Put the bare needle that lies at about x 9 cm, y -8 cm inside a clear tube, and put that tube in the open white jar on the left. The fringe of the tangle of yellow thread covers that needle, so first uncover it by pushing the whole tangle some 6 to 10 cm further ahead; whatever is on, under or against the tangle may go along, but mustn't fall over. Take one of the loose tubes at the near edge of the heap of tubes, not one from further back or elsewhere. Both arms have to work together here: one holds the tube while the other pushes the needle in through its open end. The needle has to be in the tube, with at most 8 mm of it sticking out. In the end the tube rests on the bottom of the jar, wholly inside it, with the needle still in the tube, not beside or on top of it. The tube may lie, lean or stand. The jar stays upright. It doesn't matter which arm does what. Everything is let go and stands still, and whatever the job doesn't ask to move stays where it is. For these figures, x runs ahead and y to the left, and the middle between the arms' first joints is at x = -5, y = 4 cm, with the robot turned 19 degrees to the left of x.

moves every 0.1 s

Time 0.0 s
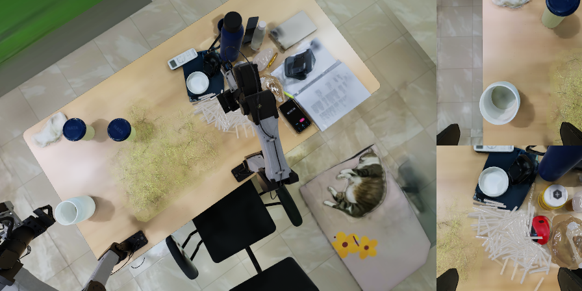C583 R512699322475588541585499553092 L347698216472587541583500556092

R506506498498508501500 L512506500501504500500
R511511495495516502500 L524511501502508500500
R513514494494519503500 L535514501503513500488
R514510493496520503500 L541510500506515501488
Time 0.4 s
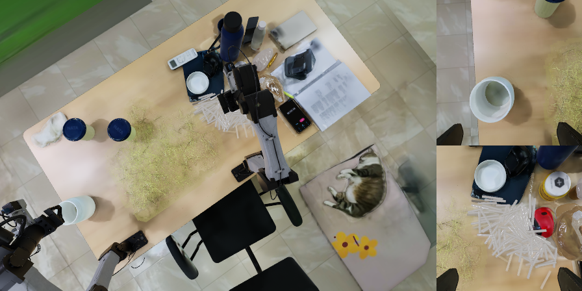C583 R514703320478590538590504544092 L353704216477588542587500550083

R515508494497520503500 L544510501507517500493
R513504496498516503500 L534507502506514500500
R512505496498515503493 L534508504505514499491
R512507495498516502493 L537511505505515499492
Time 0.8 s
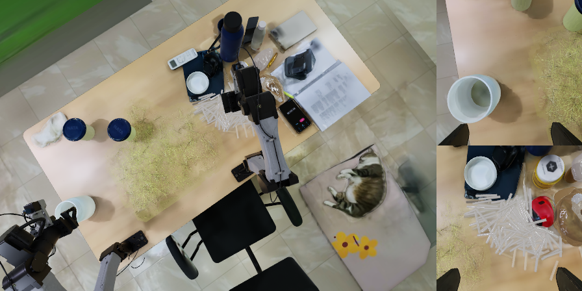C583 R517706319481591537595508529088 L365708216483586548593498537074

R513508494497517502500 L543515503506517499500
R512505496499515502500 L534509502506512499500
R513506496498515502500 L534509501505512498491
R513507496498516502500 L536511503505513498491
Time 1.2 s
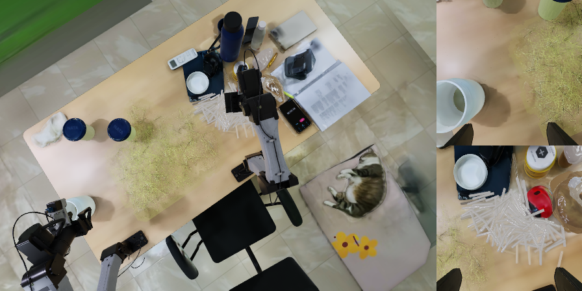C583 R519709318485592535598510515086 L376713216491585553598498521066

R514508495497517502500 L541515502505514498500
R511506496498514501500 L532510501505510498500
R512506495498515502495 L530510499504509498491
R513507494498516502495 L532513500504509498491
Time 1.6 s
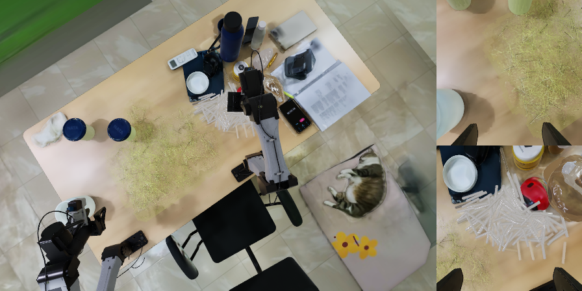C583 R522711317487593534599512504084 L387717217499583556600496507059

R514508494497518502500 L537516500504511498500
R511506495498514501500 L527512499503507499500
R512507495498515501500 L526512499503507499492
R513508494498516501500 L529513500504508499492
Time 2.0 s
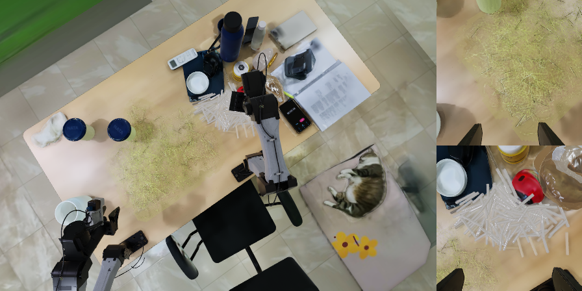C583 R524713316490594531598514489082 L399723217509581558600494492051

R515509493497518501500 L535516500504510499500
R512506494499514500500 L524512499503506499500
R512507494499515500500 L524512500503506499491
R513508494499516500500 L528513501504508499491
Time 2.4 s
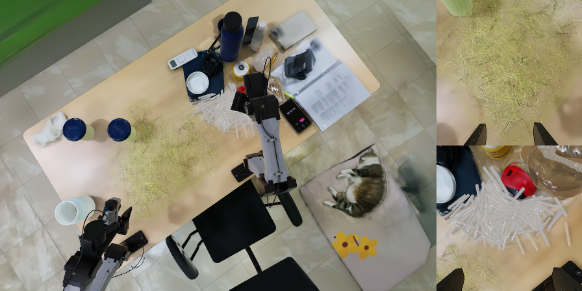C583 R527717314493596529595515473082 L411729217519579559597494477042

R515509494498518500500 L535516500504511499495
R513506496499515500500 L524513499502507500500
R513506496500515500493 L524513500502507500491
R513507495500516500493 L529514502503508499492
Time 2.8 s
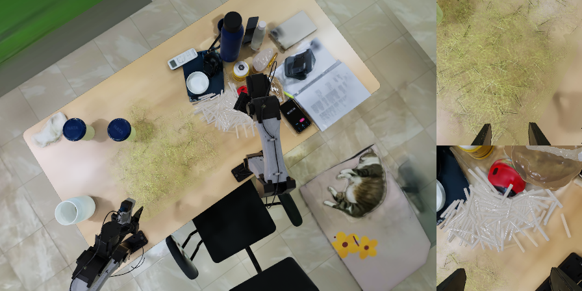C583 R530720313496596526590514459077 L422733217528575559593494464033

R514509495499518499500 L535518500503511499500
R512506497500515499500 L525517499501507500500
R512507497500515499500 L525516499502508501491
R513508496500516499500 L529516501503509500491
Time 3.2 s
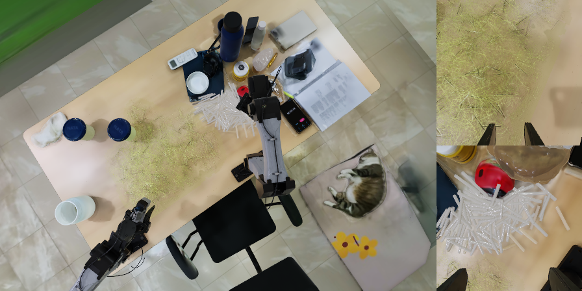C583 R533722312500597523584513447075 L433739217536574557588494452025

R515509495499518499500 L535518500503512500495
R513506496500515499500 L525516499501509501500
R513506496500515499495 L526516498502510501491
R513508496500516500495 L531515499503512500492
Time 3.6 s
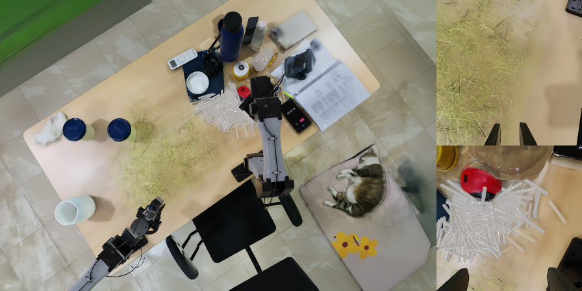C583 R536725311502598520575512435072 L444744217543572554582494442017

R514509495500517500500 L536519498503515501500
R512507496500514499500 L526517497502512502500
R512506496500514499500 L528517495502513502493
R513507496500516499500 L533517496503515500493
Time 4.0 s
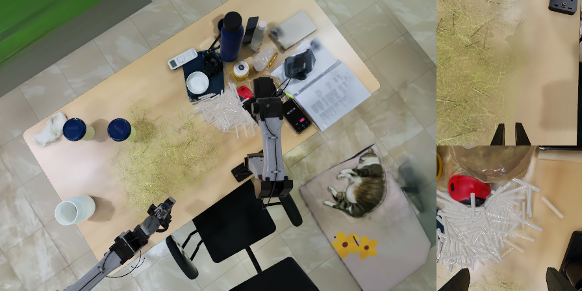C583 R539728309504598517565511425071 L454749218549570552575497434009

R514510495499518499500 L539521495503517501500
R512507496500514498500 L528518493501514502500
R513509496500516498495 L527520493502516501492
R516511495500520497495 L531520496503517499492
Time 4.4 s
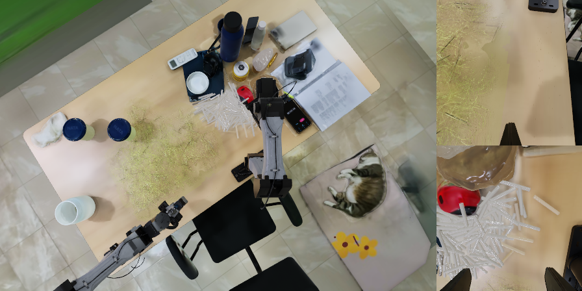C583 R541731308506599514553509416068 L464755219556568548566499425000

R515510494499519497500 L526523493502517501500
R517511493499521496500 L518530491500513502500
R519513493499524496500 L515529493501509500500
R522516492499527496495 L509536494499506501500
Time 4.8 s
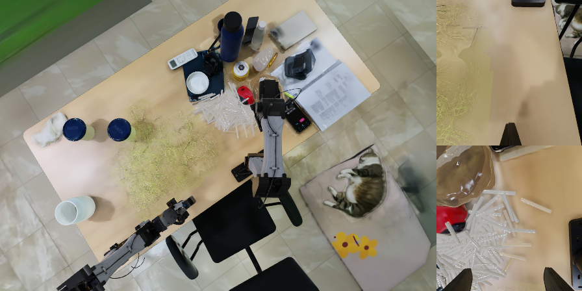C583 R546735307510599510534506406066 L470764219560567544558500419000

R522517492499529496495 L502541493498505502500
R521518491498529496495 L494532500499504502500
R521518491497529496500 L487523505499504502500
R519519492497529495500 L480513511499503501500
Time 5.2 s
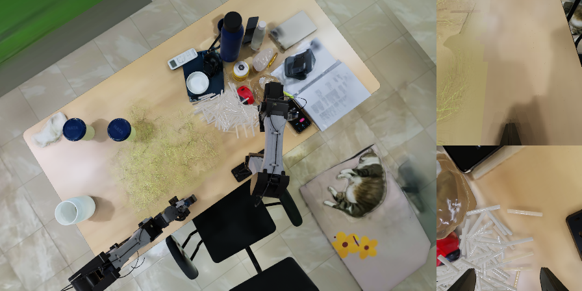C583 R551741304514599504507503400060 L469771220562566543557500418000

R518521492497529495500 L473513515498503503500
R516522492497529495495 L470513515498503503500
R515522492497530495495 L469513514498504504500
R513523493497530494495 L466513517498502505500
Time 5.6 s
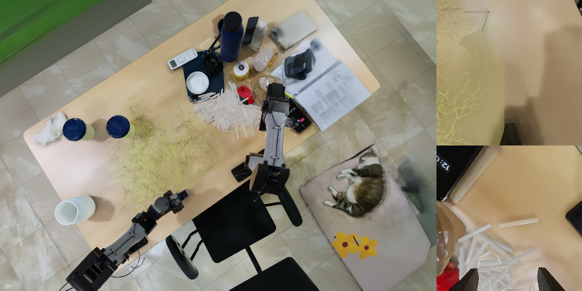C583 R555748303516599496479500402055 L463771226565565540554497416000

R512524494497530493500 L464513520499501505500
R510526494497530492500 L464512522500500505500
R508524494497528492500 L465512522500499506500
R507518494498522493500 L472512518500498507500
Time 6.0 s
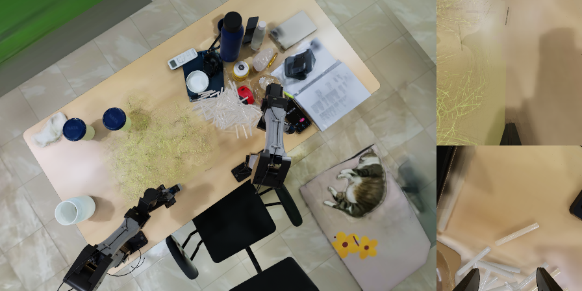C583 R557756302518598488453498412053 L455771231567564538552496415000

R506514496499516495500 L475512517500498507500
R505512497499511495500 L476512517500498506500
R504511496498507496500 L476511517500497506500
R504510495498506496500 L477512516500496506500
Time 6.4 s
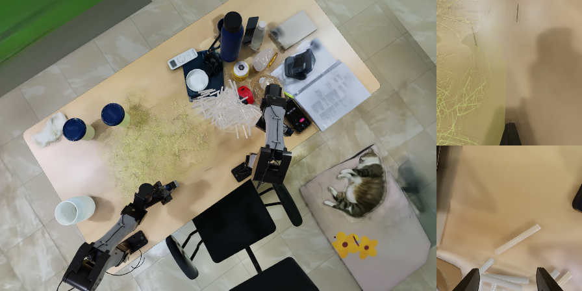C583 R557759302519597486444499417053 L452771234567564537551496414000

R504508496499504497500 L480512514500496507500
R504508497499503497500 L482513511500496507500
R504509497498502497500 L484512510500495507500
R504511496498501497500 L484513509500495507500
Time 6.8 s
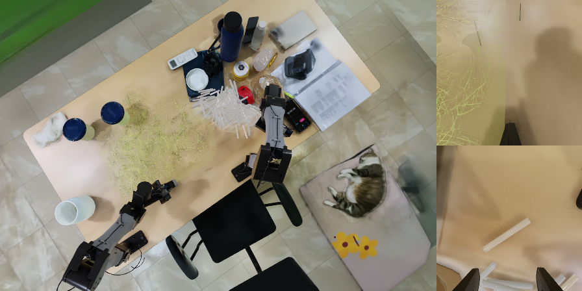C583 R557761303519597486442499419053 L451771235568564536550496414000

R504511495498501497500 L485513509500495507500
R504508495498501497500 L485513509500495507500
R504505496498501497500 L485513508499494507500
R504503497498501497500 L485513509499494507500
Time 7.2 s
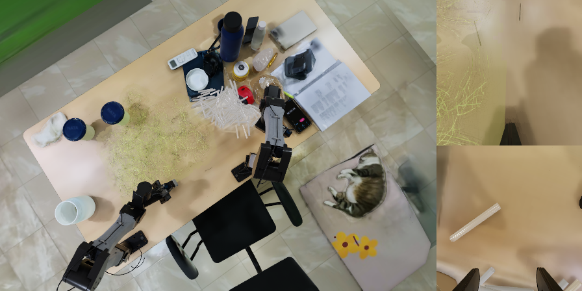C583 R557763302519597485442499419053 L451771235568564536550496413000

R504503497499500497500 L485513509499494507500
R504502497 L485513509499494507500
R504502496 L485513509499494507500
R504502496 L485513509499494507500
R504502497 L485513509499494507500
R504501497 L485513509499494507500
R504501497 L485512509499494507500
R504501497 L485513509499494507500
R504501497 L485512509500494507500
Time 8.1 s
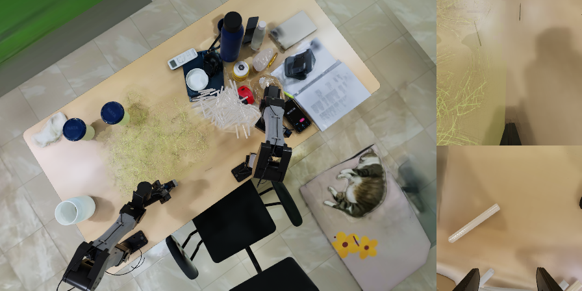C583 R557763302519597485442499419053 L451771235568564536550496413000

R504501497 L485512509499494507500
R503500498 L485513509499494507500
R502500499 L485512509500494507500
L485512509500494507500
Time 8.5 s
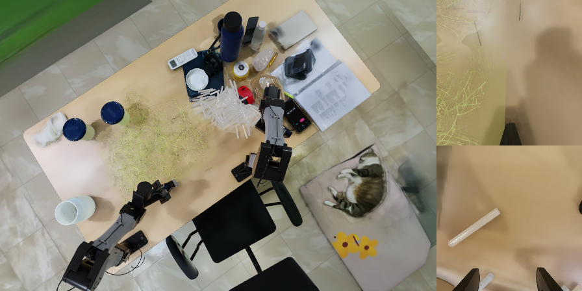C583 R558764301521597484442499419053 L451771235568564536550496413000

L485513509499494507500
L485513509499494507500
L485513509499494507500
R509500505500504500494 L485513509499494507500
R517499509500508500494 L485513509499494507500
R521499513500510500495 L485512509499494507500
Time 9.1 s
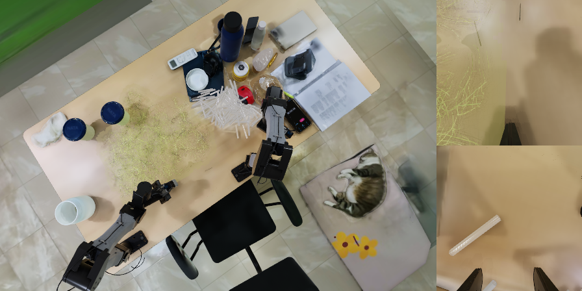C583 R561765301520596482438498422047 L451771235568564536550496413000

R521497517501509500500 L485513509499494507500
R519496517502507500500 L485512509500494507500
R515496514502505500500 L485512509500494507500
R513496513502504500500 L485513509499494507500
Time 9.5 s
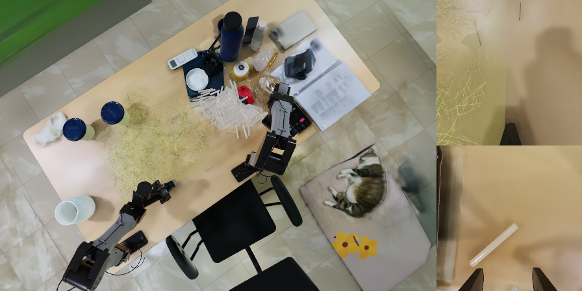C583 R565765304518596480432498427046 L451771235568564536550496413000

R512496512502504500500 L485513509499494507500
R512497512502504500500 L485513509499494507500
R512497512502504500500 L485513509499494507500
R512497512502504500500 L485512509499494507500
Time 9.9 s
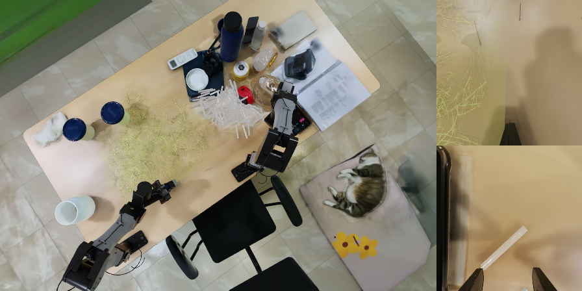C583 R568764305518596480429498430046 L451771235568564536550496413000

R510497512502503500500 L485513509499494507500
R508497510 L485512509500494507500
R506497509 L485512509500494507500
R505497508 L485513508499494507500
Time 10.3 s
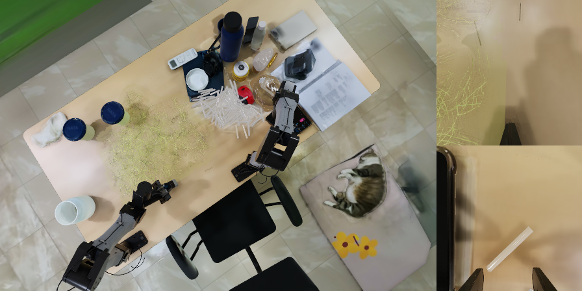C583 R569764306517596479428498431046 L451771235568564536550496413000

R504497508 L485513508499494507500
R504497508 L485513509499494507500
R504497508 L485513508499494507500
R504497508 L485513509499494507500
R504497508 L485513509499494507500
R504497508 L485513509499494507500
R503498506 L485513509499494507500
R502499503 L485513509500494507500
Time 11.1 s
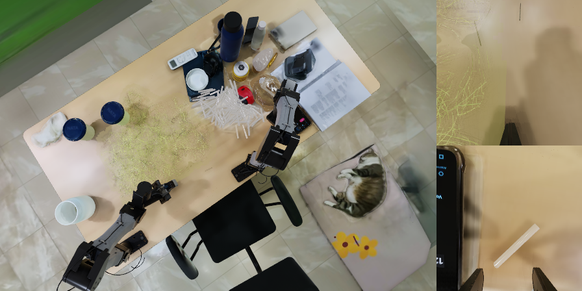C583 R570764308518596481428499431046 L451771235568564536550496413000

L485513509499494507500
L485513508499494507500
L485513509499494507500
L485513509499494507500
R500506501500500500495 L491503505500496505500
R500513500500500500495 L496493501501497504500
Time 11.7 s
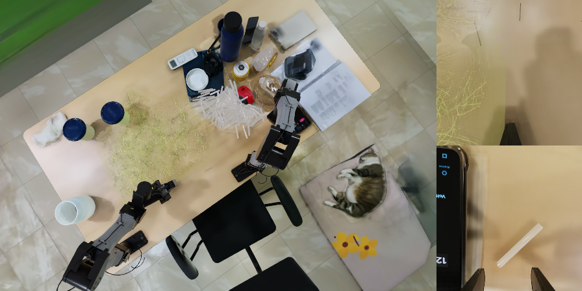C583 R571764308518597481427500431044 L451771235568564536550496413000

R499518498 L504483499502499502500
R497521492497500501500 L511474498504500500500
R495521487496501502500 L526469506505502497514
R495518487496500502500 L536465515506503495509
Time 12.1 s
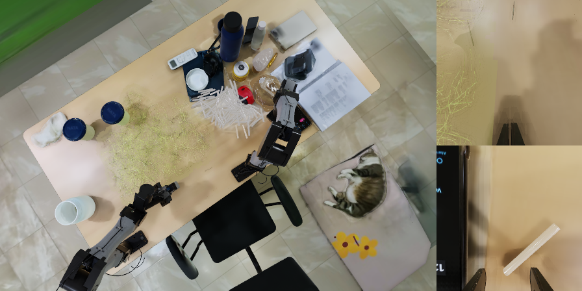C583 R572769311519597483427502432042 L453768233565567536550498413007

R495513489496500502500 L532469519506502495505
R495513490496500502500 L533476521504502495504
R495513490497500501500 L535484521502502496506
R495513489497500501500 L535485521502502496500
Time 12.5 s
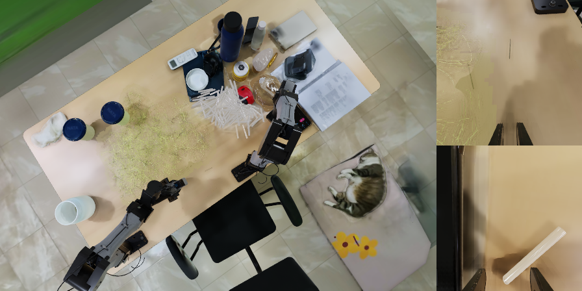C583 R572771311519597483427502432042 L464762239569563536547499412013

R495510488497500501500 L535486521502502496506
R495508489497500502500 L535489521502502496506
R495506490497500501464 L532494519502501497500
R495506490497500501464 L527497515502501497500
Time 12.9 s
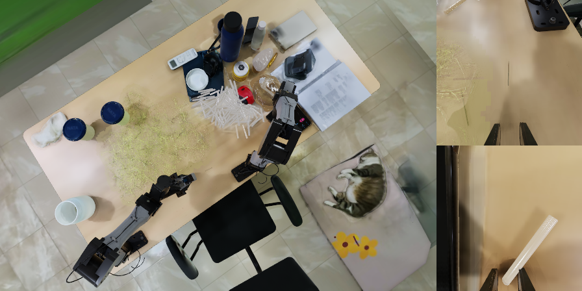C583 R572772310519597483427502432014 L473762243571562534545499410019

R495506490497500501486 L522498514502500497500
R495506490497500501500 L520499513502500497500
R495506490497500501500 L517498512502499498500
R495506490497500501500 L515497510502500498500
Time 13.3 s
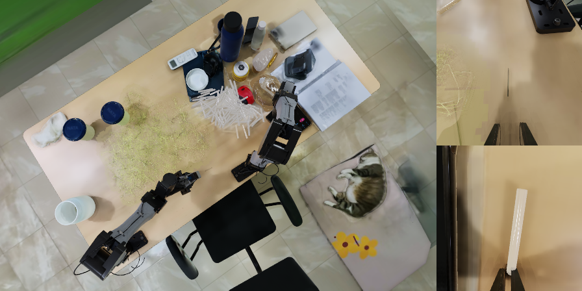C583 R572772310519597483427502432007 L477765245571562534545498410019

R496490491497500501500 L513495510502500497500
R496475491497500501500 L512493509503500497500
R498475495 L511493508502500497500
R503464509505500498500 L511492507502500498500
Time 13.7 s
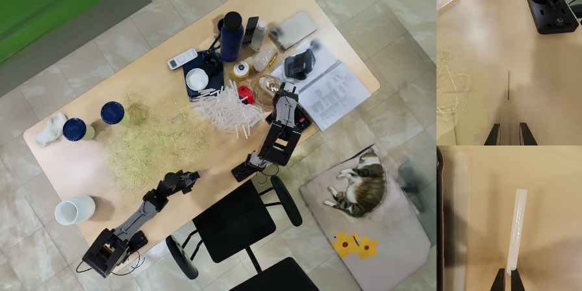C583 R570769306516596476427495432007 L478766246571562534545498411019

R503456510505500498500 L510492507502500498500
R503455510505500498500 L510492507503500498500
R499459514507498497500 L509493507502500498500
R494463515506496498500 L509492507502500498500
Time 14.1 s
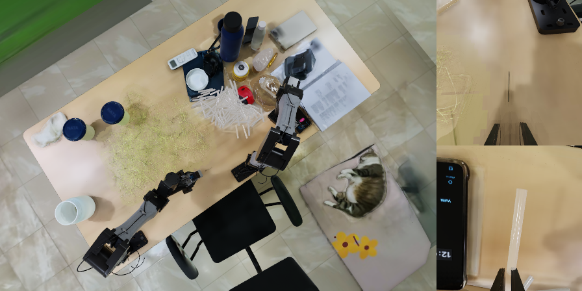C583 R570757307516596477427496431007 L478766246571562535545499411019

R490471516506488498500 L509491507502500497500
R489477518507482497500 L509491507502500497500
R486483517507477497500 L508491506502500497500
R486485518507474497500 L508492506502501498500
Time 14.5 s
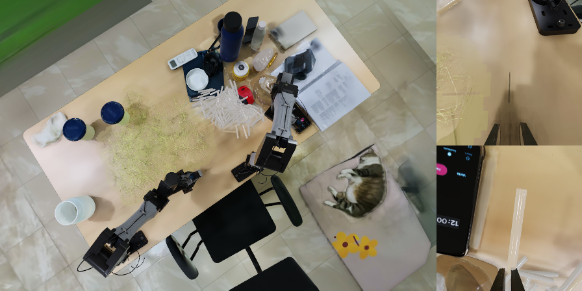C583 R565753312520597484440500420007 L478766246571561535545499411019

R485488519506472497500 L508492506502501498500
R485491517504471497500 L508492506502501498500
R484493516503471496500 L508492506502501498500
R483494515503471496500 L508492506502501498500
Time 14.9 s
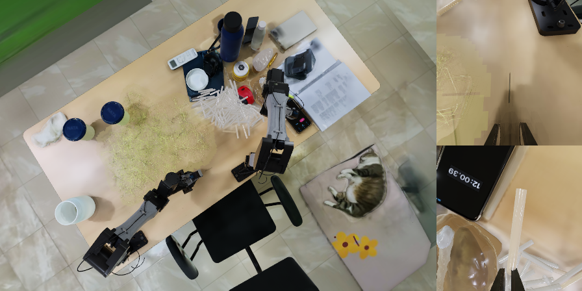C583 R560751318524597494460505408007 L478766246571561535545499411019

R483494513503471496500 L508492506502501498500
R483494513503471496500 L506494504
R483494512503471496500 L504497501
R482494512503471496500 L503499499
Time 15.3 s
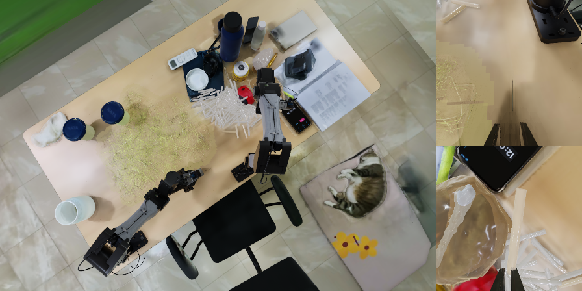C583 R553751324526596507491509401007 L480765248572560536545499411019

R481494510503471496500 L502499499
R479494509503471495500 L502499499
R477493507504471494500 L502499500
R476493506504471494500 L502499500
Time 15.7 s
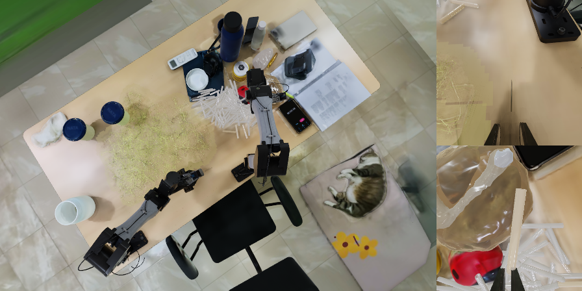C583 R545751328525595518520513403007 L480765248572560536545499411019

R476493505504472493500 L501499500
R476493504504472493500 L501498500
R476493504504472493500 L501498500
R476492504505472493500 L501498500
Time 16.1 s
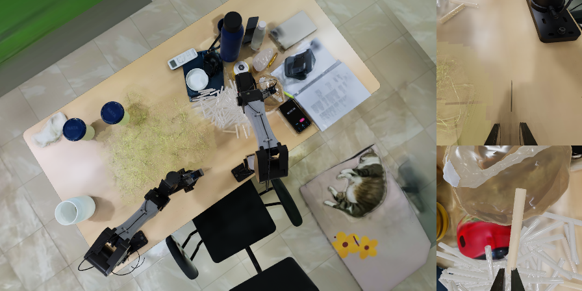C583 R536751330523593529546515413007 L480765248572560536545499411019

R475492505505472493500 L501498500
R475492504504472492500 L501498500
R485493502503480494500 L501498500
R487494501503482494500 L501498500
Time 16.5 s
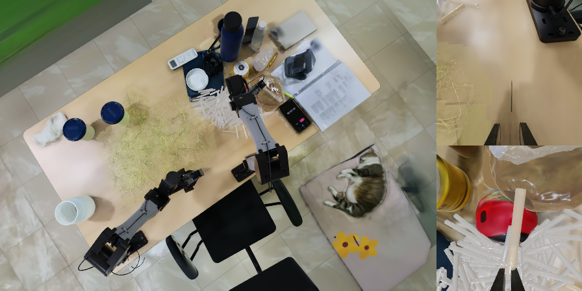C583 R528750331519591536567515427007 L480765248572560536545499411019

R487493502504483495500 L501498500
R484493502504482495500 L501498499
R490493501503487496500
R492494500503489496500
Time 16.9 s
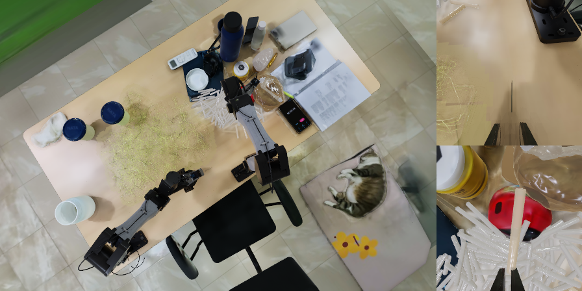C583 R524750332516590540576515437007 L480765248572560536545499411019

R492494501504489497500
R491494501504489497500
R492493500503489497500
R491493500503489497500
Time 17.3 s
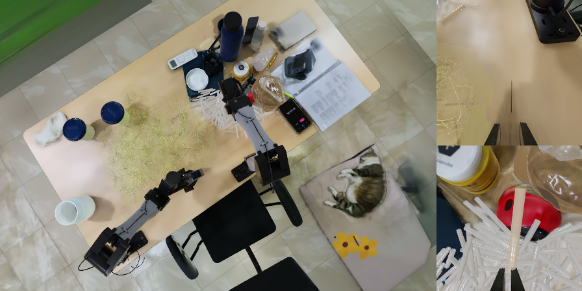C583 R521750333514589543582514445007 L480765248572560536545499411019

R492493500503490498500
R494493500503492498500
R497494499503495499500
R497494499503496499500
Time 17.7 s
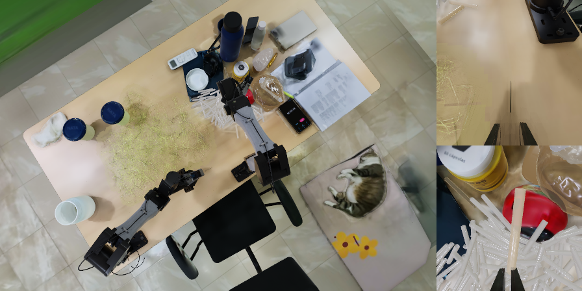C583 R519750333513589545585513449007 L480765248572560535545499411019

R498494498502497499500
R498494498502497499500
R499493499502497500500
R499494499502497499500
R499494499502497500500
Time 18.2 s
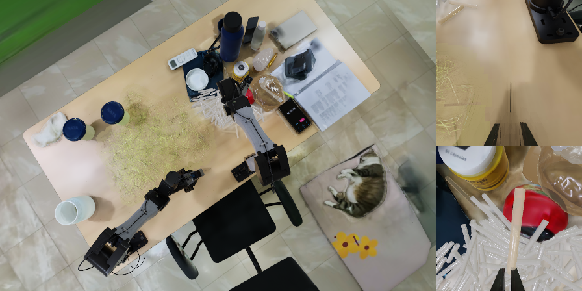C583 R519750333513589545586513450007 L480765248572560535545499411019

R499494499502498500500
R499494499502498500500
R499493499502498500500
R499493499502498500500
R499493499502498500500
R499494499502498500500
R499493499503498500500
R499494499
R499496499
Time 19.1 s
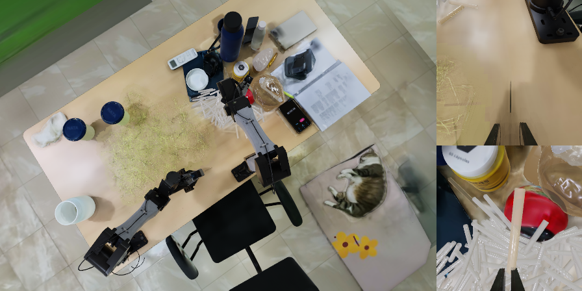C583 R519749333512588546586514450007 L480765248572560535545499411019

R499497499
R499497498
R499497499
R499497499
R499497499
R500497499
R499497499
R500497499
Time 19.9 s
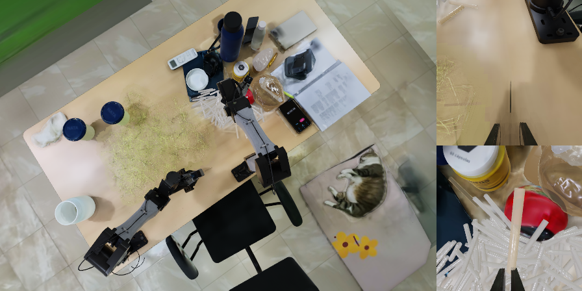C583 R519749333512588546586514451007 L480765248572560535545499411019

R500498499
R500498500
R500498500
R500498500
R510499491499505500500
R521501481497511501500
R530503474495517502500
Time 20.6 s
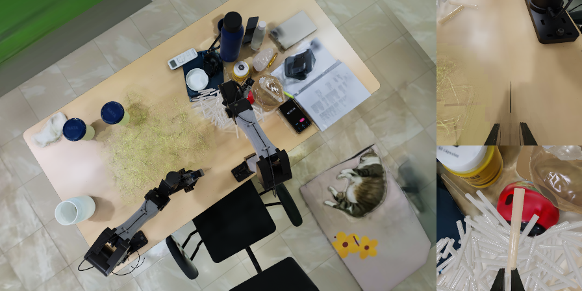C583 R522749329514589543584512448007 L480764248572560535545499411019

R535504472495521503500
R528503479496518503500
R527504478496518503500
R529505475495519503500
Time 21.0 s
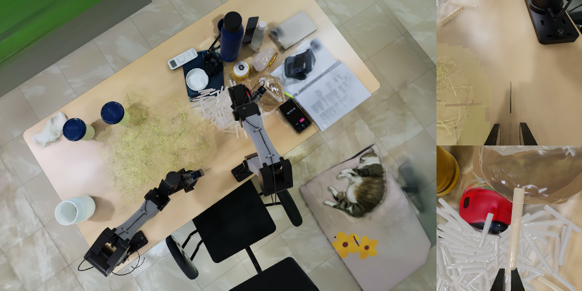C583 R531750323519591537575511435007 L480764248572560535545499411019

R525505477495517503500
R524505477495518504500
R526506474495519505500
R523506476495516504500
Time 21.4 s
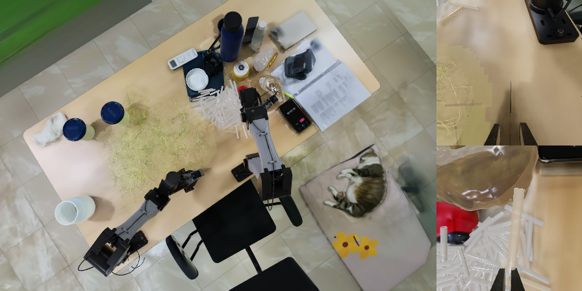C583 R542751314525593526559507420007 L480764248572560535545499411019

R523505476495517505500
R525506474494518505500
R521506477495516504500
R519511478495516504500
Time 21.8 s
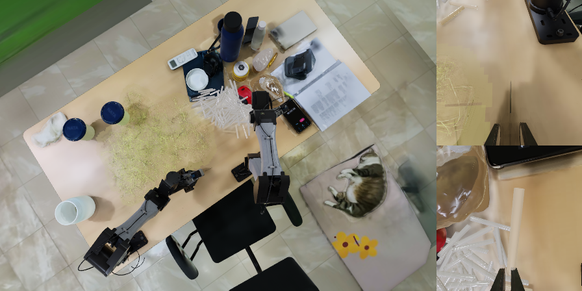C583 R551752307526595517544504410007 L480764248572560535545499411019

R520516476494519505500
R518522477494516505500
R512525483496510504500
R505528490498504503500
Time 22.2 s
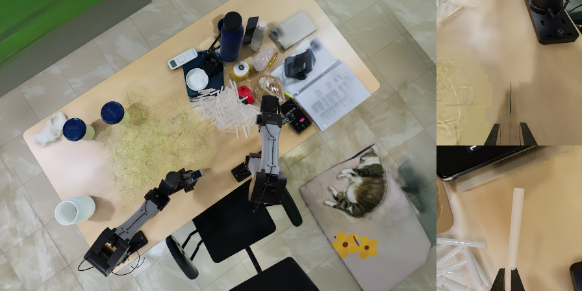C583 R557759301526596509530501405007 L480764248572560535545499411019

R502527493499501503500
R500520494498500503500
R499518495498500502500
R498517498
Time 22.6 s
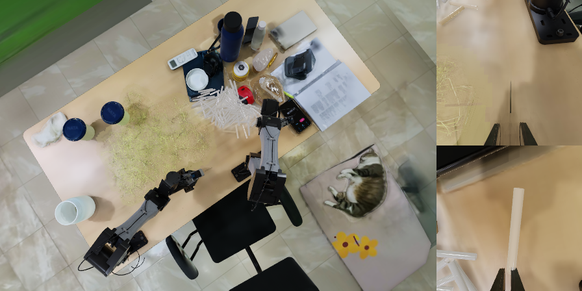C583 R558765300526596510529502404007 L480764248572560535545499411019

R498517496497500502500
R498514496497500502500
R498513497498500502500
R498512497
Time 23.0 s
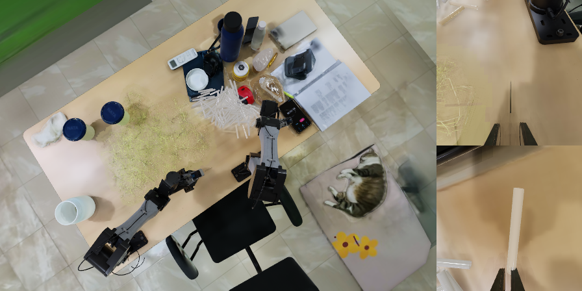C583 R558769300526596510529502404007 L480764248572560535545499411019

R498510497497500502500
R498510497497500502500
R498511498
R498510497
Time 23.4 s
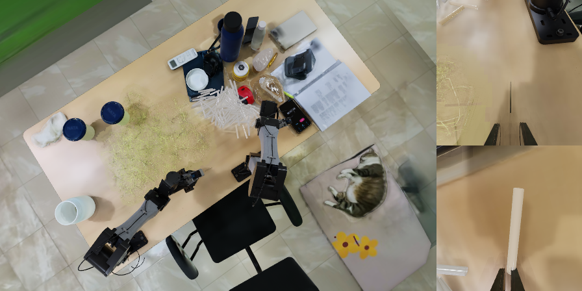C583 R558772300526596509529501404007 L480764248572560535545499411019

R498507496
R498504497
R498504498
R498504498
R498504498
R498504498
R498504498
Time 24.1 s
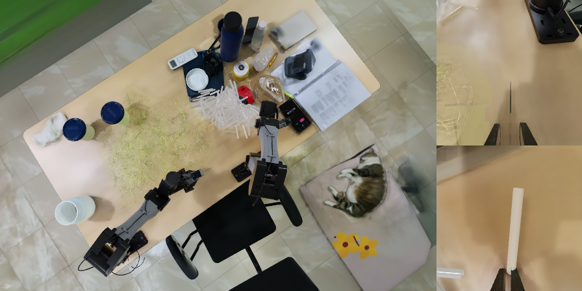C583 R558772300526596508529500404007 L480764248572560535545499411019

R498503498
R498503498
R498503498
R498502498499500502521
R498501498499500502521
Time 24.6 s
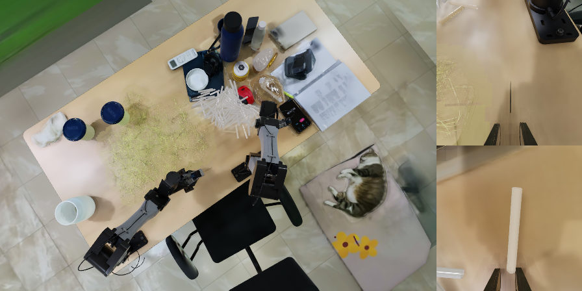C583 R558772300526596508529500404021 L480764248572560535545499411019

R498501498499500502512
R499500498
R505498500501503496500
R510497501502505491500
R512496501502506489500
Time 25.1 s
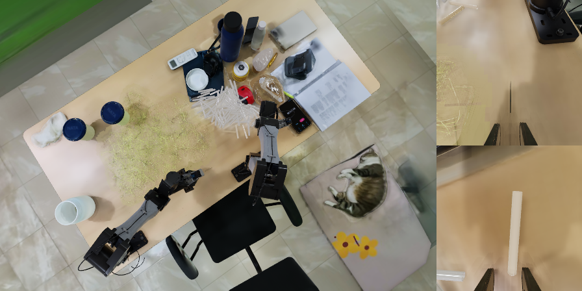C583 R558772300527596509529501404027 L480764248572560535545499411019

R514497501502507488500
R514498501502507489500
R514500500501506490500
R511500498501505493500
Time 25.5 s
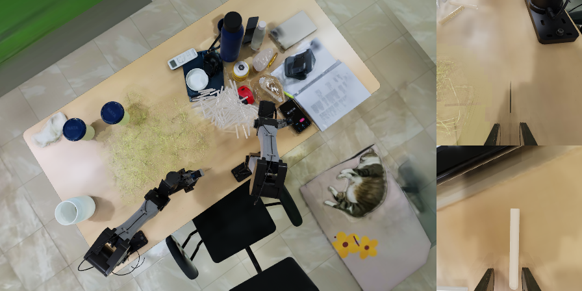C583 R562772301537592510524500403027 L480764248572560535545499411019

R509502498500504495500
R509503499500503497500
R508504499500502498500
R506504497
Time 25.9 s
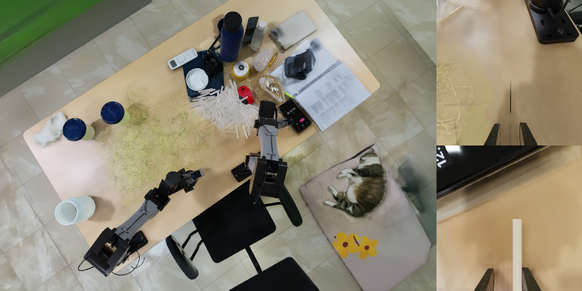C583 R564772303540591512523502403027 L480764248572560535545499411019

R503504495497501499500
R501505494497501500500
R501504494497501500500
R501504494497501500500
R501505494497501500500
R501504495
R501504494497501500500
R500504495
R500504495
R500504495
R500504495
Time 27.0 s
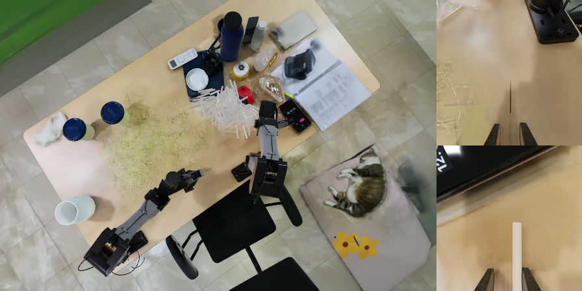C583 R565772303541590511523502403027 L480764248572560535545499411019

R500504494497501500479 L505506503
R500504493497501500479 L510511505
R500504494498501501492 L513516505500501500495
R499504494 L513523507498501501495
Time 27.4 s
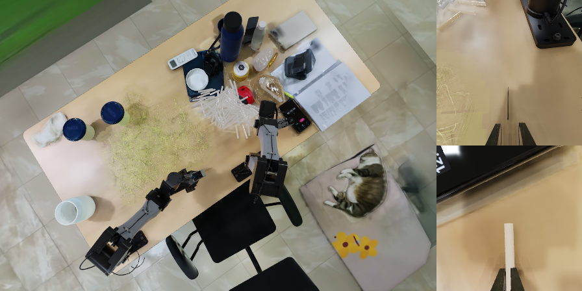C583 R565772303542590511523501403007 L482764248573558536544500410017

R499504494 L510523508
R499504494 L509517509
R499489495 L508514508
R499474495 L508514507
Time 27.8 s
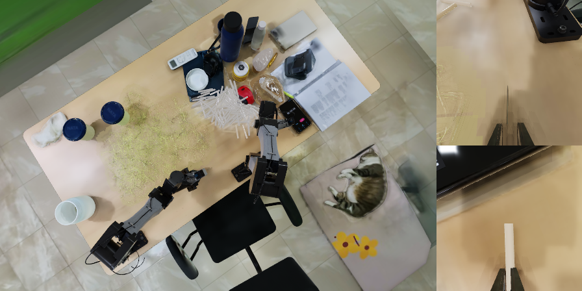C583 R564772299541591507523497403007 L484769248573558535543500410015

R500473501 L506514506
R501462516507501499500 L505512506
R500455515506501499500 L505509506
R500457515506501499500 L505508506
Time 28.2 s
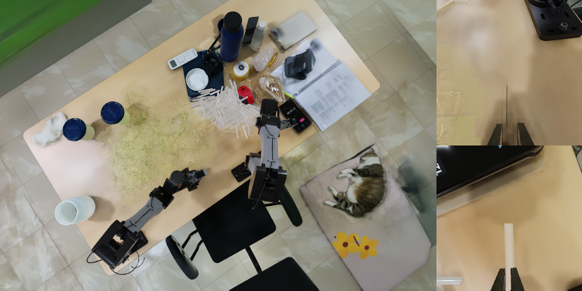C583 R564762298540591504522494403007 L484770248573559535543500410015

R496462520508496499500 L505508506
R490469520507491499500 L505508506
R485474521507485499500 L505508506
R482477523507480499500 L505508506
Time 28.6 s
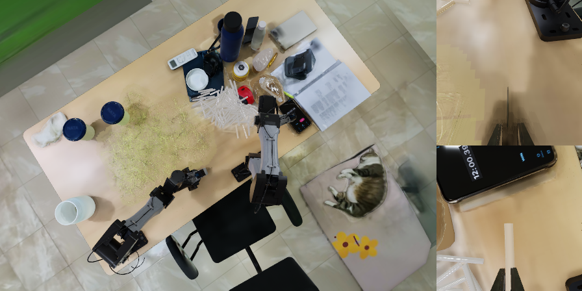C583 R561756303540591512532498405007 L484770249573559535543500410015

R478481524506476499500 L504507504
R476483526506474499500 L502505502
R475484528506474500500 L500504501
R474485528506474500500 L500504501
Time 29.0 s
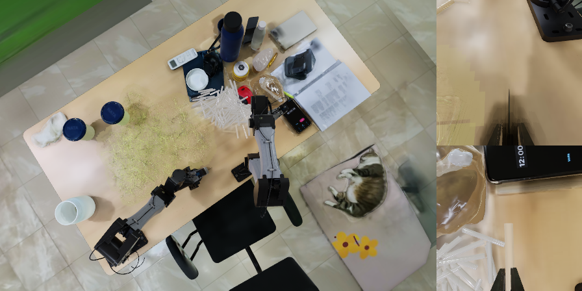C583 R553754308535590524556500417007 L485771250573559534543499410015

R473485528506473500500 L500503501
R472485528506473500500 L500504501
R471485525505473500500 L500504501
R470485523505473500500 L500504501
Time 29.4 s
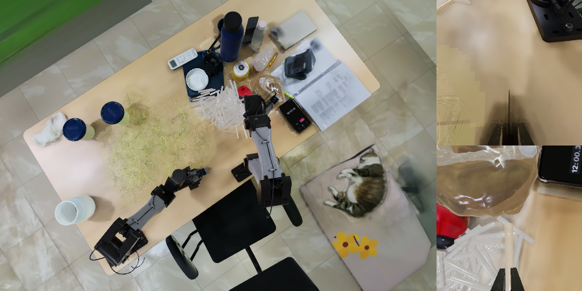C583 R546754314528590534574503432007 L485771250573559535543499410015

R468485521506473499500 L500504500
R467485519507473499500 L499504500
R465485515507473498500 L499504500
R465486511507473498500 L499504500
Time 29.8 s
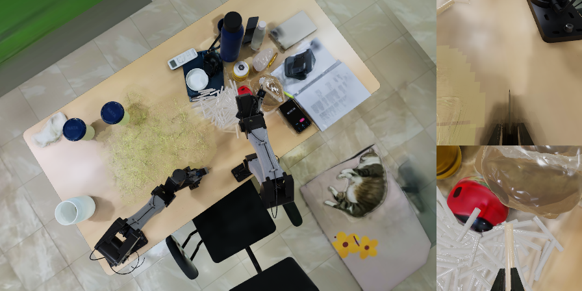C583 R535751319517587547591504459007 L485771250573559535543499410015

R464487508507473498500 L499504500
R465489505506474498500 L499504500
R465492503505474497500 L499503500
R465493503505474497500 L499503500
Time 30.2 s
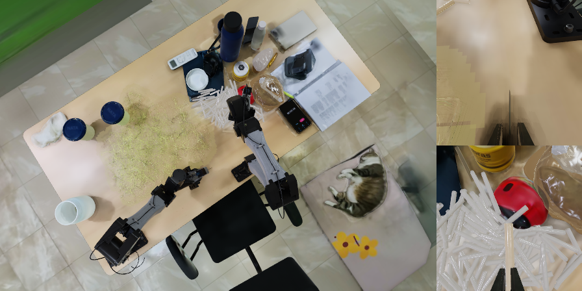C583 R524749321505583555599504485007 L485771250573558535543499410015

R476495502504481498500 L499503500
R478495501503483499500 L499503500
R478495501503484499500 L499503500
R477494501504483499500 L499503499
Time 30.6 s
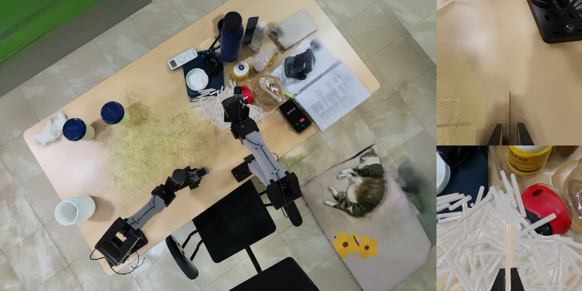C583 R517748322497581558600502503007 L486771250573558535543499410015

R483496501503487499500 L499503499
R485497500502489499500 L498503499
R486496500502490500500 L498503499
R485496500502490500500 L499503499
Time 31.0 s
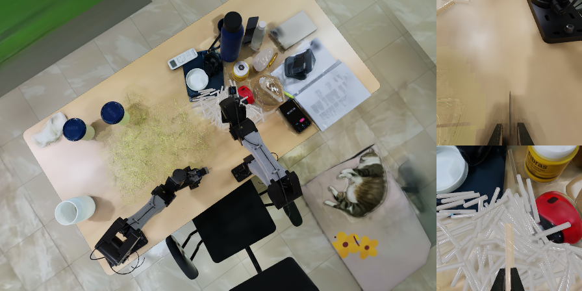C583 R513748322492580560599501513007 L486771250573558535543499410015

R486497500502491500500 L499503499
R486497500501491500500 L498503499
R487498500501491500500 L498503499
R488498501501492500500 L499503499
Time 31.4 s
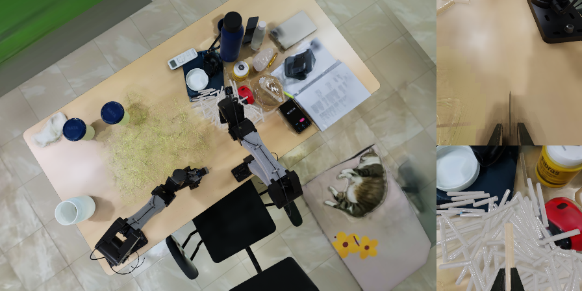C583 R511747322488579560598500520007 L486771250573558535543499410015

R490498500501494500500 L498503499
R493499499500496500500 L498503499
R494498500 L499503499
R495498500 L498503499
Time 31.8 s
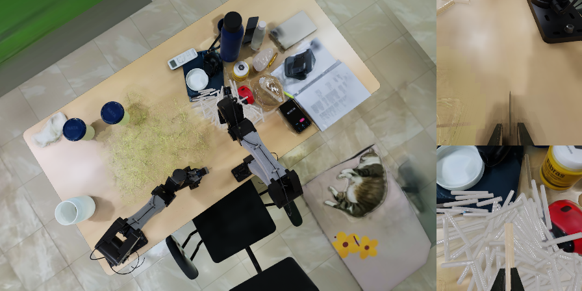C583 R510747322487579560597499523007 L486771250573558535543499410015

R495498500 L498503499
R495498500 L498503499
R495498500 L498503499
R495498500 L498503499
R495498500 L499503499
R495498500 L499503499
R496498500 L499503499
R497498501 L498503499
R498497501 L499503499
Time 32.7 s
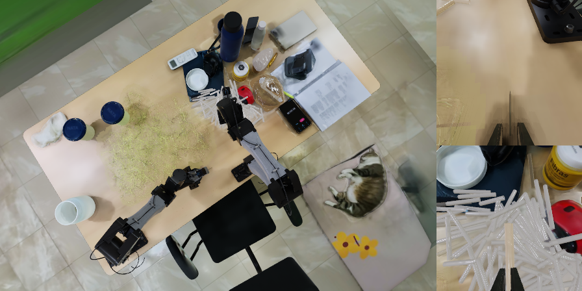C583 R509748322486579559597499524007 L486771250573558535543499410015

R498497501 L499503499
R498497501 L499503499
R498497501 L498503499
R499497501 L499503499
R499497501 L499503499
R499497502 L499503499
R499497502 L499503499
R499497501 L499503499
R499497501 L499503499
R499497502 L499503499
R499497502 L499503499
R499497501 L499503499
R489497498503493501500 L499503499500500501485
R478497495505485500500 L499502499500500501485
R472499490506479499500 L499502498
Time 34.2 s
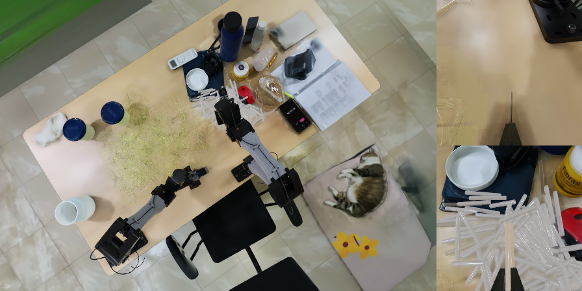C583 R504747322480577560594499533007 L485771251573558535544500410000

R471499487507476498500 L499502498
R472498486508476498500 L499502498
R471497486508475498500 L499502498
R471497484508475498500 L496489496
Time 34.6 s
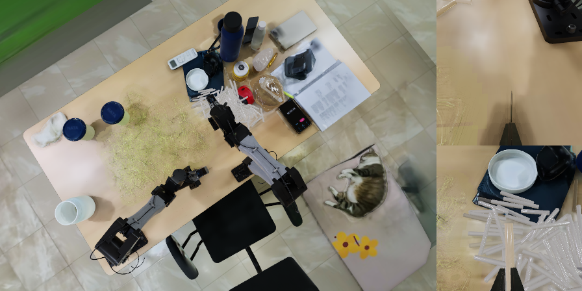C583 R494747318466572560583494555007 L485771251573558535544500410000

R470497483509475498500 L492476495
R471496481510476498500 L485463495498499500500
R473496481510477498500 L479452497498498499500
R482497486507484499500 L485453500501498496500
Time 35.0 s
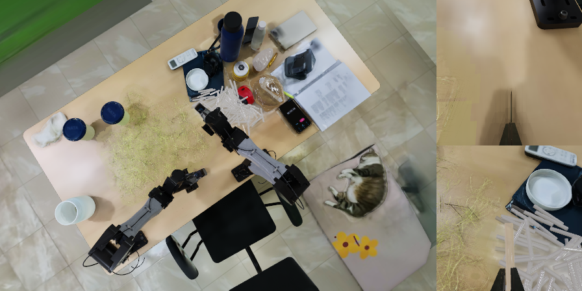C583 R485747313452567556566486573007 L481768246568567530545495411000

R486497488506486499500 L480447505501496494500
R486497487506486500500 L472449503497494495500
R483496485507485500500 L466447502494492496500
R488496488506489500500 L477450505498494494500
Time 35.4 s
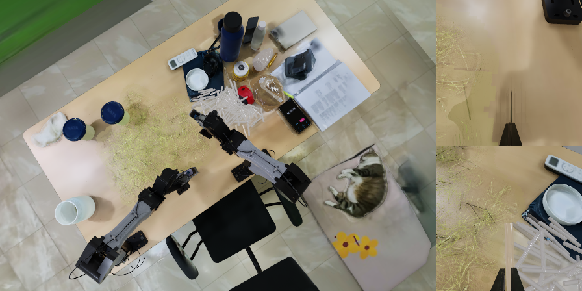C583 R480747309445565553555481581007 L470762245563573528552488415000

R488497488506489500500 L480448506499494493500
R487496487506488501500 L477447504497493493500
R486496484507486501500 L472440507496492493500
R490497487506489500500 L482438513502494491500
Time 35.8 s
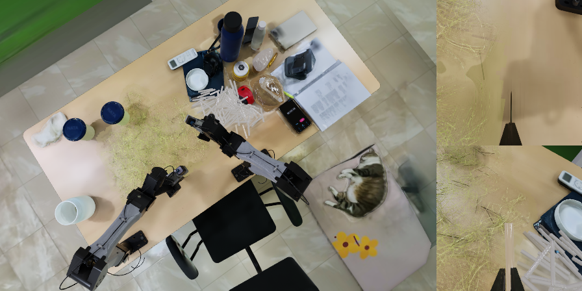C583 R475747305438561549544476586007 L460757243557579523560480423000

R489497486506489500500 L483438513503494491500
R488496486507488501500 L478442507499493493500
R486497483507486501500 L472441506497492494500
R490498487505489500500 L481444510503494492500
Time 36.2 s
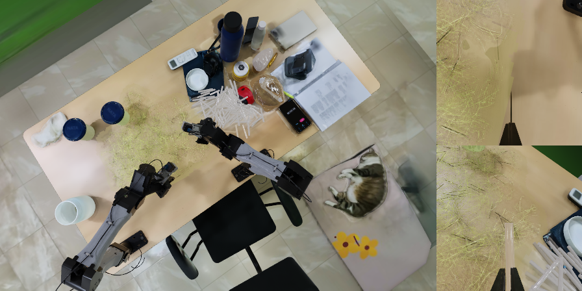C583 R471746301432558545534470589007 L451749242553583519567473431000

R490498485506489500500 L481444510503494492500
R489497484507488501500 L476445505500493493500
R488499481507487501500 L470442506499492494500
R492499486505490501500 L480446509504494493500
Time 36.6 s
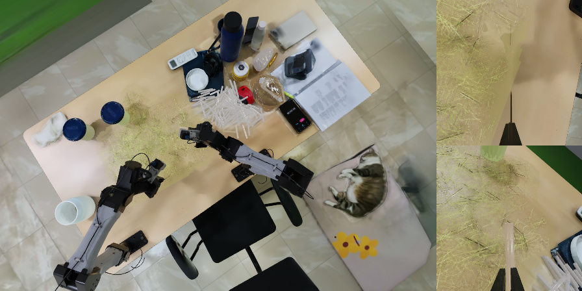C583 R467746296426554540523464590007 L441742242550586514574466441000

R490499481507487501500 L480446511503493494500
R486498475510483502500 L476448508498492496500
R490499479508486501500 L482455511501494495500
R490500477508485500500 L498472519505497494500
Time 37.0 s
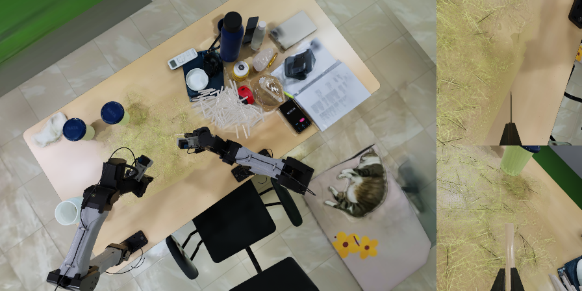C583 R463745290420549533510456589007 L434732243548587513579464450000

R488500474510483501500 L510488519505500495500
R486499467512480503500 L510490515504500495500
R489502465513479502500 L507484512506500495500
R491503463514479502500 L506478509507500495500
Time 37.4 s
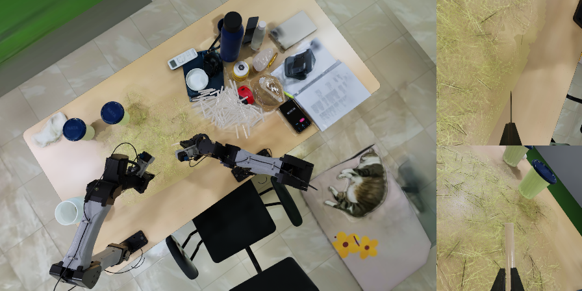C583 R459744280412541522495445583007 L434734246548587511579463451000

R492502465513480502500 L505477509508500495500
R495504475510486501500 L505479508507500495500
R495503480508488501500 L505480507507500495500
R495501481507489501500 L505480507507500495500
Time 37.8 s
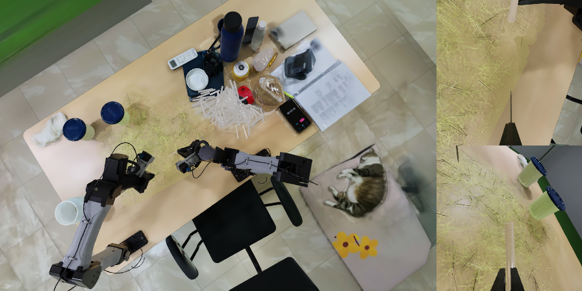C583 R456744272408537512484436575007 L434734246548587511579463451000

R495500481507490501500 L505480507507500495500
R496501484505492501500 L505480507507501495500
R496501488503495500500 L505480507507501495500
R496500491501497499500 L504481505506501495500
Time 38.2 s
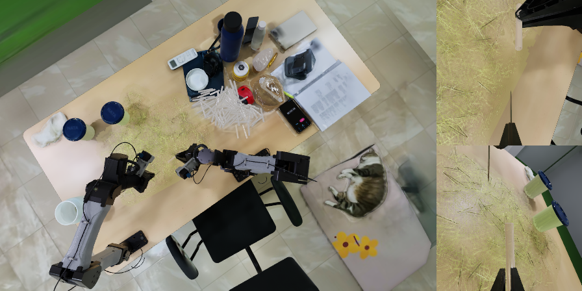C583 R455744267407535506478431569007 L435733247549587512579463451000

R496497493 L504483505506500496500
R494494495 L504483505506500496500
R492493496 L503483504506500496500
R492491498 L503483504505501496500
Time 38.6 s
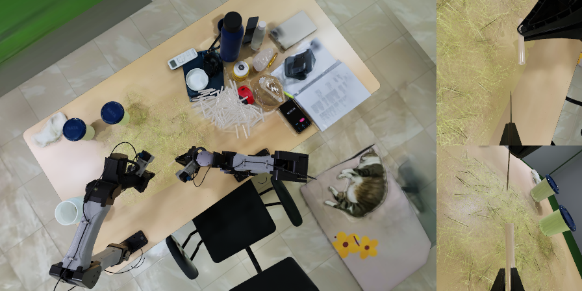C583 R454745263407537502475432569007 L435733247549586513579463451000

R492488501500503502500 L503483503505501496500
R493487503500503503500 L503483504505500496500
R494488504499503502500 L503484503505500496500
R494489504499503502500 L503484503505500496500
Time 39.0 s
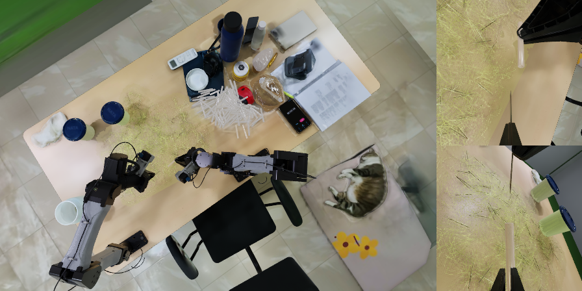C583 R454745263407537503475431568007 L435733247549586513579463451000

R494488504499502502500 L503484503505501496500
R494488504499502503500 L503484503505501496500
R494488503499502503500 L503484503505501496500
R494488503499502503500 L503484503505500496500
R494488503499502503500 L503484503505500496500
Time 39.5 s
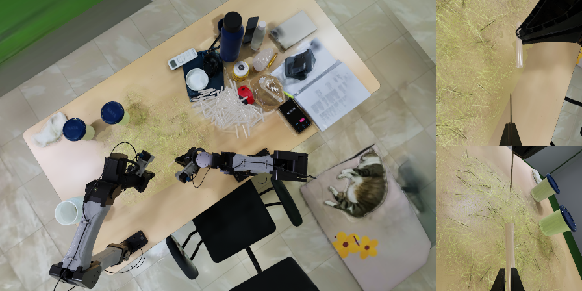C583 R454745263407537503474431568007 L435733247550586513578462451000

R494488503499502503500 L502485503505500497500
R494488503499502503500 L502485503505500497500
R495490503499502502500 L502486503505500497500
R496493503 L502486503505500497500
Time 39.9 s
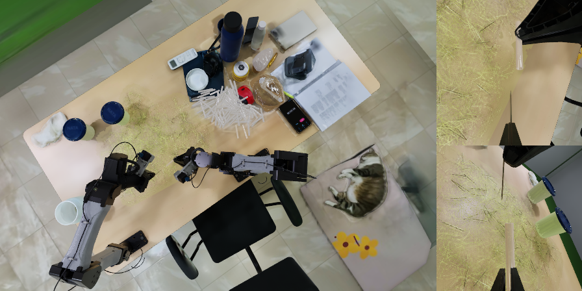C583 R453743263407535504477431568007 L435733247550586513578462451000

R498497502 L502486502505500497500
L502486502504500497500
L502486501504500497500
L501486502504500497500
L501486501504500497500
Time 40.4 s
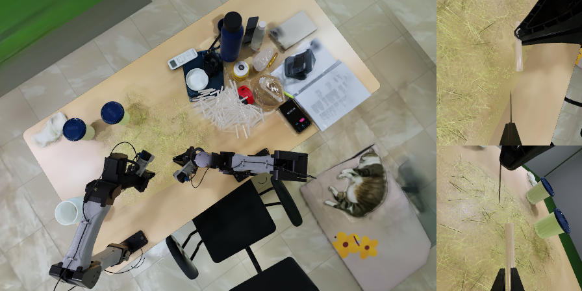C583 R452742263406535504477431568007 L435732247550586513578462450000

L502486501504500498500
L502486501504500498500
L501486502504500498500
L501486502504500498500
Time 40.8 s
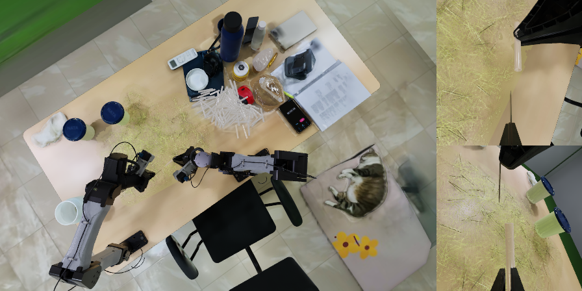C583 R452742263407535504477431569007 L435732248550585514578462450000

L501487501504500498500
L501488501504500498500
L501488501504500498500
L501488501504500498500
L501488501504500498500
L500488501504500498500
L501488500503500498500
L501489500503500498500
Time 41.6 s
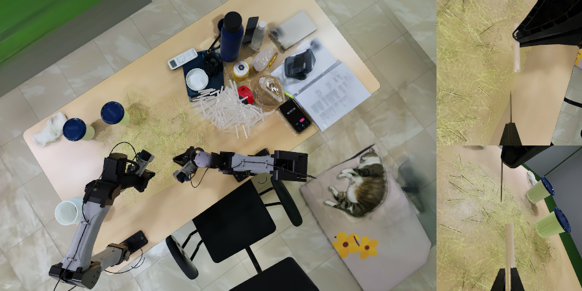C583 R452742263407535504477431569007 L436732248551585514578462450000

L501489501503500498500
L500490500503500498500
R498499498 L501490500503500498500
R496497497 L501490500503500498500
R497497497 L501490500503500498500
R496497496 L501490500503500499500
R496497495 L501490500503500499500
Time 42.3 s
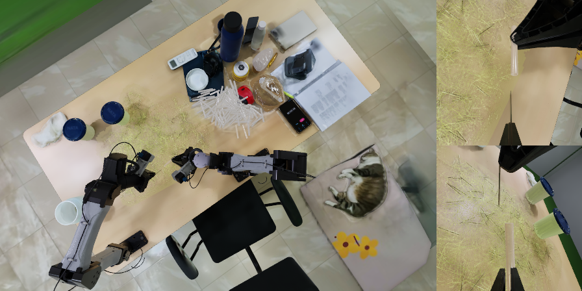C583 R451741263407535505477431569007 L436731248551585514578462450000

R497498496 L500490501503500499500
R498498497 L500490501503500499500
L500490501503500499500
R500500498 L500491500503500499500
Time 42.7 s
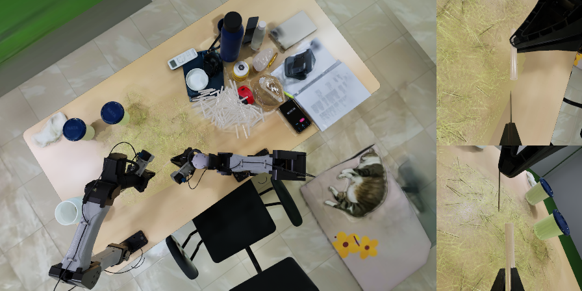C583 R450741263407535505477431569007 L436731248551585514578462450000

R500500498 L500491500503500499500
R500501498 L500491500503500499500
R500500498 L499491500
R500500498 L499491500
R500500498 L500493500
R500500498 L500494500
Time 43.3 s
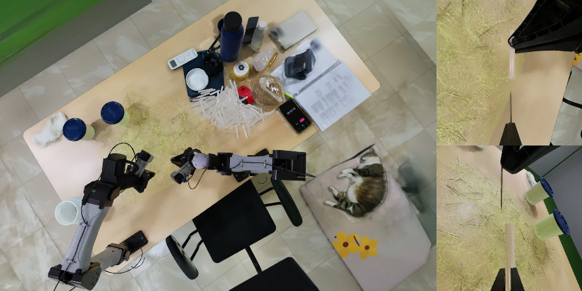C583 R450741263407536505477431569007 L436730248551585515578462449000

R500500498 L500495500
R500500498 L500495501
R500500498 L500495501
R500500498 L500495500
L501495500
L501495500
L500495501
L500495501
L500495501
L500495501
L500495501
L500495501
L500495500
L501495500
L501495500
L500495500
L500496501
L500496501
L500496500
L501496500
R499499498 L501496500
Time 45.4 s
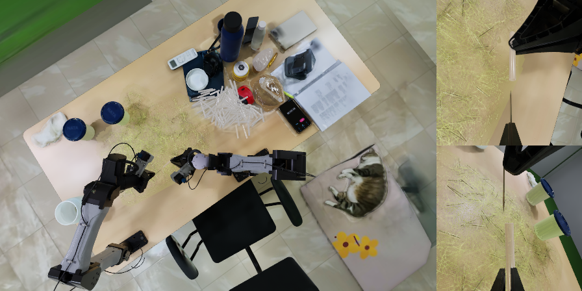C583 R450741262407536504477431569007 L436730248551585515577462449000

R497498495 L500496500
R496497494 L500496501
R496497497 L500496500
R498498500 L500496500
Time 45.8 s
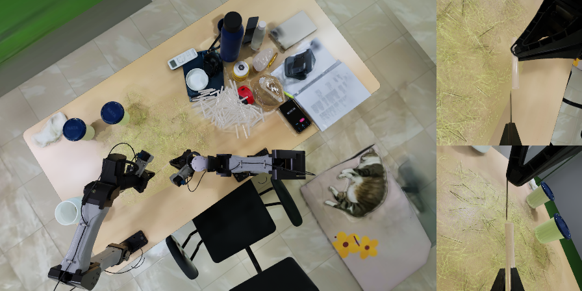C583 R449740260406535504477431569007 L436730248551585515577462449000

L500496500
L500496500
L501496500
L501496500
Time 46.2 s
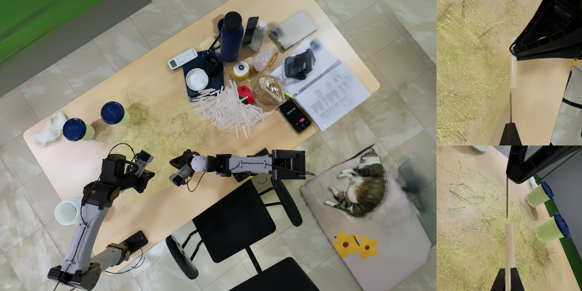C583 R449740260407535504477431569007 L436730248551584516577462449000

L501498501
L500498501
hold
hold
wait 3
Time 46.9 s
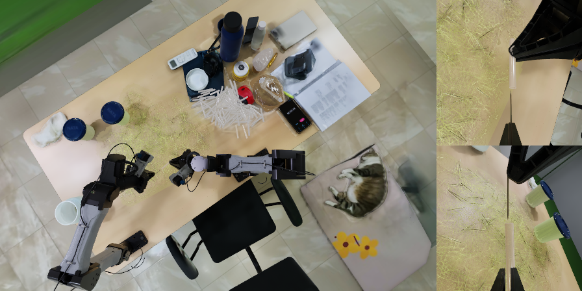C583 R449740260407535504477431569007 L436729248552584516577462449000

hold
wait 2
R498499498
R496498496
R496498497
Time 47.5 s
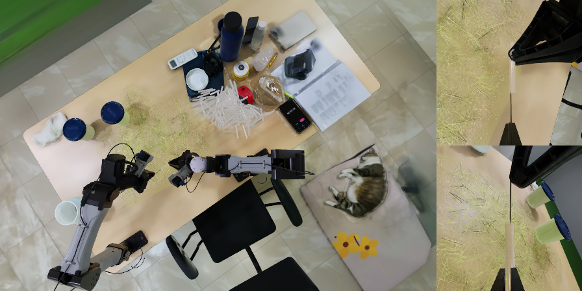C583 R448739259407535504477431569007 L436729248552584516577462449000

R498499500
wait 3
L502502501
L504503503
L505504505
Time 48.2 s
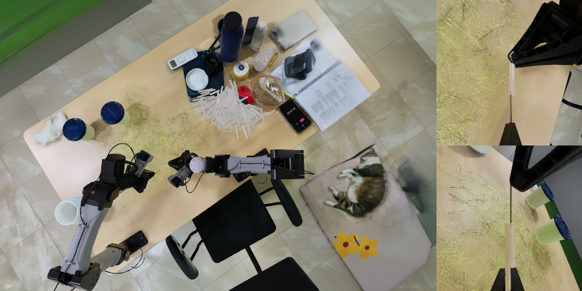C583 R448739259407535504477431569007 L436729248552584517577463449000

L506505506
L507507508
L508508508
L510510510
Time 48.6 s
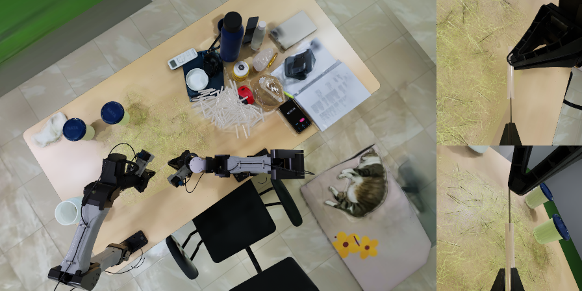C583 R448739260406535505478431569007 L437729249552584518577464447000

R501502499 L510511510
R501502499 L500500500500500500500
R501502499 L500500500
R501502499
R501502499
R501502500 L501503501
R501502500 L502505502
R501502499 L502505502
R501502499 L504506504
R501502499 L505507505
R501502499 L507508507
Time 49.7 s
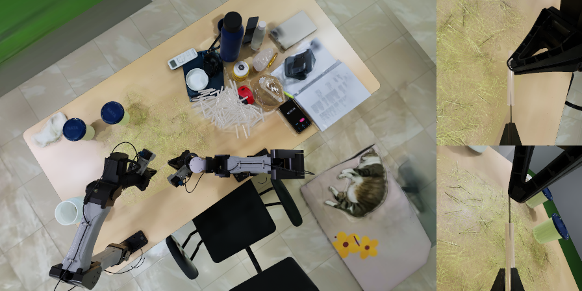C583 R448739260407535506478431569007 L438730250551584518577464447000

R501502499 L509510508
R501502499 L510511509
R501502498 L511511509
R501503498 L510510508
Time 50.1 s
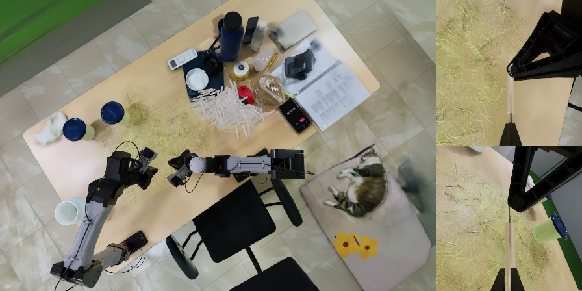C583 R448739260406535506479431569007 L439730252551584519577466446000

R501502498 L509510507
R501503498 L508509506
R501502498 L507508505
R501503498 L506508504
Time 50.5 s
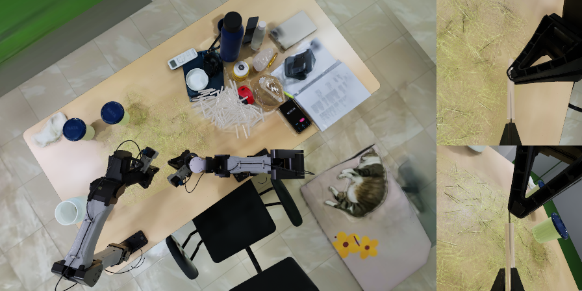C583 R448739260406535506479431569007 L440731252551584519577465446000

R501503498 L506508504
R501503498 L506508504
R501503497 L506508504
R501502497 L506508504
R501503498 L506508504
R501503498 L504507502
R501502498 L502505500
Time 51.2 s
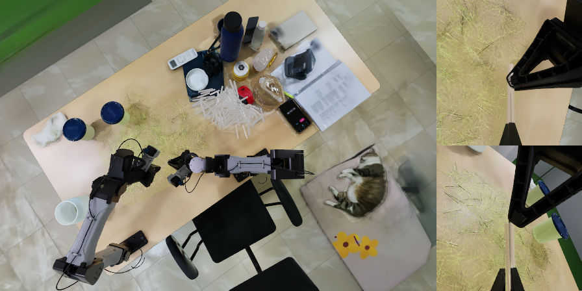C583 R448739260407535506479431569007 L441732254552584519577465446000

R501502498 L501504499
R501502498 L501504499
R501502498 L501504499
R501502498 L501504499
R501502498 L501504499
R501502498 L501503499
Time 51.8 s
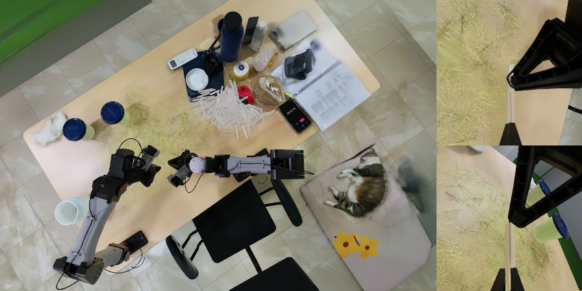C583 R448739260407535506478431569007 L441732254552584519577464447000

L500502499
L500502499
L500502499
L500502499
L500502499
L500502499
L500502499
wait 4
L500501499500500500519
L500501499500500500519
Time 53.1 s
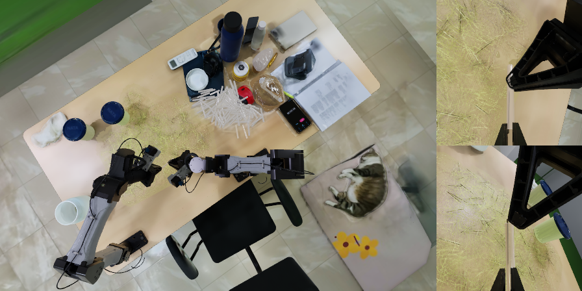C583 R448739260407536505477431569007 L442732253552583518576463447012

L499501500500500501512
R500500502 L497501500
R500500503 L496501501
R500500503 L496501501
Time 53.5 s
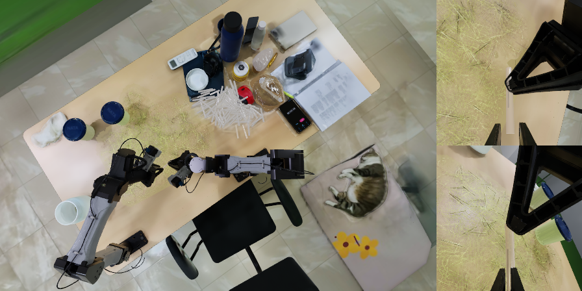C583 R448739259407536504477432569007 L442733253553583517576463447018

R500500503 L497503501
R500500503 L499506500
R500500503 L499508500
R500500503 L499510498
R500500502 L496511497498498502500
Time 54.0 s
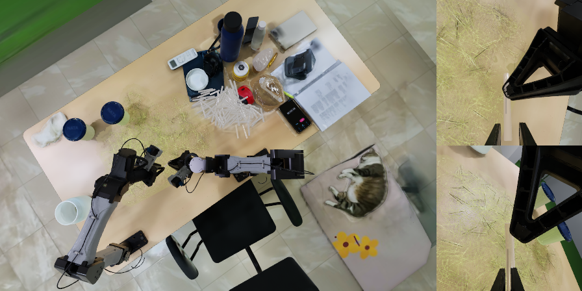C583 R448739259407536504477431569007 L444732254553582519575464445018

L495512496498498502500
L494510496498498502500
L494509496498499502500
L494508496498499502500
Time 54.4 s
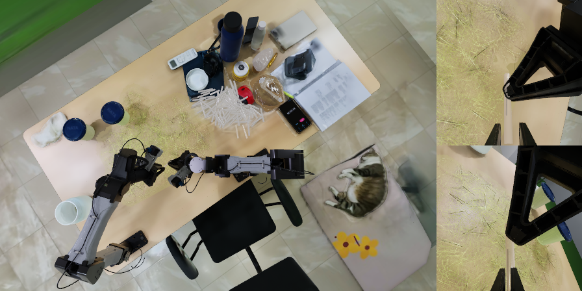C583 R448739259407536504477431569007 L444733254553582519575463446018

L494508496498499502500
L494508496498499502500
L494508496498498502500
L494508496498499502500
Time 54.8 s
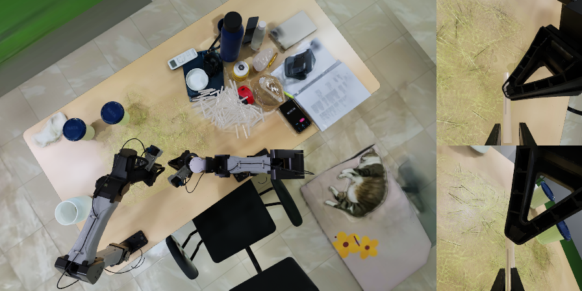C583 R448739259407536504477431569007 L444733254554582519575463446018

L494508496498499502500
L494508496498499502500
L494508496498499502500
L494508496498498502500
L495506497499499502500
L495505498
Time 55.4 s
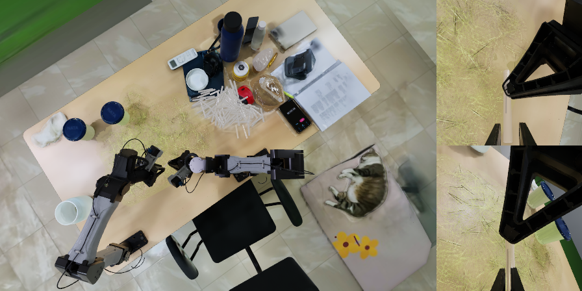C583 R448739259407536505477431569007 L444734254553583518576463446018

L495504498
L495504498
L495504498
L495504499
L495504498
L495503499
L495502499
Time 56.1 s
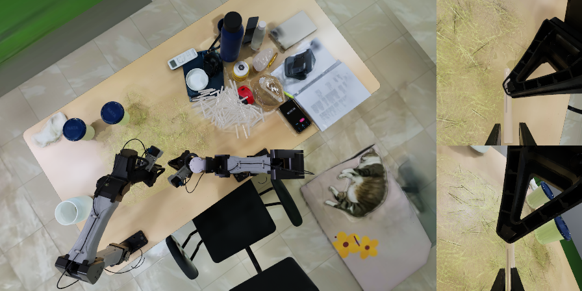C583 R448739259407536505477431569007 L443735253553583517576463446018

L495502500
L495502500
L496502500
L496502500
L495502500
L495502500500499502487
L496502500500499502487
L497501499
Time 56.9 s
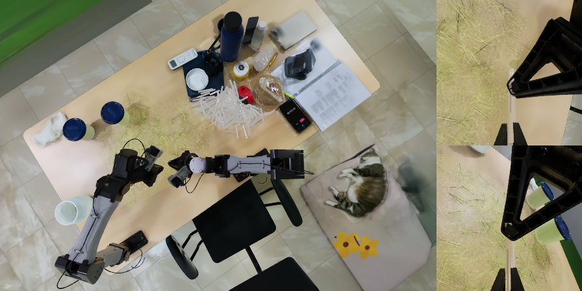C583 R448739259407536504477431569007 L443735254552584518577464447007

L498500499
L498500499
L498500499
L498500499
L498500499
R500500501500500500528 L498500499
R500500501500500500528 L498500499
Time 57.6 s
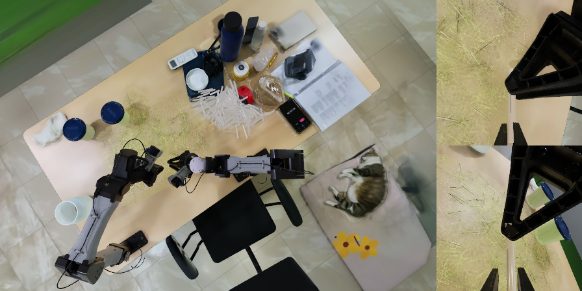C583 R448739259407536504477431569026 L443735254552584518577464447007

R500500500500500500515 L498500499
hold
hold
hold
R509499502 L491495492499495502500
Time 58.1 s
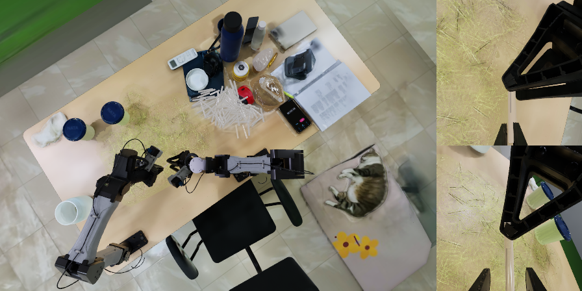C583 R448739259407536504477431569034 L443735253552584517577464447007

R519497503 L483490484497489504500
R525490503 L473484479497485506500
R525484504 L468477481499482507500
R518480504 L461480483500482507500
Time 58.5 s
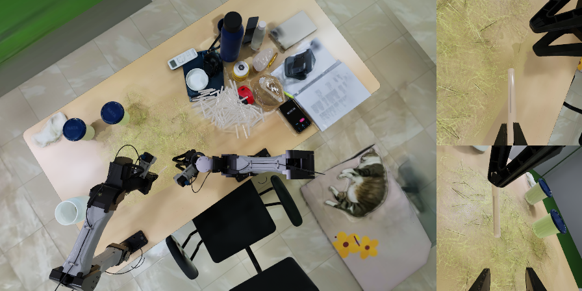C583 R455736261407537506477432569034 L437732245546587517583465457007

R513479501 L456487484500483507500
R508477500 L453491484499485507500
R502474499500498504500 L465494490500489505500
R500469499501498506500 L466493491501490505500
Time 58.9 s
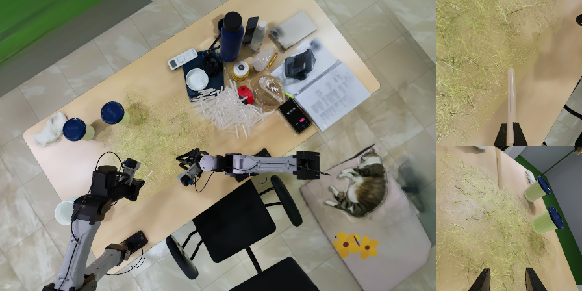C583 R459733261408538506476432570034 L425729240539590521590468470007

R502471499501498504500 L463494487500489505500
R503470499501498504500 L456493483499488506500
R501471500500499505500 L465492488501491505500
R500477499500499504500 L465492488502492506500
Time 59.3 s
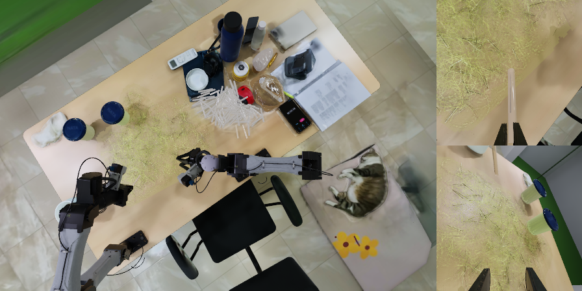C583 R460729261408538506477432569034 L414727235534592522594470482007

R499484499500499503500 L462494485501492506500
R499487499500499503500 L456494482500491507500
R499487499500499503500 L465494487501493507500
R499487499500499503500 L466494487501494507500
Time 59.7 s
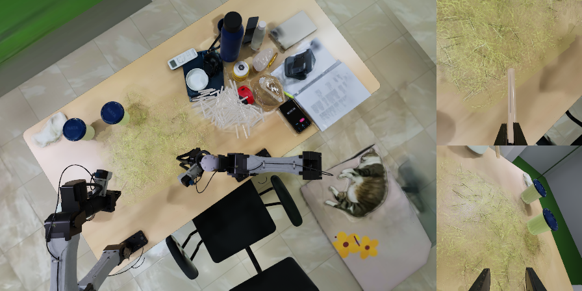C583 R460728261408538506476432569034 L404725230529593523596473491007

R499486499500499503500 L462494484500493507500
R499486499500499503500 L456493482499491508500
R499486499500499503500 L465493487501494507500
R499486499500499504500 L466492488501495507500
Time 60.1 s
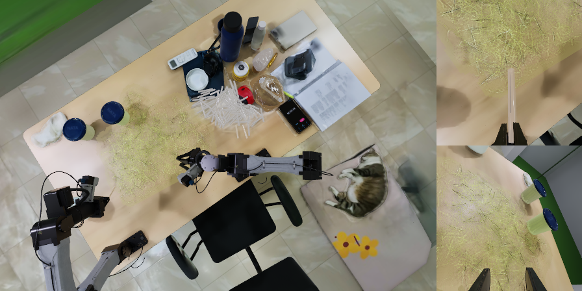C583 R460728261408538506476432569034 L392725224523595521597476503007

R499486499500499504500 L462490486501494508500
R499487499500499503500 L456488483501493509500
R499487499500499503500 L464487489503495508500
R499487499500499503500 L464485489503495509500
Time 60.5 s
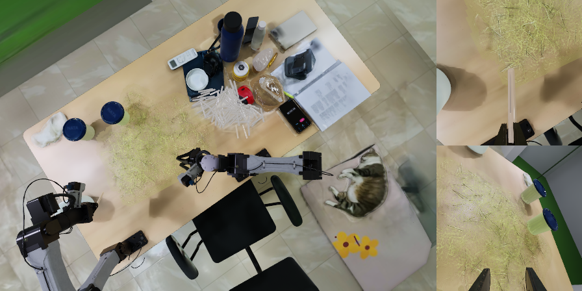C583 R460728261408538506476432569034 L382725219519596519597479512007

R499487499500499503500 L462485487502494509500
R499487499500498503500 L455485484501493510500
R499487499500499503500 L464488488502495509500
R499487499500499503500 L464490487500494510500
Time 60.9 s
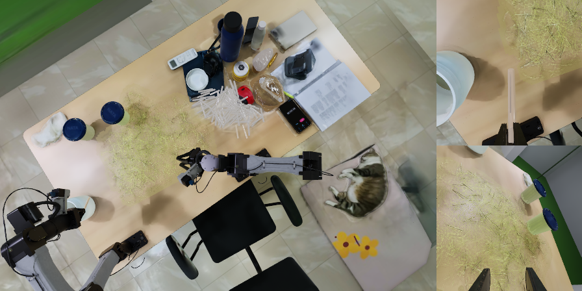C583 R460728261408538506476432569034 L370722214512597521596483522007

R498487499500499503500 L461492484498492509500
R498487499500499503500 L466492487498493509500
R499487499500499503500 L465495487497492509500
R499487499500499503500 L465497486497491509500
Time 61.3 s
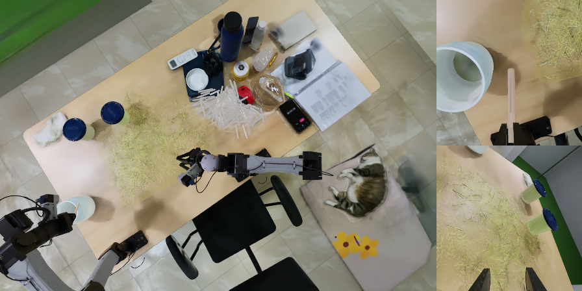C583 R460728261408538506476432569034 L363722210506598519595488530007

R499487499500499503500 L467497487497491508500
R498487499500499503500 L469497489497492508500
R498487499500499503500 L471497492497493508500
R499489499500499503500 L471496493498494508500
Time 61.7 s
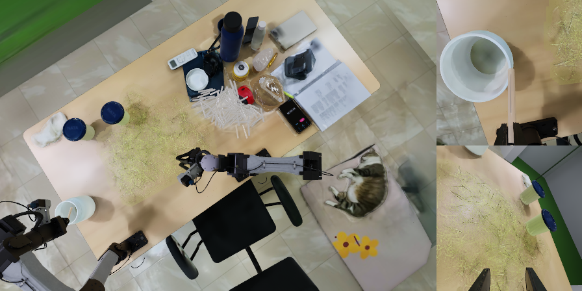C583 R460727261407537506477432569034 L355723205501599515591493541007

R499491499 L474495494498494508500
R499491499 L476495495499495508500
R499491499 L480495497499496507500
R499491499 L483497498499497506500
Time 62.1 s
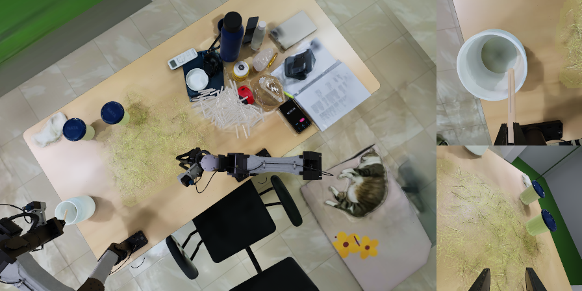C583 R460727261407537506477432569034 L352724203498599514589496544007

R499491499 L485500498500498506500
R500493499 L485503498500498506500
R500495499 L488506497499498504500
R500497500 L492505495498499503500
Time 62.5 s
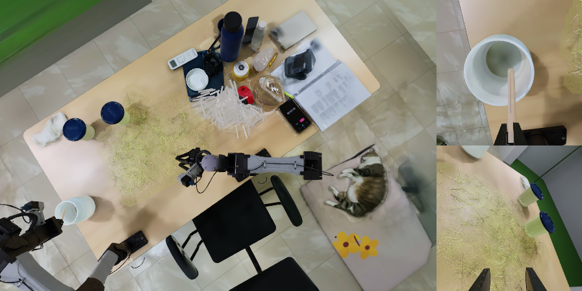C583 R460726261407536505478432569034 L349725204495599515589497546007

R500497500 L492502496498499503500
R500497500 L492501496498499503500
R500497500 L493501496499499503500
R500497500 L493501497499499503500
R500497500 L493501497499499503500
R500497500 L493501497499499503500
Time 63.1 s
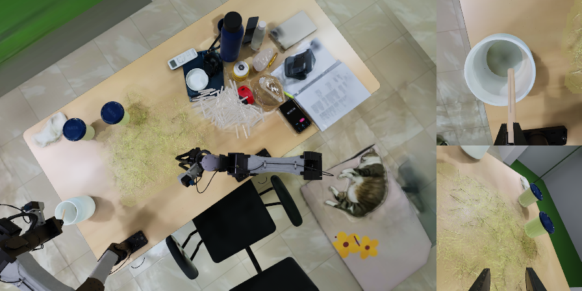C583 R460725261407536505478432570034 L349725204495599515589497546007

L493501497499499503500
L493501497499499503500
L493500497498499503500
L494500497498499503500
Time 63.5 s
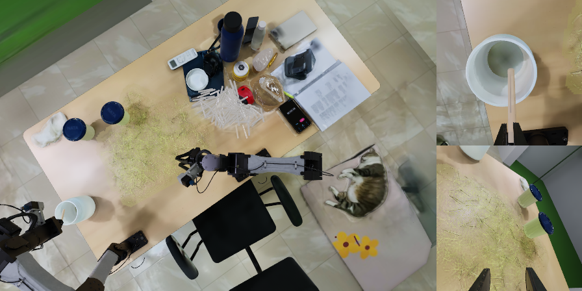C583 R460725261407535505478431569034 L349725204495599514589498546007

L495500497
L495500497
L496500498
L496500498
L496500498
L496500498
L496500498
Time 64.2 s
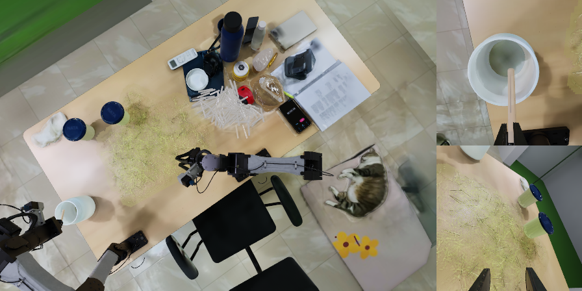C583 R460725261407535505478431569034 L348725203494599514589499546007

L496500498
L497500499
hold
hold
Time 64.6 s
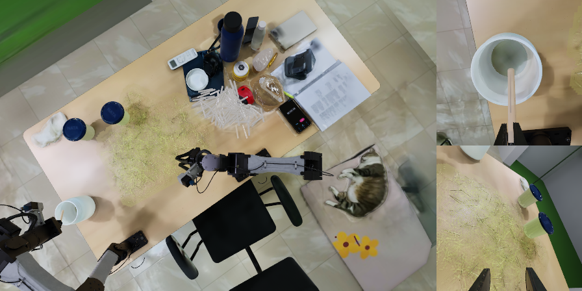C583 R460725261407535505478431569034 L348725203493599513589500547007

hold
L497511503497500499500
L495522505494500497500
L495533506490500494500
L496537507488499493500
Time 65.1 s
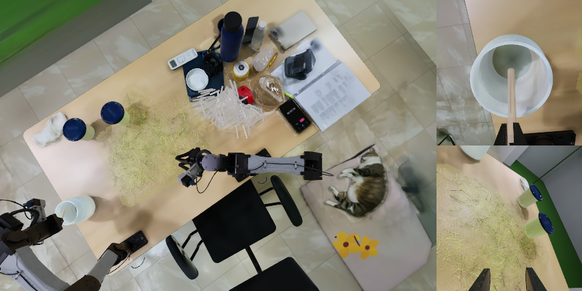C583 R460725261407535505478431569034 L345732204496600508589500546007

L497535507489499494500
L498532506490499495500
L500529504491499495500
L501527503491499495500
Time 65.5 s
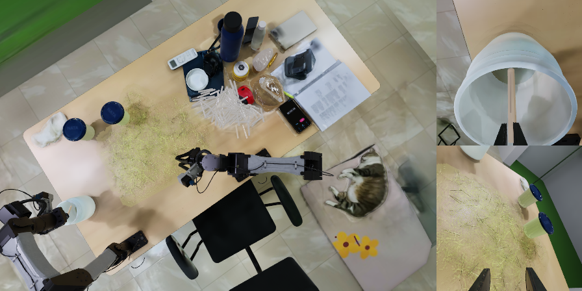C583 R460725261407535505478431569034 L344742206502600498589500546007

L502526503491499496500
L502525503492499496500
L502518502494499497500
L502516501495499498500
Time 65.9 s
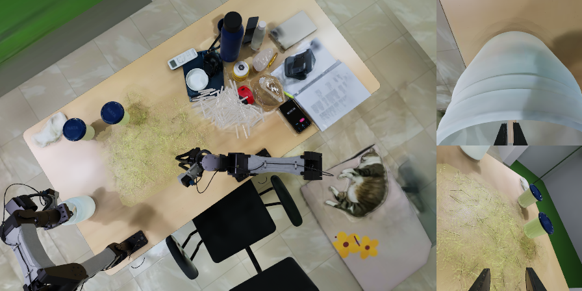C583 R460725261407535505478431569034 L343748206505599491589500546007

L503514501496499498500
L504513501496499498500
L504512501496499498500
L503512502497500499500
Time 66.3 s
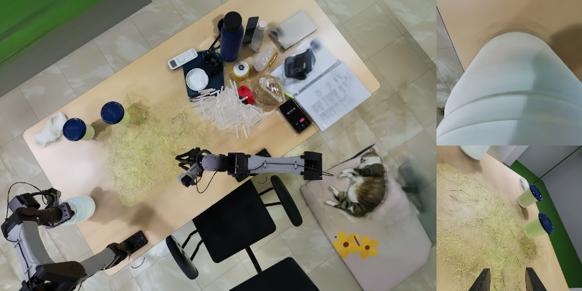C583 R460725261407535505478431569034 L343751206506599489588500547007

L503511502
L504511501497500498500
L504511501497499498500
L504511501497499498500
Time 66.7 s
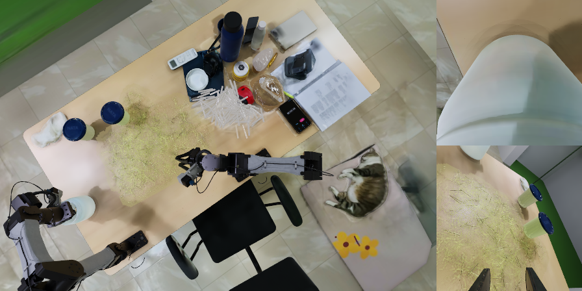C583 R460725261407535505478431569034 L343754207506599488588500547007

L504508501
L504506501
L504504502
L504504501
L504504501
L503504501
L503504501
L503504501
L503504501
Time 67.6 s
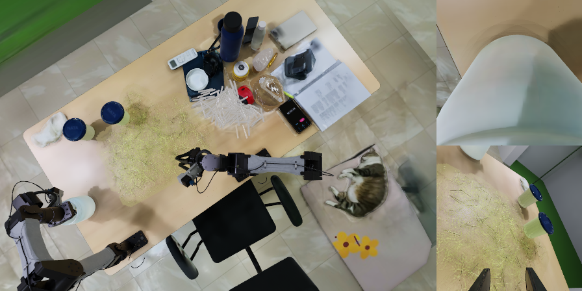C583 R460725261407535505478431569034 L343755207507599487588500547007

L504504501
L503503501
L502502501
L502502500
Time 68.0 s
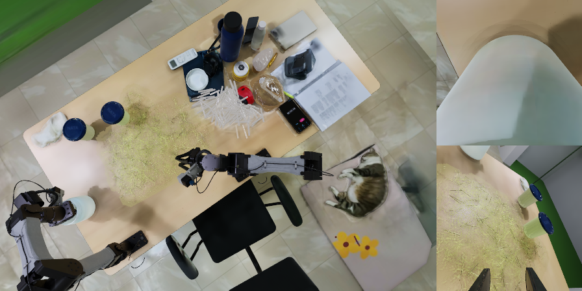C583 R460725261407535505478431569034 L344755207507599486588500547007

L502501500
hold
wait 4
L501501500500500500508
L500501500500500500508
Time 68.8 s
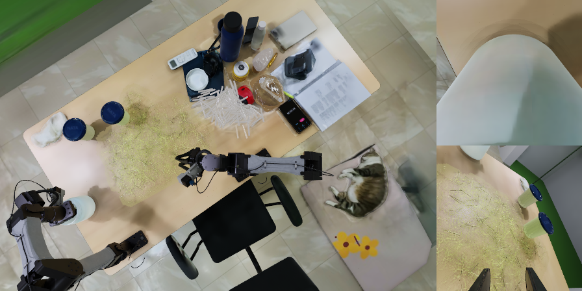C583 R460725261407535505478431569034 L344756207508599486588500547011

L500500500500500500505
hold
hold
hold
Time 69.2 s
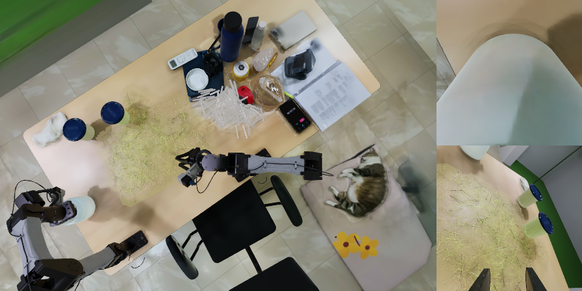C583 R460725261407535505478431569034 L344756207508599486588500547013

hold
hold
L499490501502500501500
L499481501503500502500
L498471502505500503500
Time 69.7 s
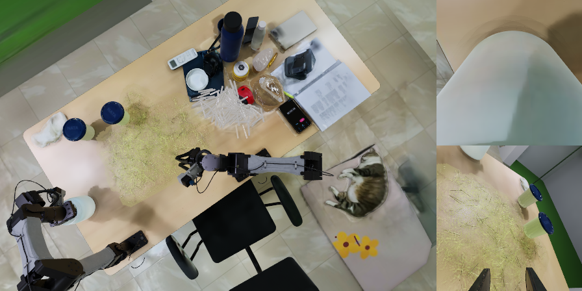C583 R460725261407535505478431569034 L345755206509598485588499547013

L496462505508500505500
L494448505514500509500
L496438503517501511500
L502436493521501512500
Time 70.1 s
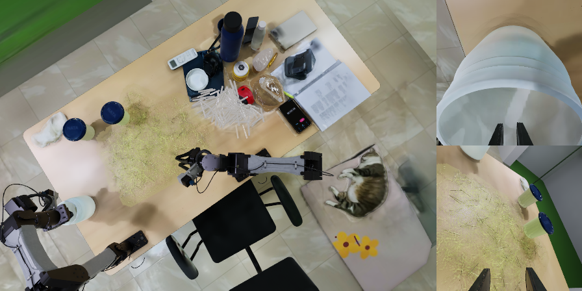C583 R460725261407535505478431569034 L345743206502600492588502548013

L506438485524501512500
L512447479523502511500
L516457478522503509500
L514476486514505504500
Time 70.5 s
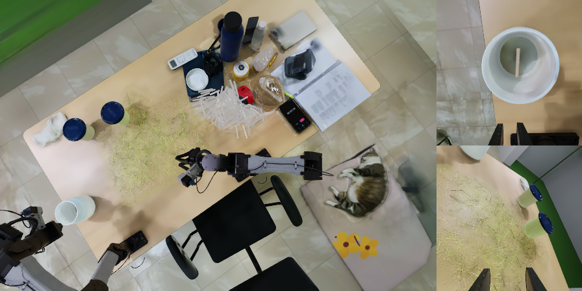C583 R460725261407535505478431569034 L347726198487598514586504551013

L511490495508505500500
L508498502504505498500
L506499501503503498500
L505499500503503498500
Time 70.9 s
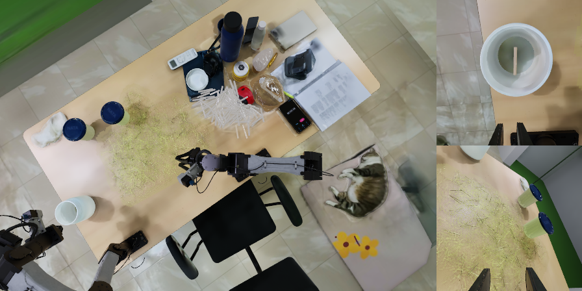C583 R460725261407535505478431569034 L348725197487598517587503549013

L505499500503503498500
L505499500503502498500
L505499500503502498500
L505499500503502498500
L505498500503502498500
L505498500503501499500
L504498500503501499500
L505498500502501499500
L504498500503501499500
L504498500503501499500
L504498500503501499500
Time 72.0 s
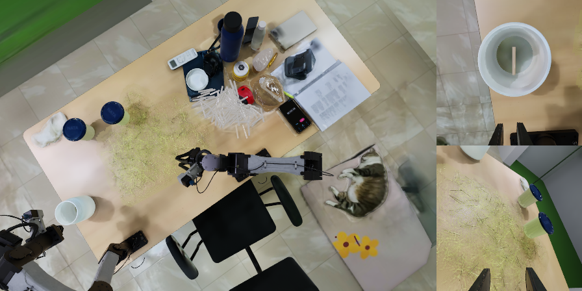C583 R460725261407535505478431569034 L348725198488598517588502548013

L504497500503501499500
L504497500503501499500
L504497500
L504497500
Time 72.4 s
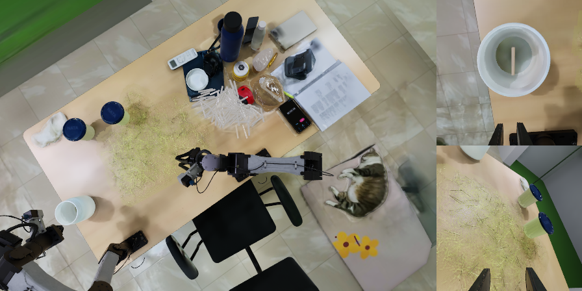C583 R460725261407535505478431569034 L348725198489598518588501548013

L504497500
L503497500
L503498499
L503498499
L503498499
L503497499
L503497499
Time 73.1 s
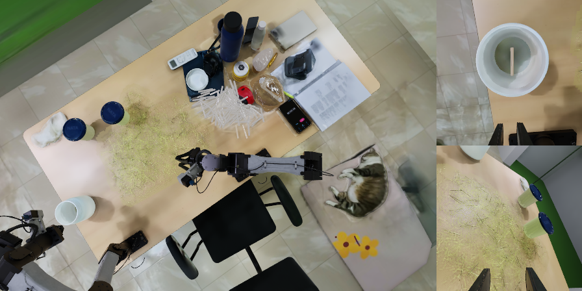C583 R460725261407535505478431569034 L349725198489598519588501548013

L502498500
L502498500
L502498500
L502498500
L502498500
L502498500
hold
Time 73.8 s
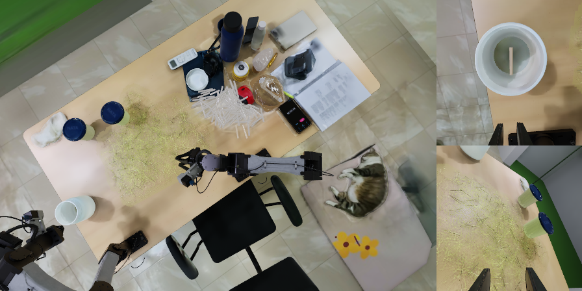C583 R460725261407535505478431569034 L349725198489598519588500547013

hold
hold
hold
hold
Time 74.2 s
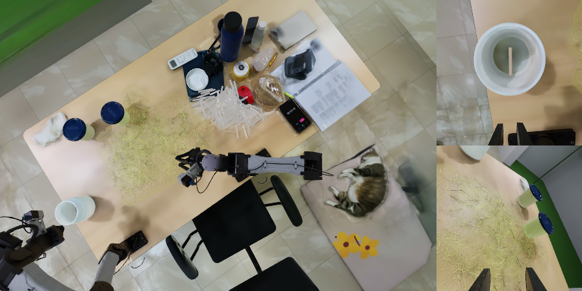C583 R460725261407535505478431569034 L349725198489597520588500547013

hold
hold
hold
hold
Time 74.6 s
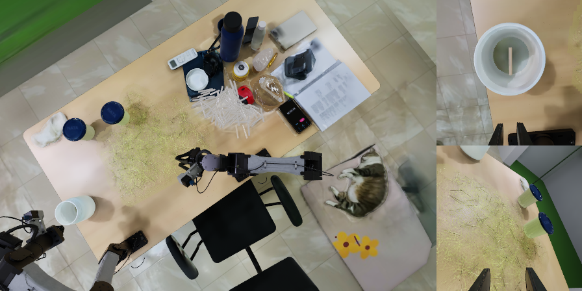C583 R460725261407535505478431569034 L349725198489597520588500547013

done
